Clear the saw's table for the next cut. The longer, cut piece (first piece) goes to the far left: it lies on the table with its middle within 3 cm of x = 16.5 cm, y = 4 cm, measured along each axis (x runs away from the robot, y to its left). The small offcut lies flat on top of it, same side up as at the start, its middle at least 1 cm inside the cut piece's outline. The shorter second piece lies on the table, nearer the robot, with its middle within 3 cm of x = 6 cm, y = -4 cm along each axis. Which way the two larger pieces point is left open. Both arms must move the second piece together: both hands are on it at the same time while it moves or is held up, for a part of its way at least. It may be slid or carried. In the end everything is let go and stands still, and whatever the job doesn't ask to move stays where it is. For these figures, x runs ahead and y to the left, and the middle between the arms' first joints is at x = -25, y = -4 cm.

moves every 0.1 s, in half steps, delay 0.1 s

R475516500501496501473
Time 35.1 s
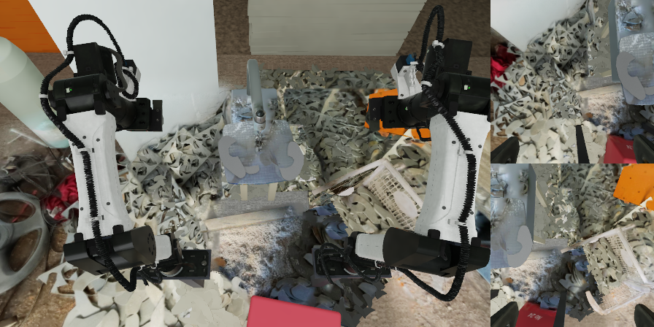C563 R582644353499587549600499504094 L438646354501589546600499499094

R450534499504492501473
R436542500507490501486
R432532501514492503500
R434524508520496503500
R438524512520498503500
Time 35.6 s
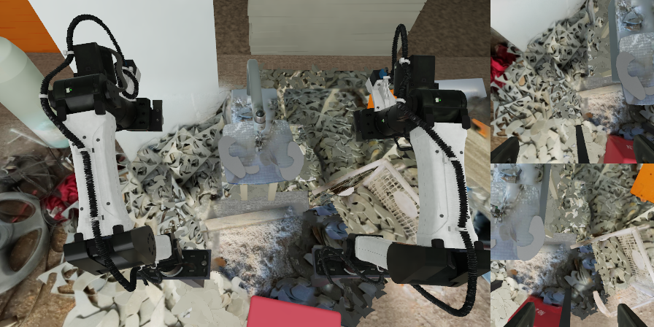C563 R570654352493589546599501513067 L438646354501589546600499499094

R437526514520498503500
R438526515520500503500
R438526515520500505500
R438524515520500505500
R437524517521500507500
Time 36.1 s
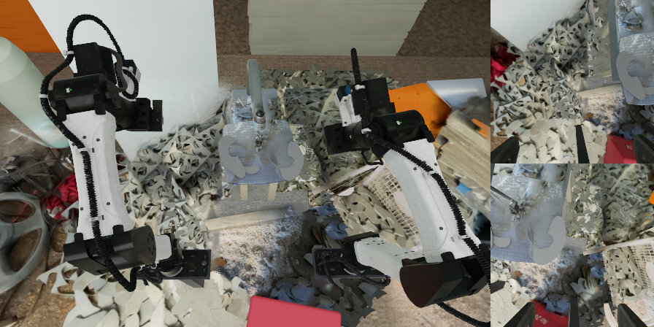C563 R556664351489587549598501521067 L438646354501589546600499499094

R437522517521498507500
R435522518521498507500
R434522519521498507500
R435520518521498507500
R434524519520498508500
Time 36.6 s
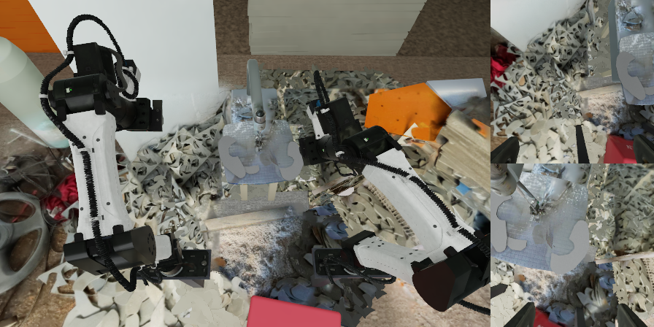C563 R542674350483584552596501529067 L438646354501589546600499499094

R431528520520500508500
R430530521517498508500
R427534521517498508500
R428534522517498508500
R430532521517498508500
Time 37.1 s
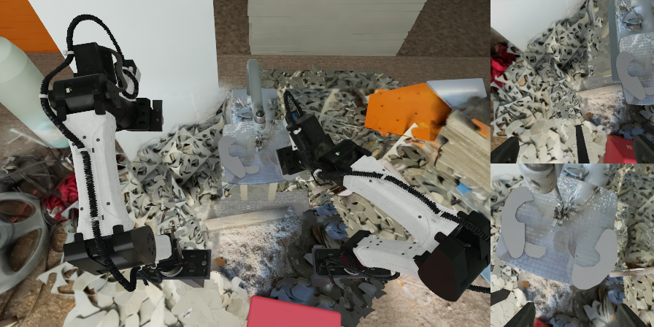C563 R528683350478581555593501536067 L438646354501589546600499499094

R427532521519496510500
R424534521519496510500
R425532520517496511500
R424534518517494511500
R424534521519494512500
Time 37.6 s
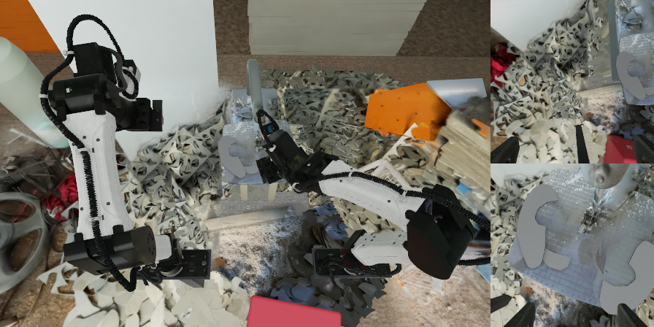C563 R515694351473578556590501543067 L438646354501589546600499499094

R427532518519494512500
R427536518519492512500
R428534520519492512500
R432532518519492512500
R452512515516496510500
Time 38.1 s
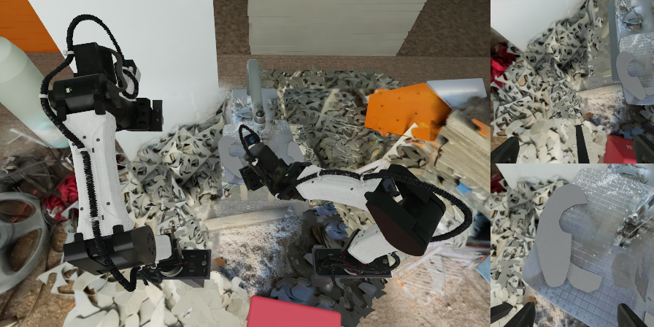C563 R502705351466574558587501550067 L438646354501589546600499499094

R465510516516494510500
R472510517517494508500
R478522515514492505500
R482524510513492504500
R480512509511492505500
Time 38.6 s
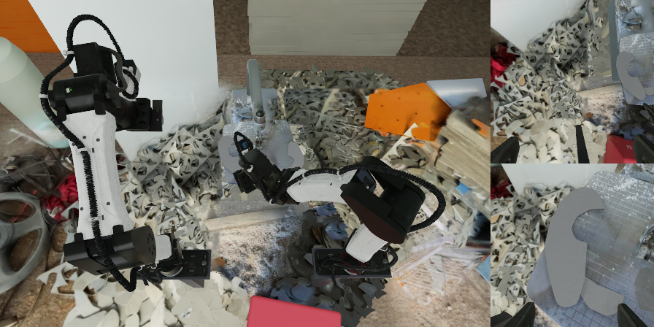C563 R498711353462570560585501553067 L438646354501589546600499499094

R482506510511492505500
R483506509510492504500
R486510506510492504500
R489514506507492504500
R489516506507490504500
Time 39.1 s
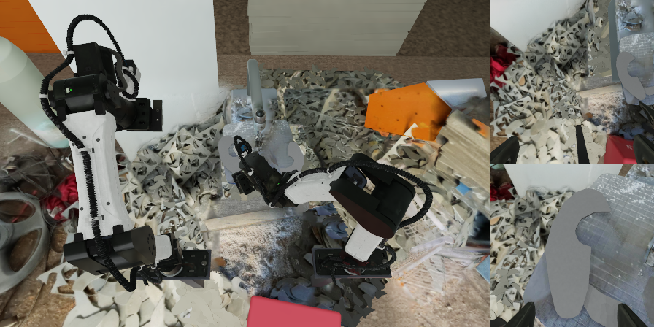C563 R496714354459568561583500556067 L438646354501589546600499499094

R489508506506492506500
R489502503504492504500
R492498503504496504500
R493498504503496503500
R494498503
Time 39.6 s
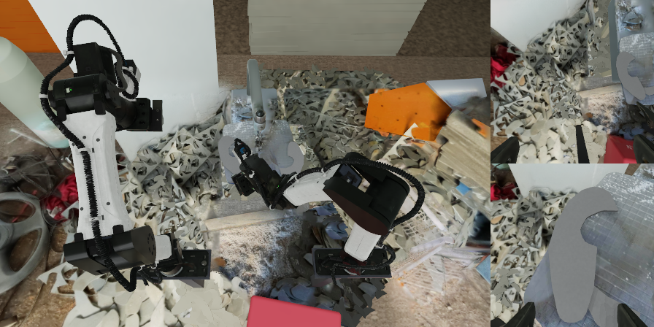C563 R495715354457566561582500558067 L438646354501589546600499499094

R496500501
R497500503
hold
hold
hold
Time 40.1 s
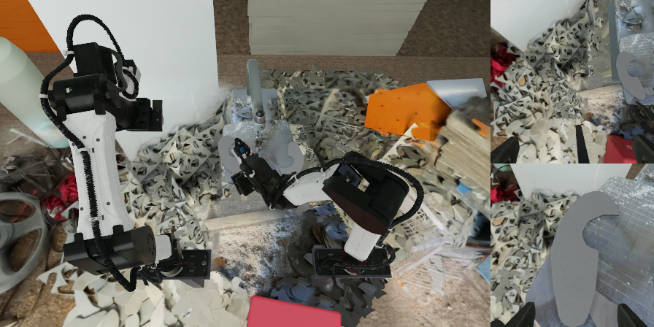C563 R495715354455565561581500559067 L438646354501589546600499499094

hold
hold
R489508511
R481512523
R472512532
R464494537504500504500
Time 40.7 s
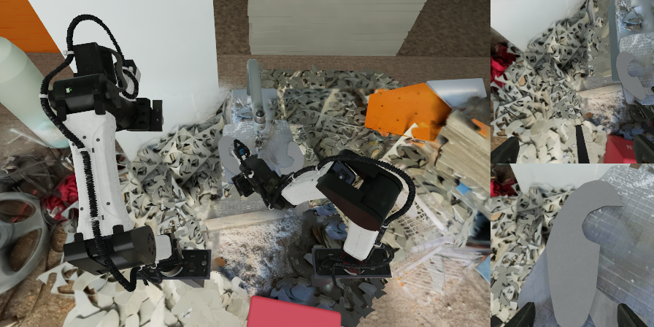C563 R495719355457568560581499559067 L438646354501589546600499499094

R461484535506498508500
R468488527504498504500
R472486523504498504500
R475490520
R480496514
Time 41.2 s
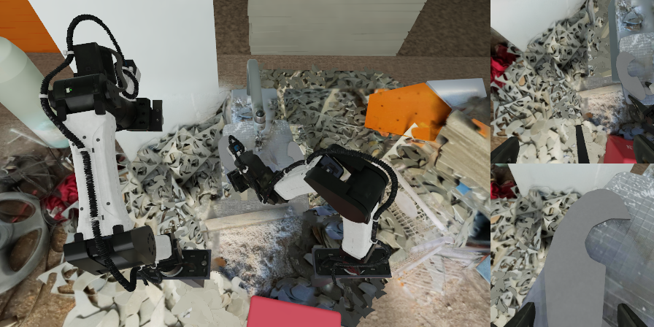C563 R491720359456567560580499559067 L438646354501589546600499499094

R483502514
R486504512
R489504509
R494504506
R496504504
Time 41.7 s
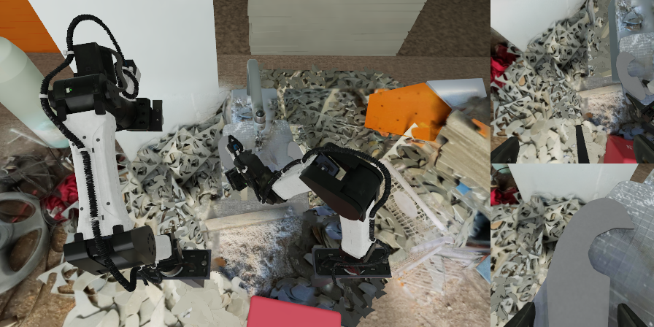C563 R489720360454564562580500560067 L438646354501589546600499499094

R497504503
R496504504
R497504503
R500504500
R503504497
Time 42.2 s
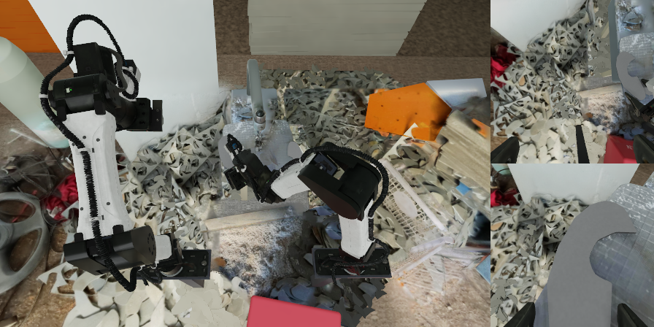C563 R488720361454564562580500560067 L438646354501589546600499499094

R503504497
R503504497
R504504496
R506504497
R504504496
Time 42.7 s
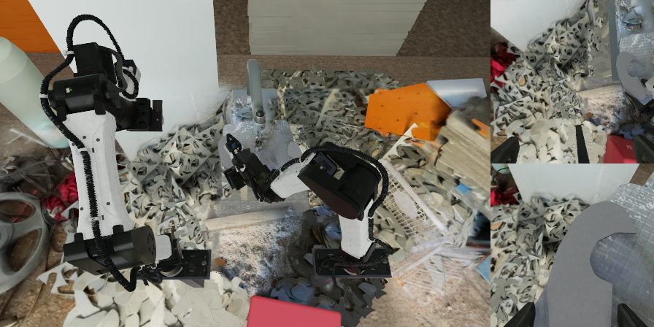C563 R488720361454564562580500560067 L438646354501589546600499499094

R504504496499500499473
R503504497499500499473
R506504497499502499486
R506504497499502499490
R506504497499502499490
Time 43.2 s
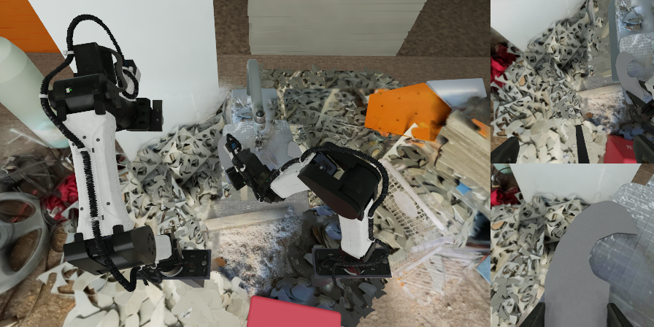C563 R488720361454564561580500560050 L438646354501589546600499499094

R504504499499502499491
R503492500501502501490
R500480503503502503490
R499468504506500506490
R497456506506500508490
R494456506506502508490
R493458507507502510490
R492460509509502511490
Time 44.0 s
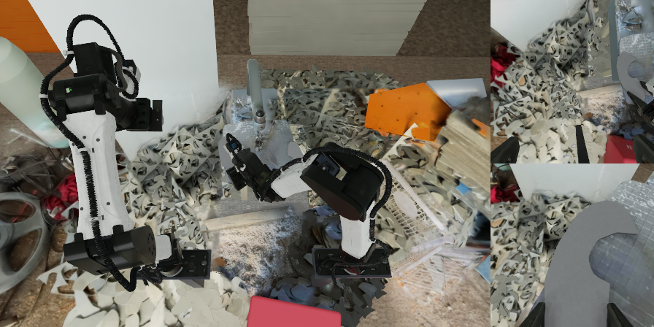C563 R489720360454566560580500560050 L438646354501589546600499499094

R490460510509500511490
R490460510509500511490
R490460510509502511490
R489462511509502511490
R490470510507500510490
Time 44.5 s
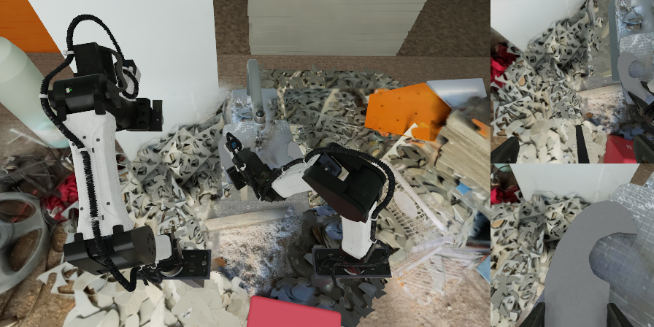C563 R488718360454565561580500560050 L438646354501589546600499499094

R493480507506500508490
R493486507506500506490
R494488506506500506490
R493488507504500504490
R496492504
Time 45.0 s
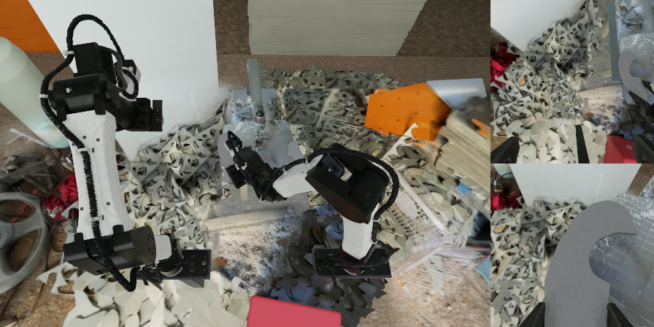C563 R488716361453563562580501560050 L438646354501589546600499499094

R497494503
R497496503
hold
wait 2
R500496517500516500490
R499496533499532499490
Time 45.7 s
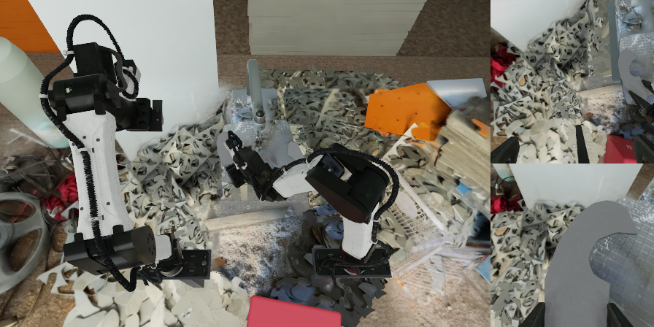C563 R488716361452562563580501560049 L438646354501589546600499499094

R498494545496544499490
R501504551491550494490
R509532539486550489490
R519556527481550482490
R522566521480548481490
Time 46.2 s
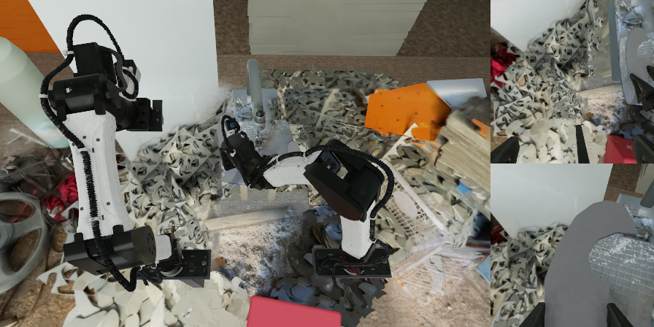C563 R485707374466556575592505538049 L438646354501589546600499499094

R522564518481546482490
R520558508484534482490
R521564498484524482490
R520568491487514482490
R514570488488508483490
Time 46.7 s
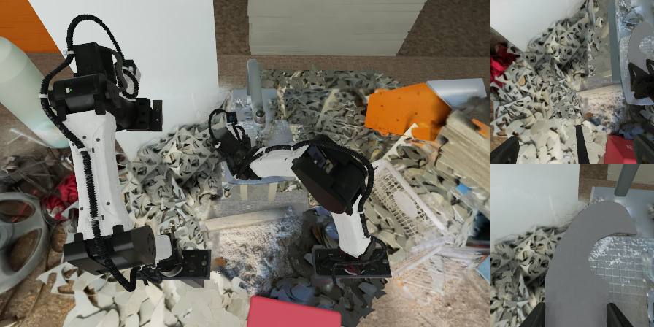C563 R486709379483560578598505517049 L438646354501589546600499499094

R511570491488506483490
R508564494488504486490
R507562496490504487490
R506556497491504489490
R504548496493504490490
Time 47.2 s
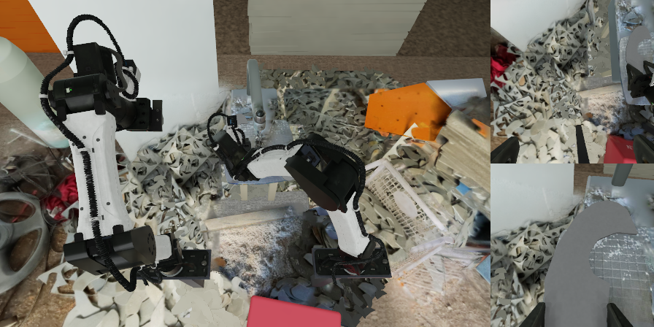C563 R487714379486562577599503515049 L438646354501589546600499499094

R501542496494504492490
R501536496494502492490
R501536496494502492490
R503536497494502492490
R501536496494502492490
R504532496494502492490
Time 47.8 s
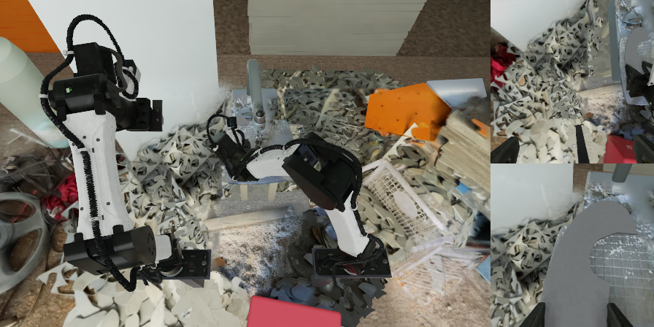C563 R487717379487563576599502515049 L438646354501589546600499499094

R507522496496502493490
R507512496497502494490
R504506496
R504504496
R501506496
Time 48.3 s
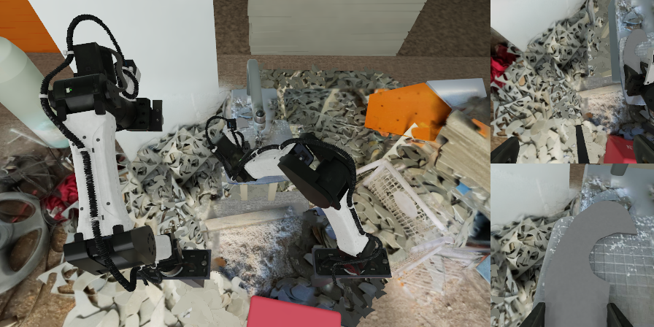C563 R487719379489564576599500514049 L438646354501589546600499499094

R501504496
R500504497
hold
hold
hold
R499500499500500500514
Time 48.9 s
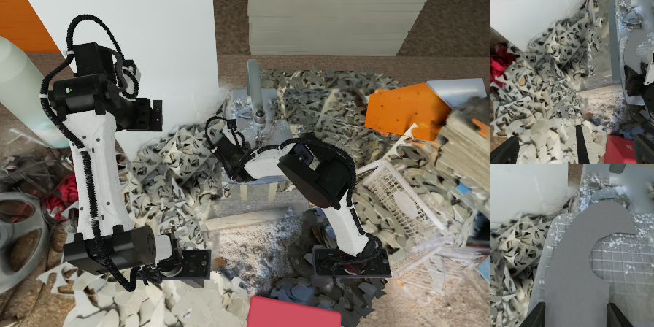C563 R488720379490565575599499513049 L438646354501589546600499499094

R499500499500500500513
R499500499500500500509
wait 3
R496486501503500503500
R494472503504500507500
R493460504506500508500 L521522501501512499460
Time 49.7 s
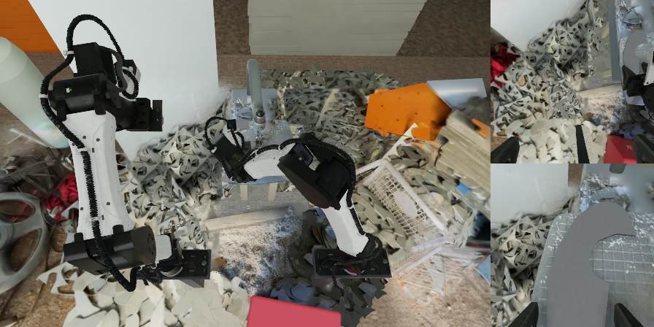C563 R488720379490565575599499514062 L438646354501589546600499499094

R493448507507500510500 L542544502503526497460
R492446506507500510500 L544544501506528497470
R490434507510500513500 L554536505513536496490
R489420509512500514500 L560530510518540495495
R489420509513500515500 L555522509515536496500
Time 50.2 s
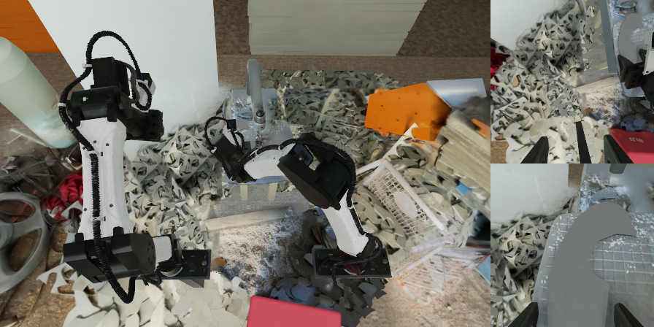C563 R487719379490565576599499513062 L443657353507590542599498488045

R505424483511502511524 L555524512514536494500
R523432456511506505524 L554524513515536493500
R536444440510508501512 L555528509515536493500
R555458434508510497500 L560530508515538493500
R570468439507512496500 L561528509517540491500
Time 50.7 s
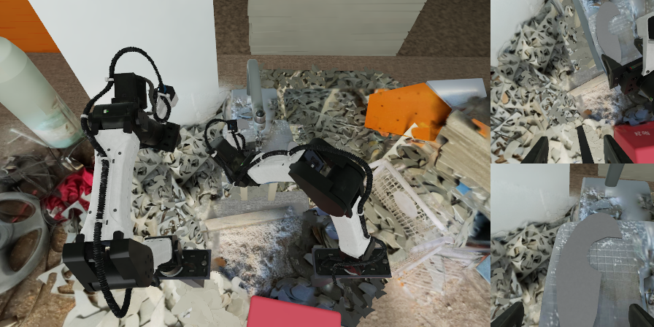C563 R488711373489560579599501512085 L451666353517589542595496469045

R577474446507514496500 L558526509515538493500
R581474453507514498500 L558528509517540491500
R584476456507512501500 L561528509517540491500
R583480460506510503500 L558526506515538490500
R583486463507510504500 L561526506515540490500
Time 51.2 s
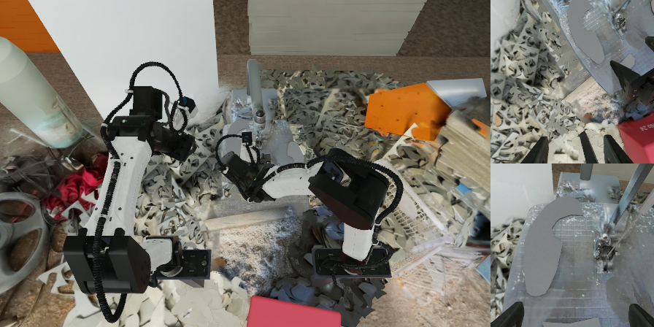C563 R502710363497559580600497506085 L460676354528588540586495450045

R583490466509510506500 L562528507515542490500
R577492472509510508500 L560528508513540490500
R575494478510512510500 L561534506513540490500
R575494480510512513500 L562542507510540490500
R572496483511512511500 L559542505508538491500
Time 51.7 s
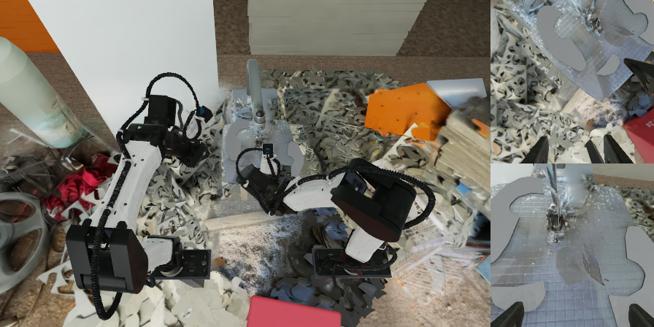C563 R517712355502559580600494502085 L469683354538585537574496433045

R578498483511514511500 L562542507510540490500
R580500486513514513500 L564542506511540489500
R576500487511514511500 L562542505508538489500
R549492495510510513500 L567548503508542489500
R521482504510508513500 L572550506510544487500
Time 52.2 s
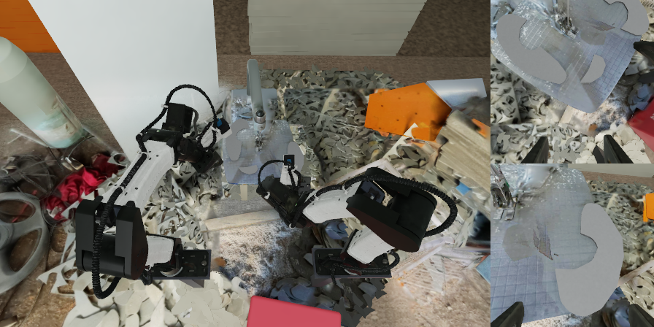C563 R531716349507558581600493496085 L478694354547583530559496419045

R509480508510506513500 L562542502508538489500
R510482507509506511500 L565544502508538489500
R510484507509504508500 L564542503510538487500
R511484505509504508500 L564548500508538489500
R510486504507504507500 L557544499505534489500
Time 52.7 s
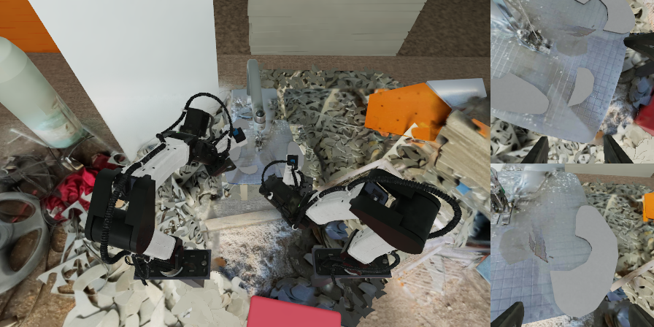C563 R532715350507557582600496495085 L488704356554581521540497408045

R506492503 L548534499505530489500
L542524499505524489500
L538518498505522489500
R503502497 L535514495504520490500
R501502499 L531514494501518490500
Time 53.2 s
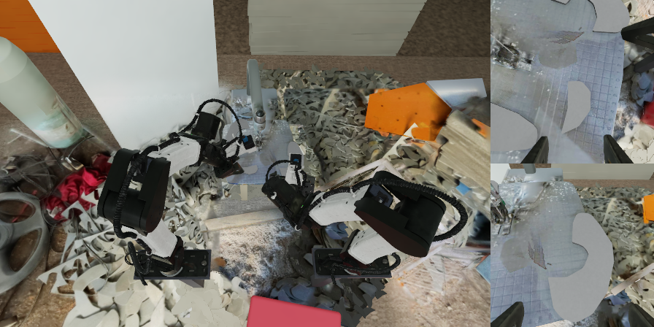C563 R533714350506555584600499493085 L494712357558580516528499404045

L530514492500516492500
L528512494500514492500
L528510494500514492500
L525506494500514492500
L523502494500512492500
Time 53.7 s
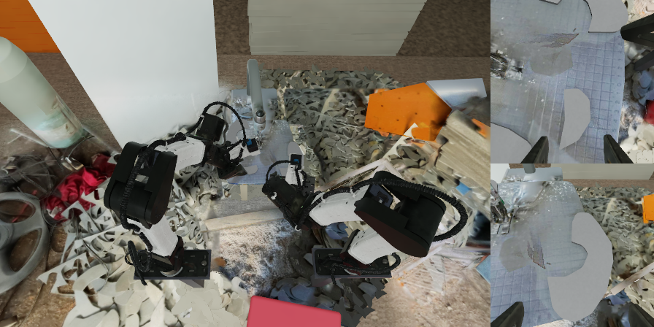C563 R533714350506555584600499493085 L496715357559580514523500403045

L520498494498510490500
L520496494498510490500
L518496493498508490500
L515496493497508492500
L514494494498506493500
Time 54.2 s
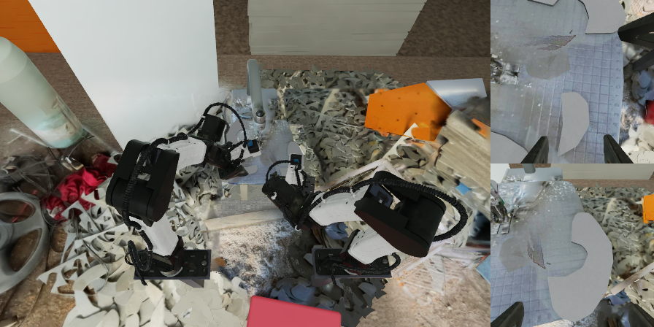C563 R533714350506555584600499493085 L498716357560579513521500402045

L510496496499504496500
L507496498
L504496501
L500498503
hold
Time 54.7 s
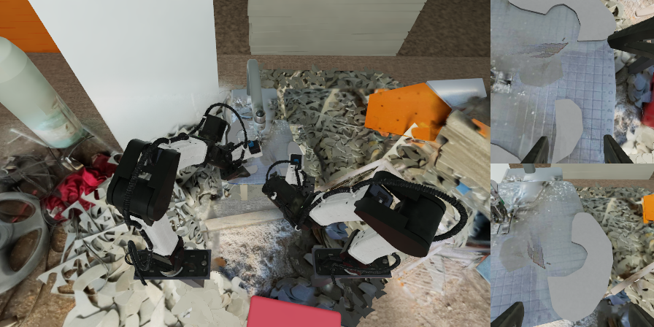C563 R533714350506555584600499493085 L499715356563577511519499402045

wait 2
L507508504500496500500
L513516507500492500500
L513514507500492500500
L511516508499488501500
L506518508500486503500
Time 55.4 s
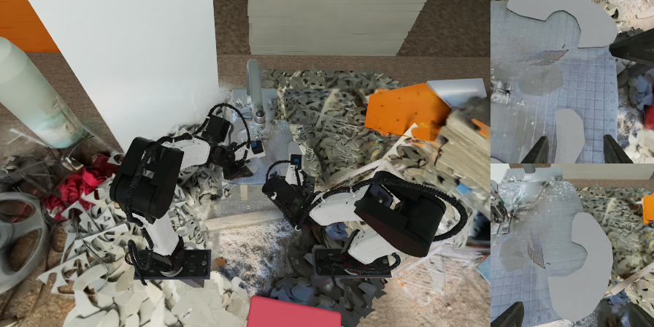C563 R533714350506555584600499493085 L502716357564576511518499402045

L506522508499484504500
L500528506499486504500
L494532503497486506500
L489536500496488507500
L487534496496490507500
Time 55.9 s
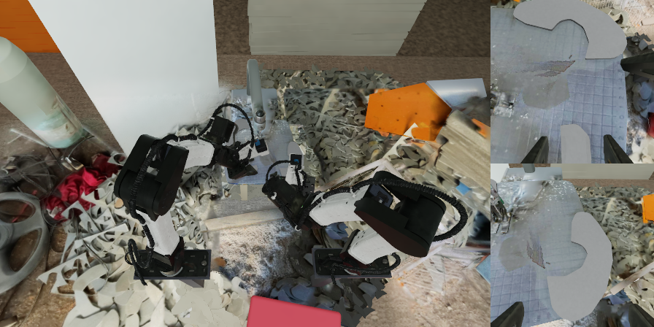C563 R533714350506555583600499493085 L505717359565575514521500402045

L487530493496490507500
L486524492496492507500
L486522492496492507500
L486522492496492507500
L486522492496492507500
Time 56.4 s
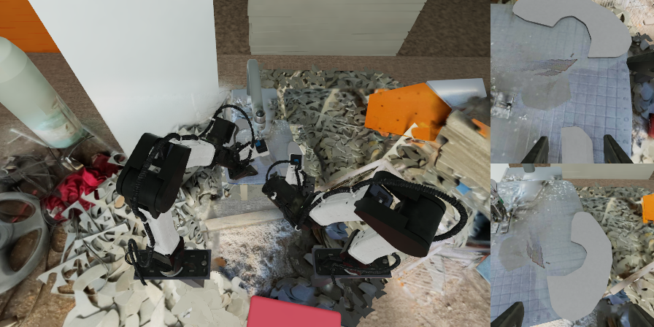C563 R533714350507555583600499493085 L505719359564575514522500402045

L487518493497492506500
L491512497499494504500
L494504500
hold
hold
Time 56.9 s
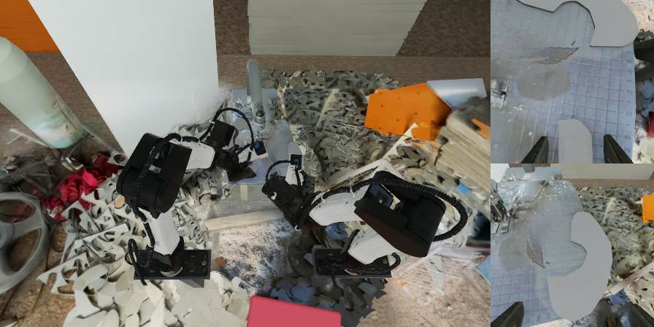C563 R533714350507555583600499493085 L504721358562577516525500403045

hold
L497502497
L497502497
L497502497
L497502497
L499502496
hold
L497502497499500501472
L499500496499500501472
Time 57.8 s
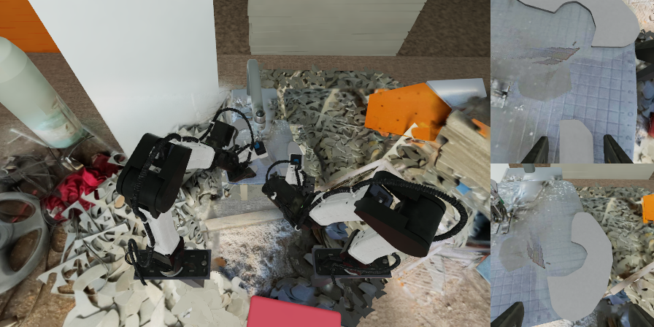C563 R533714350506555583600499493085 L504721359562577516525500403039

L500500494497502500486
L498500493497502500492
L500500494497502500492
L500500494497502500492
L503488500501502499490
L503474503506502497490
L504462507510502496490
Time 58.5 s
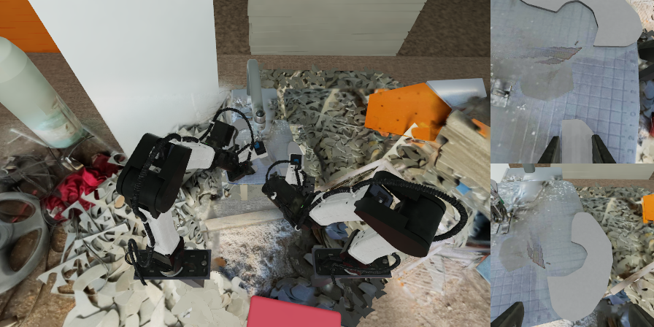C563 R533714350506555583600499493085 L503721359562577517526501403027

L506452511513502493490
L509454514514500494490
L509462517513500493490
L509472514510502496490
L507478513508502494490
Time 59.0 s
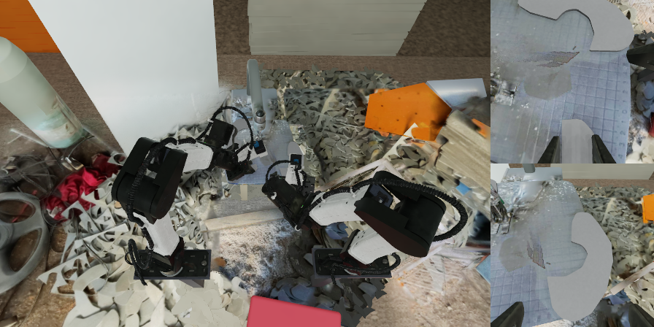C563 R533714350506555583600499493085 L503718358562577518526502403027

L507478513510502496490
L509476514510502496490
L509476514510502496490
L507480513508500494490
L507484513507500496490
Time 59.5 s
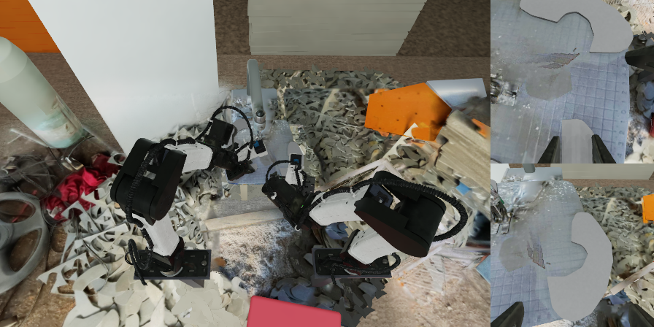C563 R533714350506555583600499493085 L503717358562576518526502403027

L507490510506500497490
L507492510
L507492510
L506492508
L504494507
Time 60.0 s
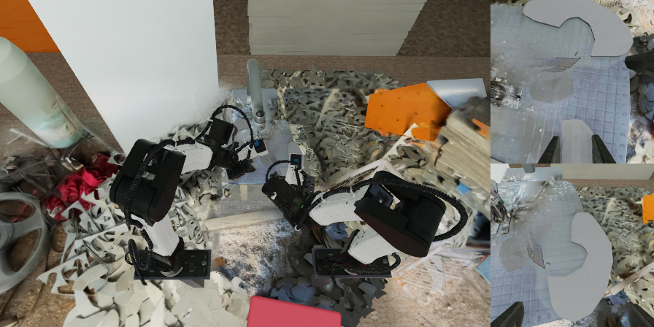C563 R533714350506555583600499493085 L504716359563576519525504403027

L503494506
L501496504
L501496504
L500496503
L500496503
L500498503
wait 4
L486498506499486499490
L471496513497472500490
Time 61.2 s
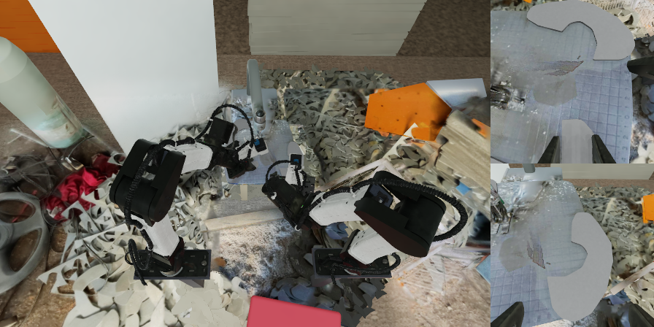C563 R533714350506555583600499493085 L504715360563575521526505403026

L456496516497458500490
L444506515493450502490
L437516517490446504490
L440518522490444504490
L444518529490444504490
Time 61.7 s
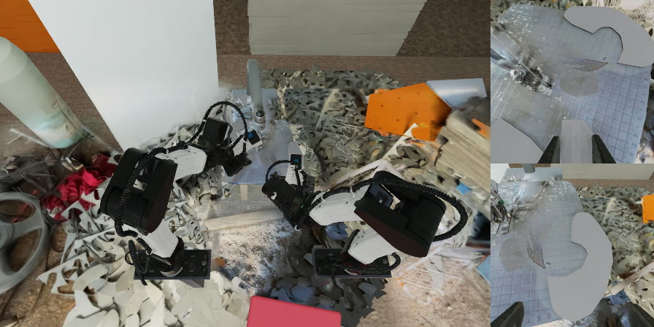C563 R533714350506555583600499493085 L499712363559573534546504411026

L447518532492442503490
L451520539492442503490
L454520542493440504490
L457520547493440504490
L464520554493440504490
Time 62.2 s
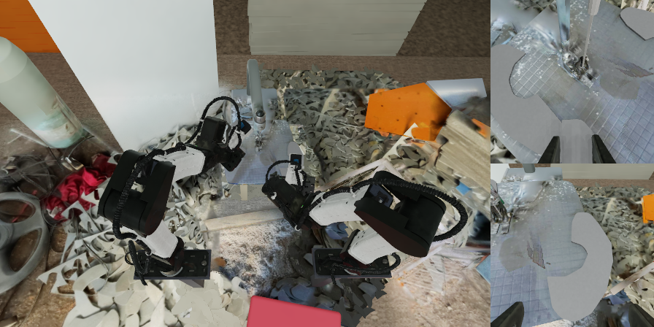C563 R533714350506555583600499493085 L493711370546575548571501430026

L469518564493442504490
L473522563493444504490
L477526541494456506490
L476538530494464506490
L479544524493470507490
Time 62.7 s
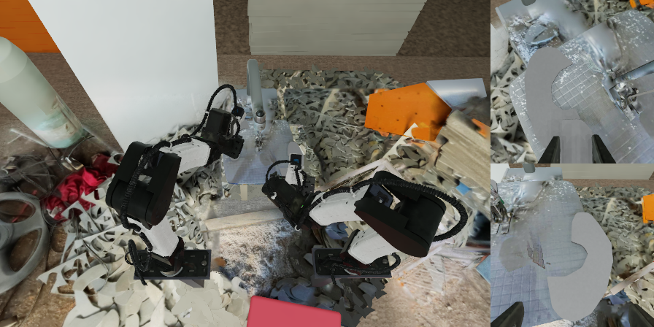C563 R533714350506555583600499493085 L491710380532575557588499453026

L482544527494474506490
L486536526497478506490
L489534520499484507490
L490536516499488507490
L492540514499492507490
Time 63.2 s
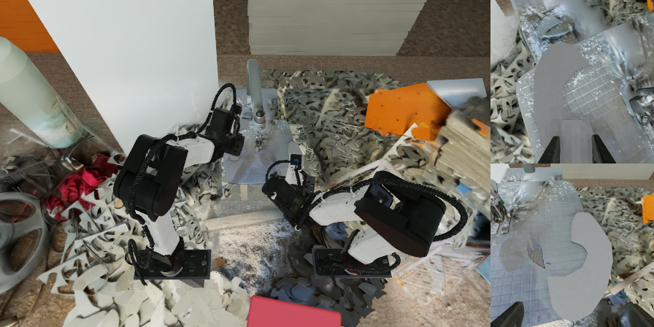C563 R533714350506555583600499493085 L490714383525577558593498463026

L492542511500492506490
L492538511500494506490
L492532509500494506490
L490530507499494507490
L490528504499494507490
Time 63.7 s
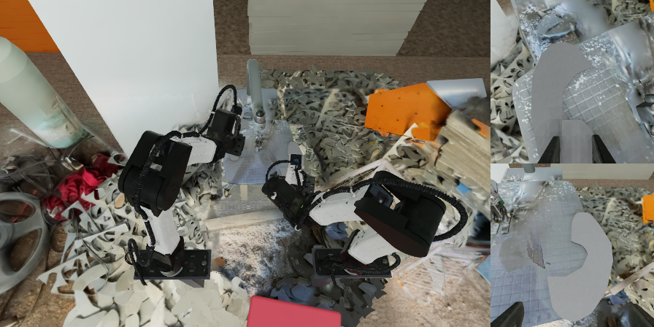C563 R533714350506555583600499493085 L490716385525577559593498464026

L489528503499494507490
L489526503499494507490
L489528503499494507490
L490524502497496506490
L494514500
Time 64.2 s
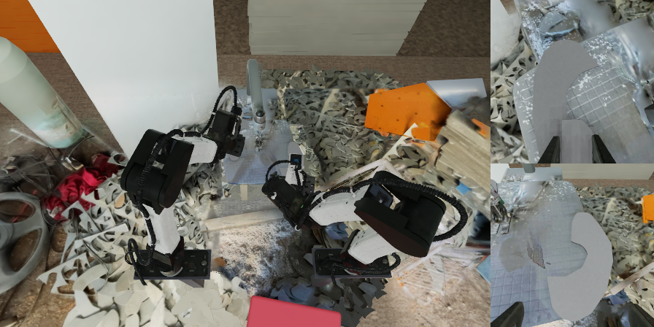C563 R533714350506555583600499493085 L489719385522578559594499465026

L497504500
hold
hold
hold
hold
R503506506 L500502497500500500514
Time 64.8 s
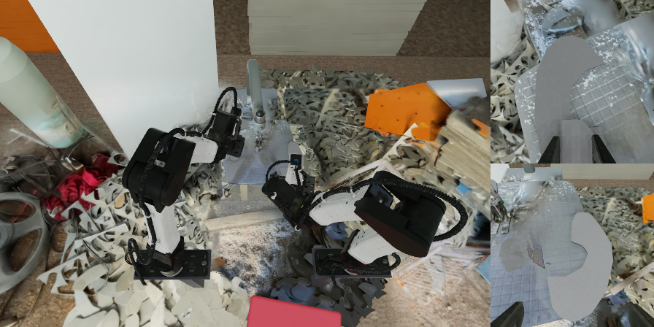C563 R533714350506555583600499493085 L489720385521578559594500466026

R503510514 L500502497500500500513
R505514518 L501488501503500500509
R500516520 L503474503506500497500
R495514517 L503462506508500497500
R492512517500494503500 L503448508513500496500
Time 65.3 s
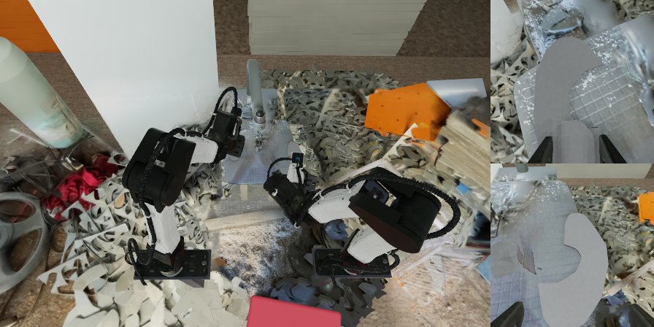C563 R535715352509555583600498490085 L489720385521577560594500466038

R493512518500494503500 L504434510515500493500
R495512517501494501500 L504422513518500493500
R493512516501494501500 L504432482518504493540
R492512514501494501500 L505448455515508493540
R493510513499494501500 L503466436511510494521
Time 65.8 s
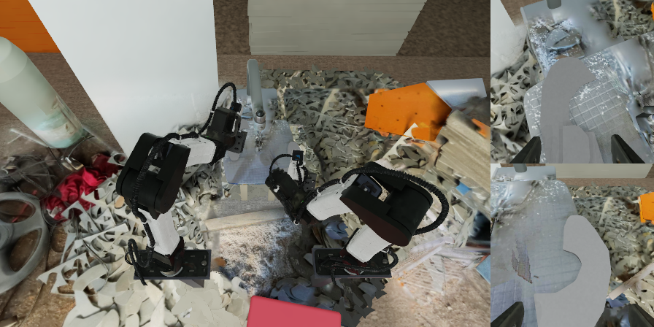C563 R535717355509555583600499490085 L490712385524573564594500466067

R493508510499494501500 L502476455508508497500
R492508509501494501500 L502476466508506497500
R490510507501494501500 L502476469510506496500
R492512506501494501500 L501478462510506496500
R492512506 L501476467510506496500
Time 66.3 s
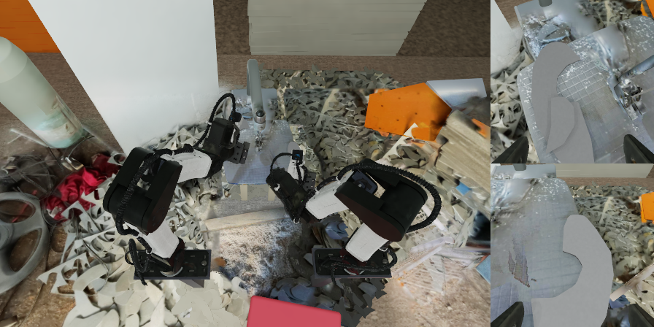C563 R535719356509555583600498491085 L490711376527571565593500462078

R493510504 L502476475508506497500
R496512504 L501478479507504496500
R496510504 L500480477507504496500
R497512503 L498482476506504497500
R497512500 L501484476506504497500
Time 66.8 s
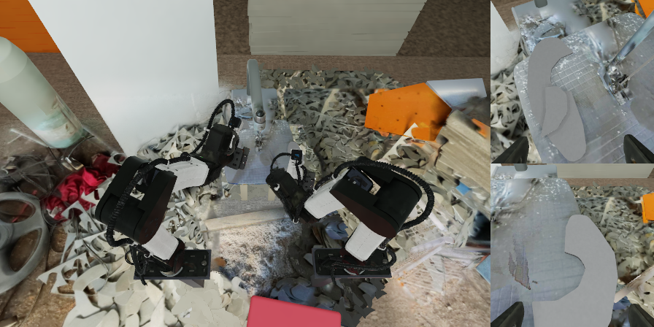C563 R535719357508555583600499491085 L490710372529569566592500460078

R497510500 L501482484506504497500
R497510500 L500486489506504497500
R499510499 L497486492506502497500
R499510499 L497486492
R500508497 L498486493
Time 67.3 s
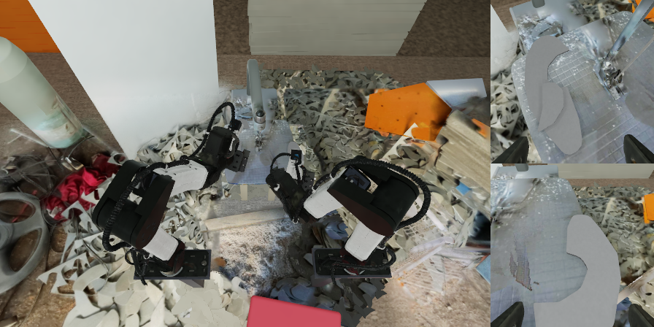C563 R534720357507554584600499492085 L491709370530569566591500459078

R503506497 L500484494
R504506496 L500486497
R503506497 L500492497
R501504499
hold
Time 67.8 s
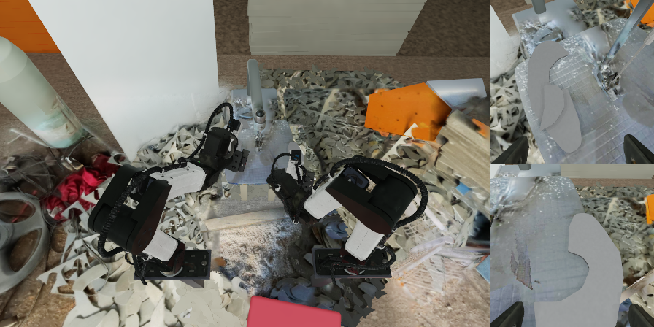C563 R534720357506554584600500493085 L490707370531567568591500459078

R503502497
R503502497
R503502497
R503502497
R503502497
R503502497
R503502497
R503502497
R503502497499500499474
R503502497499500499474
R503502497499500499487
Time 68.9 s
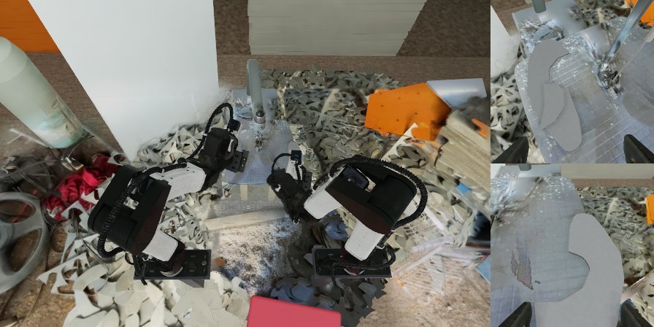C563 R534720357506554584600500493070 L490707370531567568591500459078

R501502499499500499491
R501502499499500499491
R501502499499500499491
R499490501501500501490
R496478504504500507490
R492466506507500510490
R486454512512500514490
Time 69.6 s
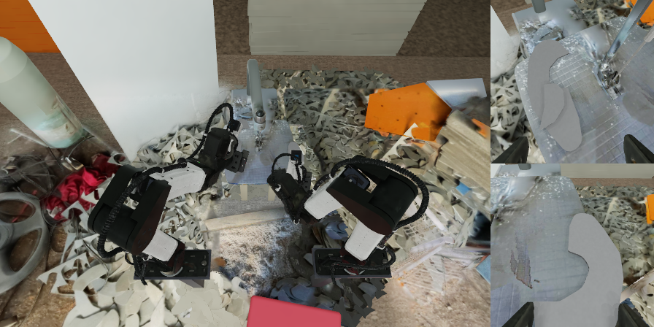C563 R535720357506555584600500493068 L490707370531567568591500459078

R486458514513502513490
R487468513510502510490
R490478510509502508490
R489478511509502508490
R489476511509502508490
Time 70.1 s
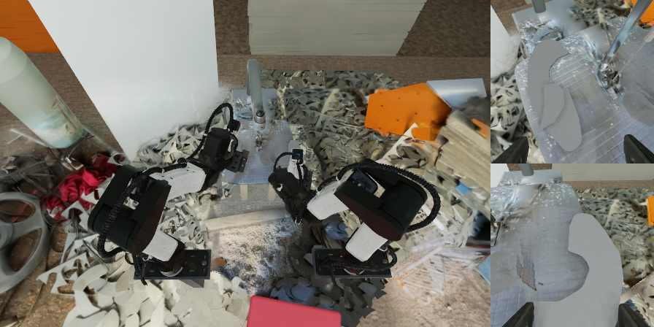C563 R534718357505553584600502494068 L490707370531567568591500459078

R489476511509502508490
R489476511509502508490
R489480511507502507490
R492484511507502507490
R493486510506502506490
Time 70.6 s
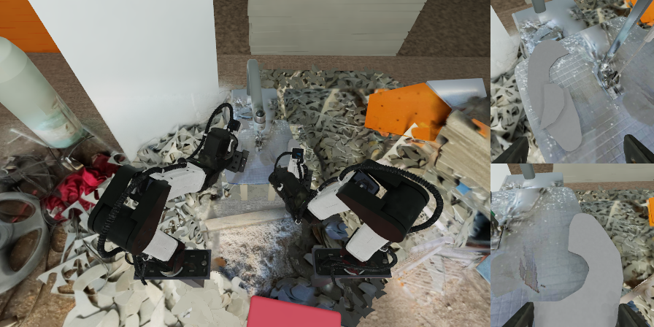C563 R534717357504553585600503494068 L490707370531567568591500459078

R493486510506502506490
R492486509506502506490
R494488509506502506490
R497492506
R500496503
hold
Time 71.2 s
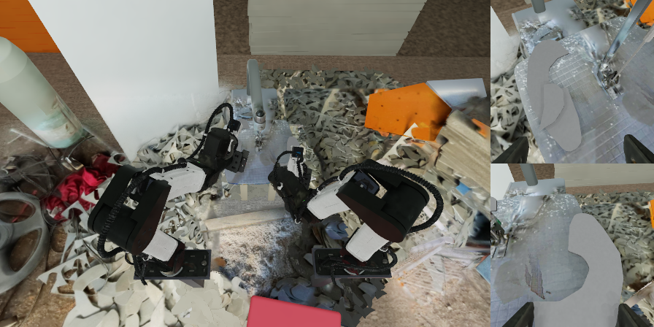C563 R533715359503551586600505493068 L490707370531567568591500459078

hold
hold
hold
R500500497499486499490 L506502494
R501498496500472497490 L511504486
R500500492499456496490 L517506480
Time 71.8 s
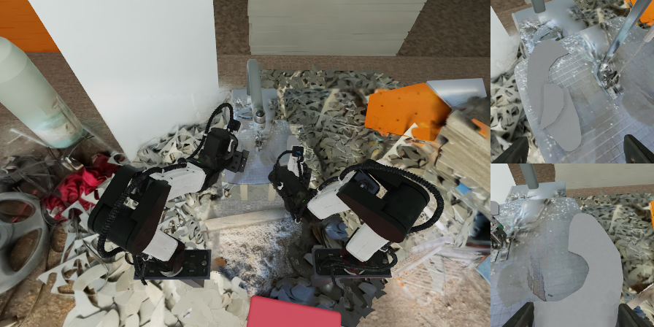C563 R533714359502549587600507494068 L491707369531567568591500458078

R497506486496446493490 L517506477503498500500
R486506483497438492490 L512504481504494499500
R476502482497432492490 L511502486506490497500
R473504479498430493490 L510496490508488497500
R471504478498428493490 L511494491508488497500
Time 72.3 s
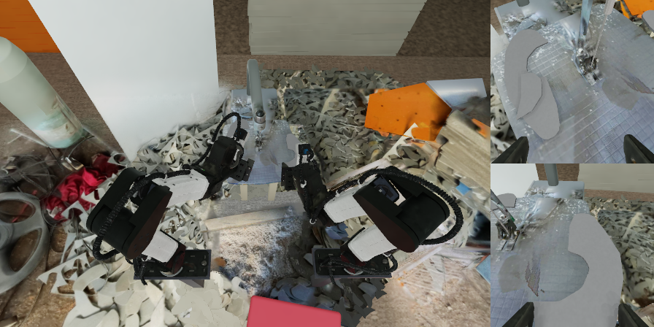C563 R537713359483550585599505516068 L495710363534568565589500454078

R470506474497426494490 L510494493508488497500
R466504469497424494490 L510496493507488496500
R464506465499424496490 L508496491507486496500
R463514461496422493490 L508498489507486496500
R463520458493422493490 L510496490508486497500
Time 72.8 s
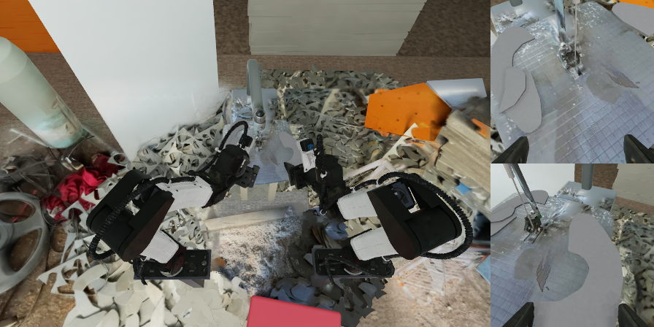C563 R537710360459549577589503546068 L499711359534566566589500454078

R463516461493422493490 L508496491508486497500
R461512462494424497490 L507494493508486497500
R464516460491426497490 L506496494507486496500
R465524455489430497490 L504496496507486496500
R468528452487434499490 L504496496507486496500
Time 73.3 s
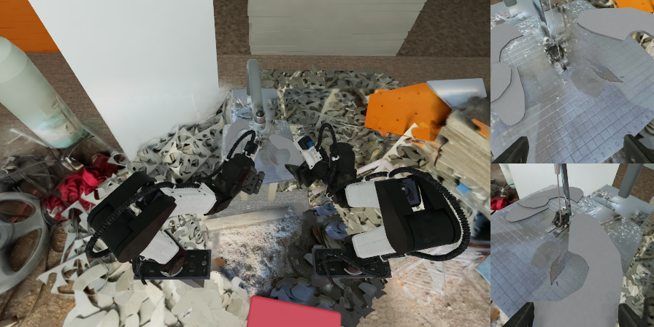C563 R536709361439550561569497572068 L503711354534565568589501454078

R471528450486438500490 L504498496506488497500
R474526450486442503490 L501500496506488497500
R475522451485446504490 L500500497506488497500
R477522452485450504490 L500502497506486497500
R478520451483452506490 L501500499507486498500
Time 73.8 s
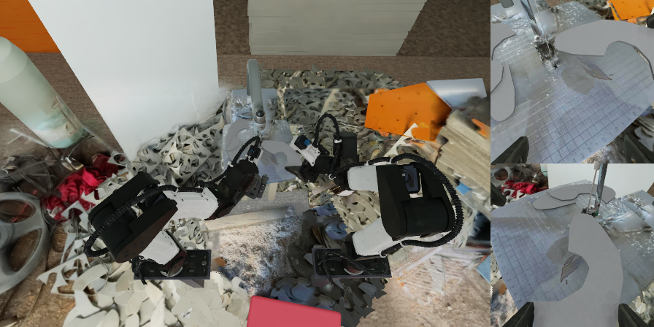C563 R534710361427553543548494588068 L505711352535563569589500454078

R479520449485454507490 L501502499506488500500
R482518449483456509490 L499506499504488499500
R482516449483458509490 L496508499503488500500
R482514449482460510490 L496510496503488500500
R482512449480460512490 L497510497503488500500
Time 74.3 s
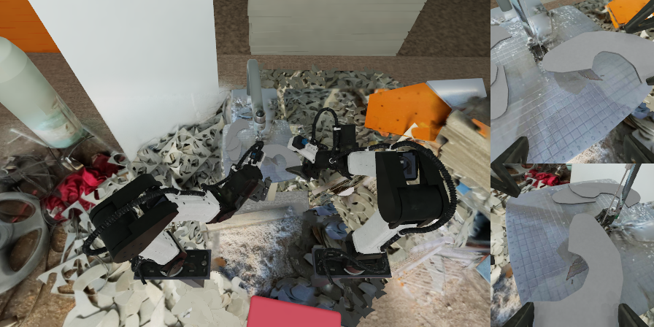C563 R534711361423557529530492595068 L507710350536561571589500455078

R484512448480462512490 L497512497503488500500
R485510449479462513490 L497512497503488503500
R485508446479470513490 L494514500503488503500
R486506448479480516490 L490514504500488503500
R486504448478486517490 L487514507500488503500
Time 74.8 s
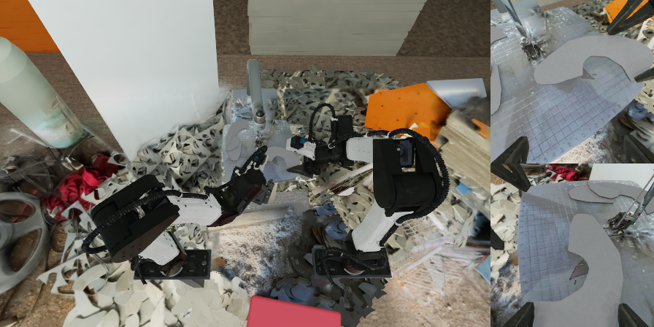C563 R533712361421559517514491599068 L509710348536560571589500455078

R485502452478488517490 L487512507500488503500
R487502456478490517490 L487512507500488503500
R487502459479492519490 L487512507500488503500
R487500465480494517490 L490510504500490503500
R488496472486494514490 L494506503501494501500
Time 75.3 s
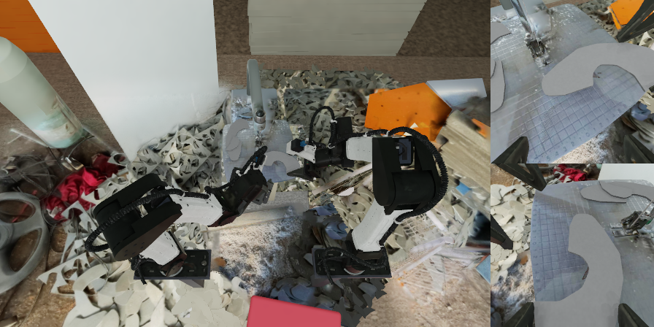C563 R533713358419558511511495599068 L508712348533561572591501458078

R490494479490496510490
R494496486493498507490
R496498493
R499500496
hold
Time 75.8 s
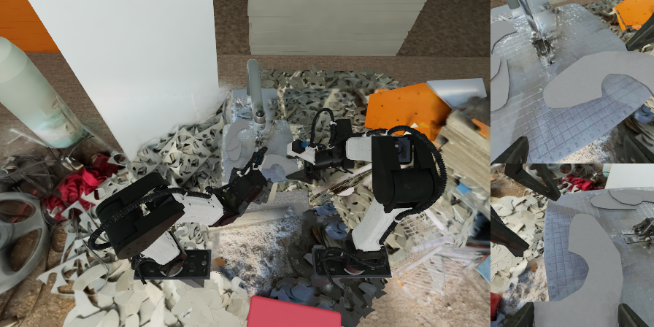C563 R532712355416554507509501600068 L507712349531560574592501460078

hold
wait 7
L506502517
L510504532
L518502542
L526488548
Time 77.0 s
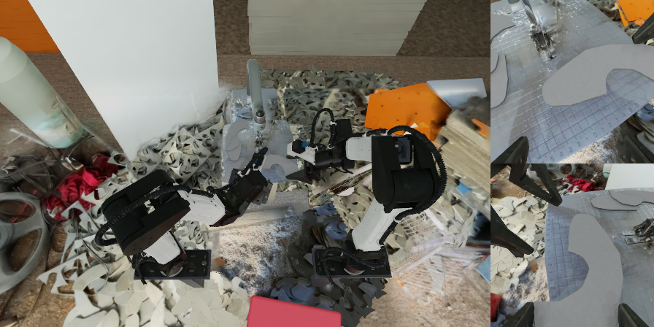C563 R531712355416554507509501600068 L506715349529562573592503461078

L533476546506504491500
L529476539504504493500
L523480531504504496500
L522480529504504496500
L522482529504504496500
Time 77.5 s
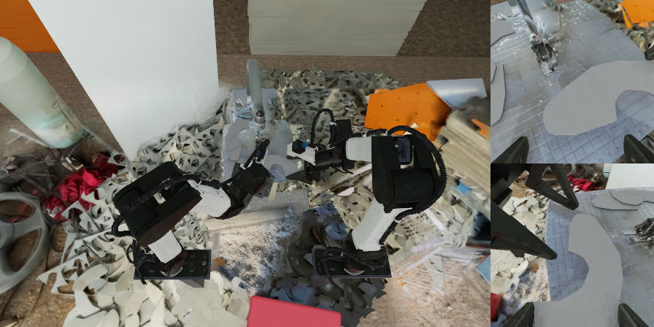C563 R532712355416554507509501600068 L508715354528562573592503462078

L522482532503504494500
L523480534503504494500
L520480528503504494500
L519480521504504496500
L516482518503504497500
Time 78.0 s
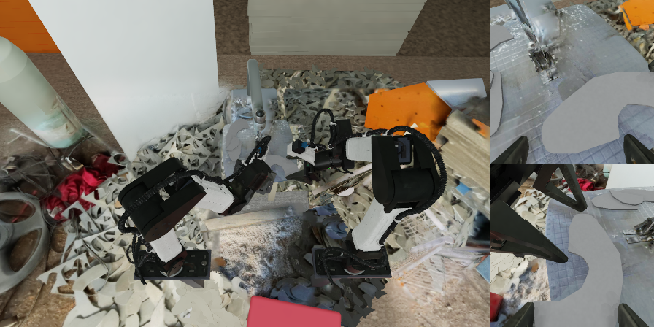C563 R532712355416554507509501600068 L510715357529562573593502462078

L514482517503504497500
L516482515503504497500
L516484515503504497500
L512488514
L504494507
hold
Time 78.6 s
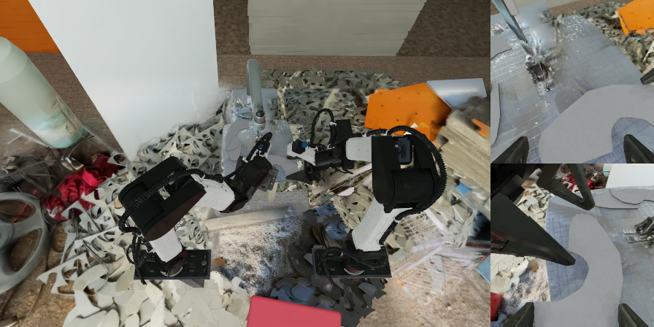C563 R532712355416554507509501600068 L511713359530560574592502461078

hold
hold
L500500500500500500474
L500500500500500500474
L499500501500500500486
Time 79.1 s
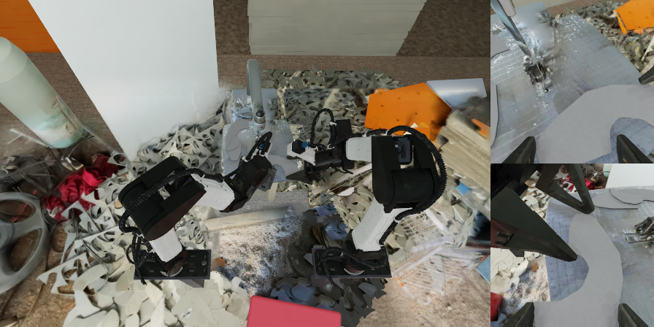C563 R532712355416554507509501600068 L512713359531560573591501460065

L499500501500500500489
L499500501500498500490
L499500501500498500490
R493500502 L492500500
R486502500 L484502502
R482504502 L479504502
R477506503 L473506502
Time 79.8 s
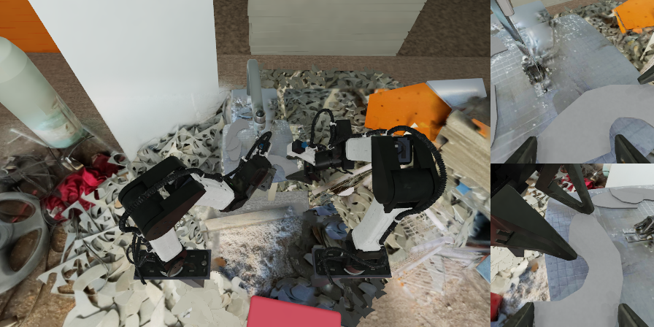C563 R531713355416554507509501600068 L512713359532561573591501459064

R472506503 L467506499
R470506502 L465508499
R470506502 L463506498
R469504501 L465504499
R469504501 L463504498
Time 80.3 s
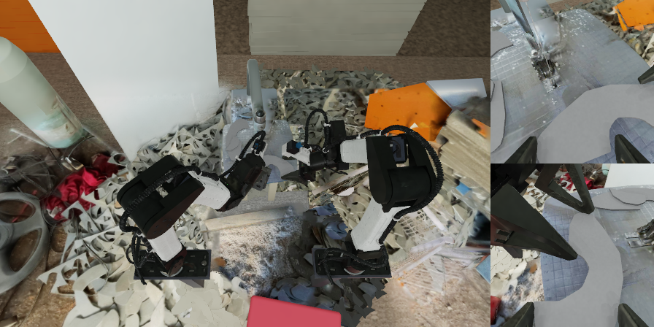C563 R528714356417555508510501599068 L508715360533561572591501458064

R470504502 L463502498
R470506502 L465504499
R473508502 L466506498
R477512500 L472508498
R480514500 L475508498
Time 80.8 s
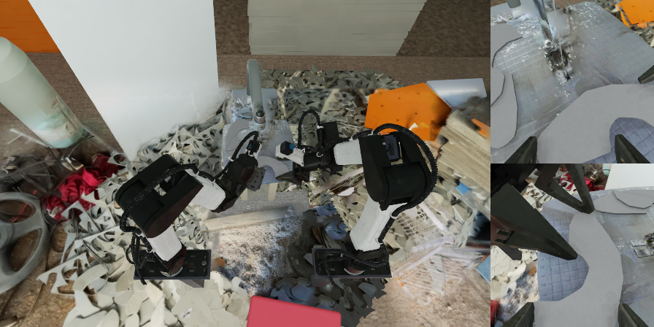C563 R524716356417555507510502600068 L504717360532562572591501458064

R486512500 L480508497
R487514502 L484510499
R490516502 L486512500
R490516502 L486510500
R492510500 L487506499
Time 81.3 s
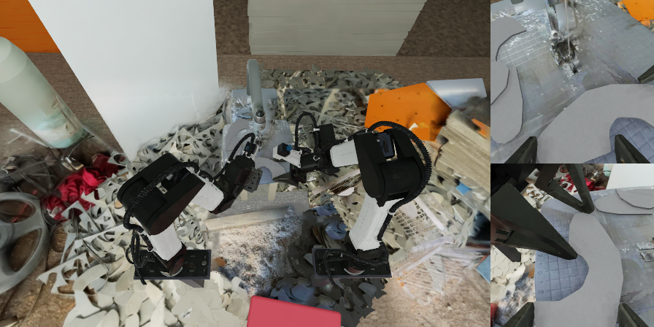C563 R522719356416554507509502600068 L502719360531562572591502459064

R493506502 L489502497504496496490
R494504500 L490500499504496496490
R494504500 L490500499
R494504500 L491500497
R496504499 L491500497
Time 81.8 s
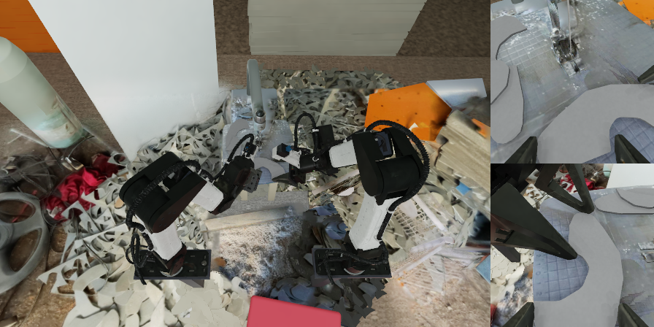C563 R521719356416554507509501600068 L502720360532561572591502458063

R497504500 L491500497
L494498500
L496498501
hold
hold
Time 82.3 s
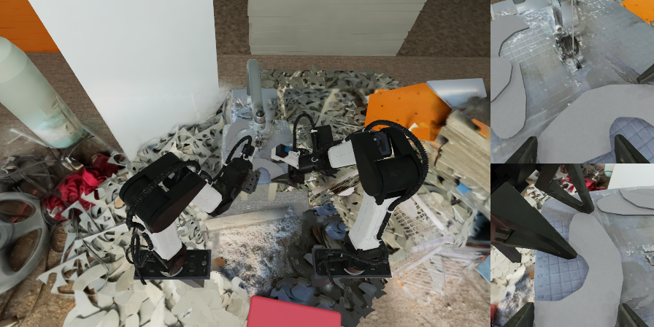C563 R521720356416554507509502600068 L501720360532561573591502459063

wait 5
R501502501501500499514 L499498501499498499514
R501502501501500499513 L499498501499498499513
R501500501500500500509 L500498500500500500509
R499496499 L504502496
R499496499 L506504494499506504500
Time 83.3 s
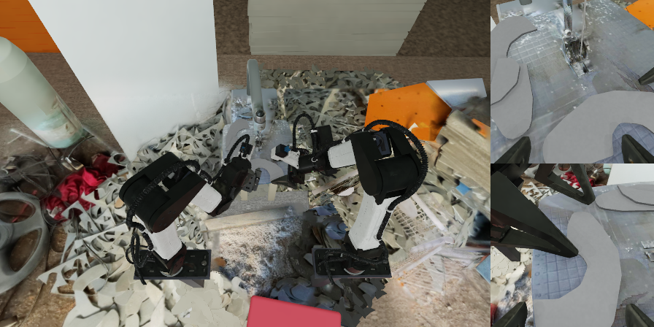C563 R521720356417555507510502599080 L500719361531559574593499462075

R499496499 L504504493499506504500
R499482504506498503500 L508490497501506501500
R497468509511498503500 L510476501506506497500
R496454513517498505500 L511460503510506496500
R493440516521498507500 L514450505513506493500
R493428518524498507500 L513446504513506493500
R495426517527498507500 L510450504511506494500
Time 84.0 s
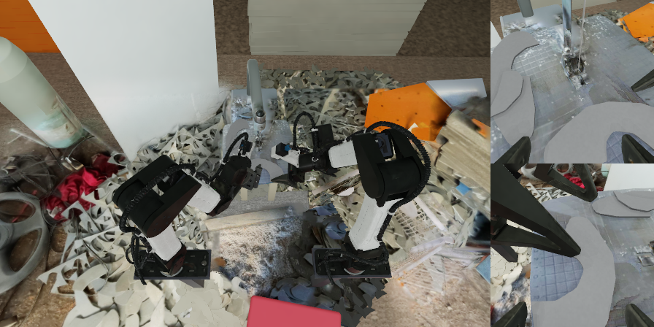C563 R521717357416554509510498599080 L501714362533555577593498462075

R514428514520498505500 L496450487508506497500
R534428511513498504500 L483452469504506499500
R548428508509496503500 L467458454499506504500
R552424506507494504500 L460470447494506509500
R548420499507490507500 L457484444489506511500
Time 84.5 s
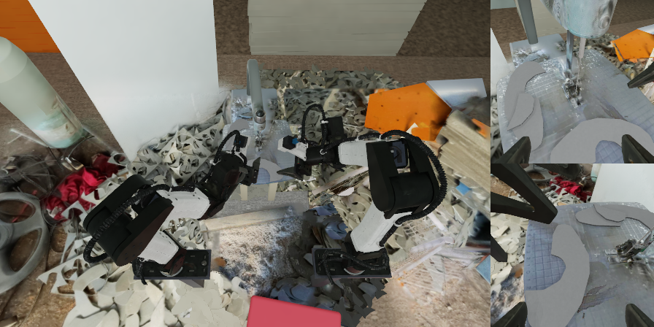C563 R527709361417554516513491599080 L499700360537545582592494462075

R544422489506490508500 L454494441487506513500
R527436484506488508500 L465516452485504516500
R507448482506488508500 L477532466485504516500
R493456482506488508500 L487544479483506517500
R491458489506492508500 L493540482486506514500
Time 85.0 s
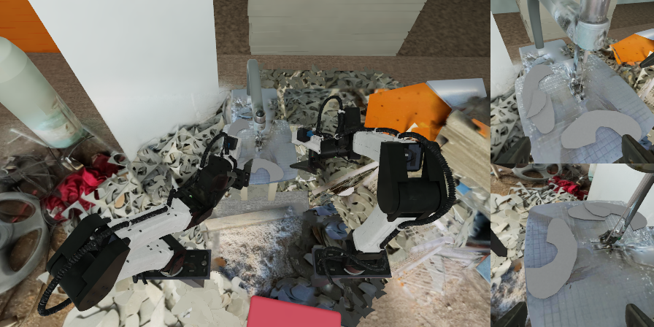C563 R535703362417554515512491599080 L494693354537544582592494462075

R491456494507492510500 L496532485489506511500
R491456497509494508500 L496526487492506509500
R491462497509494508500 L497522489493504507500
R494476497506496506500 L500516492494504506500
R497490497 L500508494
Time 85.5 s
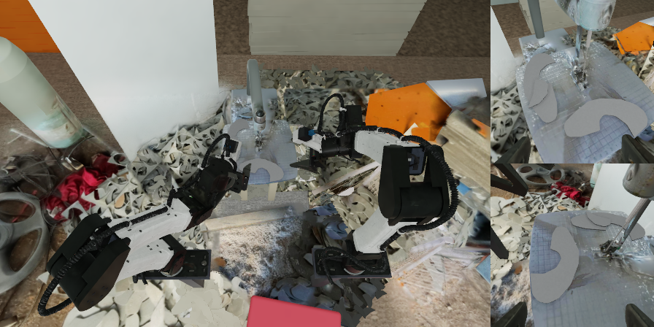C563 R534699361415551514510488599080 L493697353535550579592497461075

L503504497
hold
hold
hold
hold
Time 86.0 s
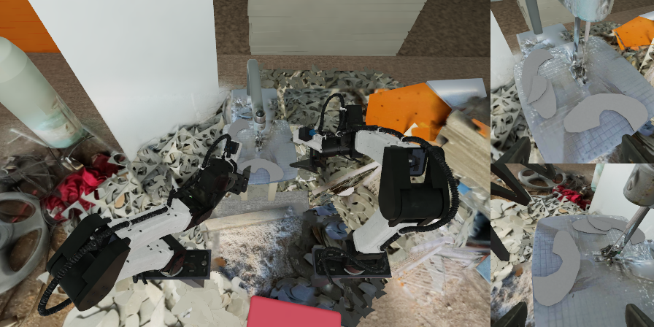C563 R533698360415550514509488599080 L493698352535551578592498460075

hold
hold
hold
hold
hold
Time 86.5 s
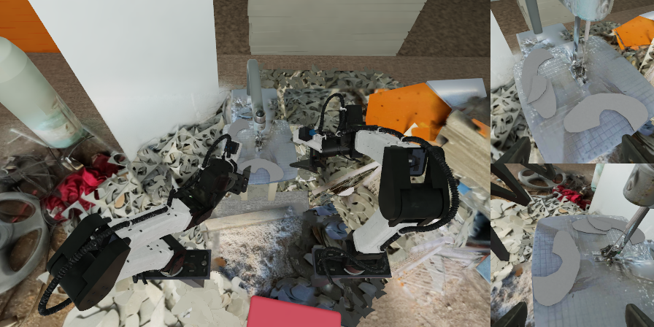C563 R533698360415550514509488599080 L493698352535551578592498460075

L501496501
L501496501
hold
L501496501
L501496501
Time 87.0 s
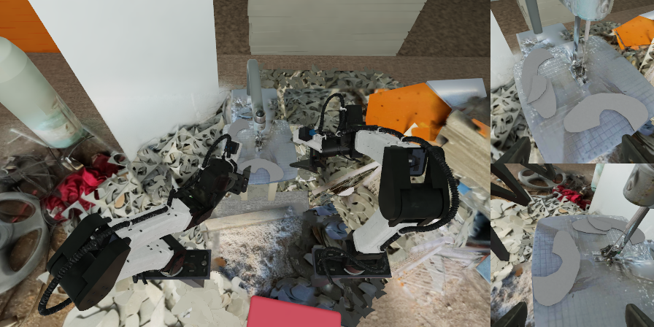C563 R533698360415550514509488599080 L493698352535552578592498460075

L501496501
done
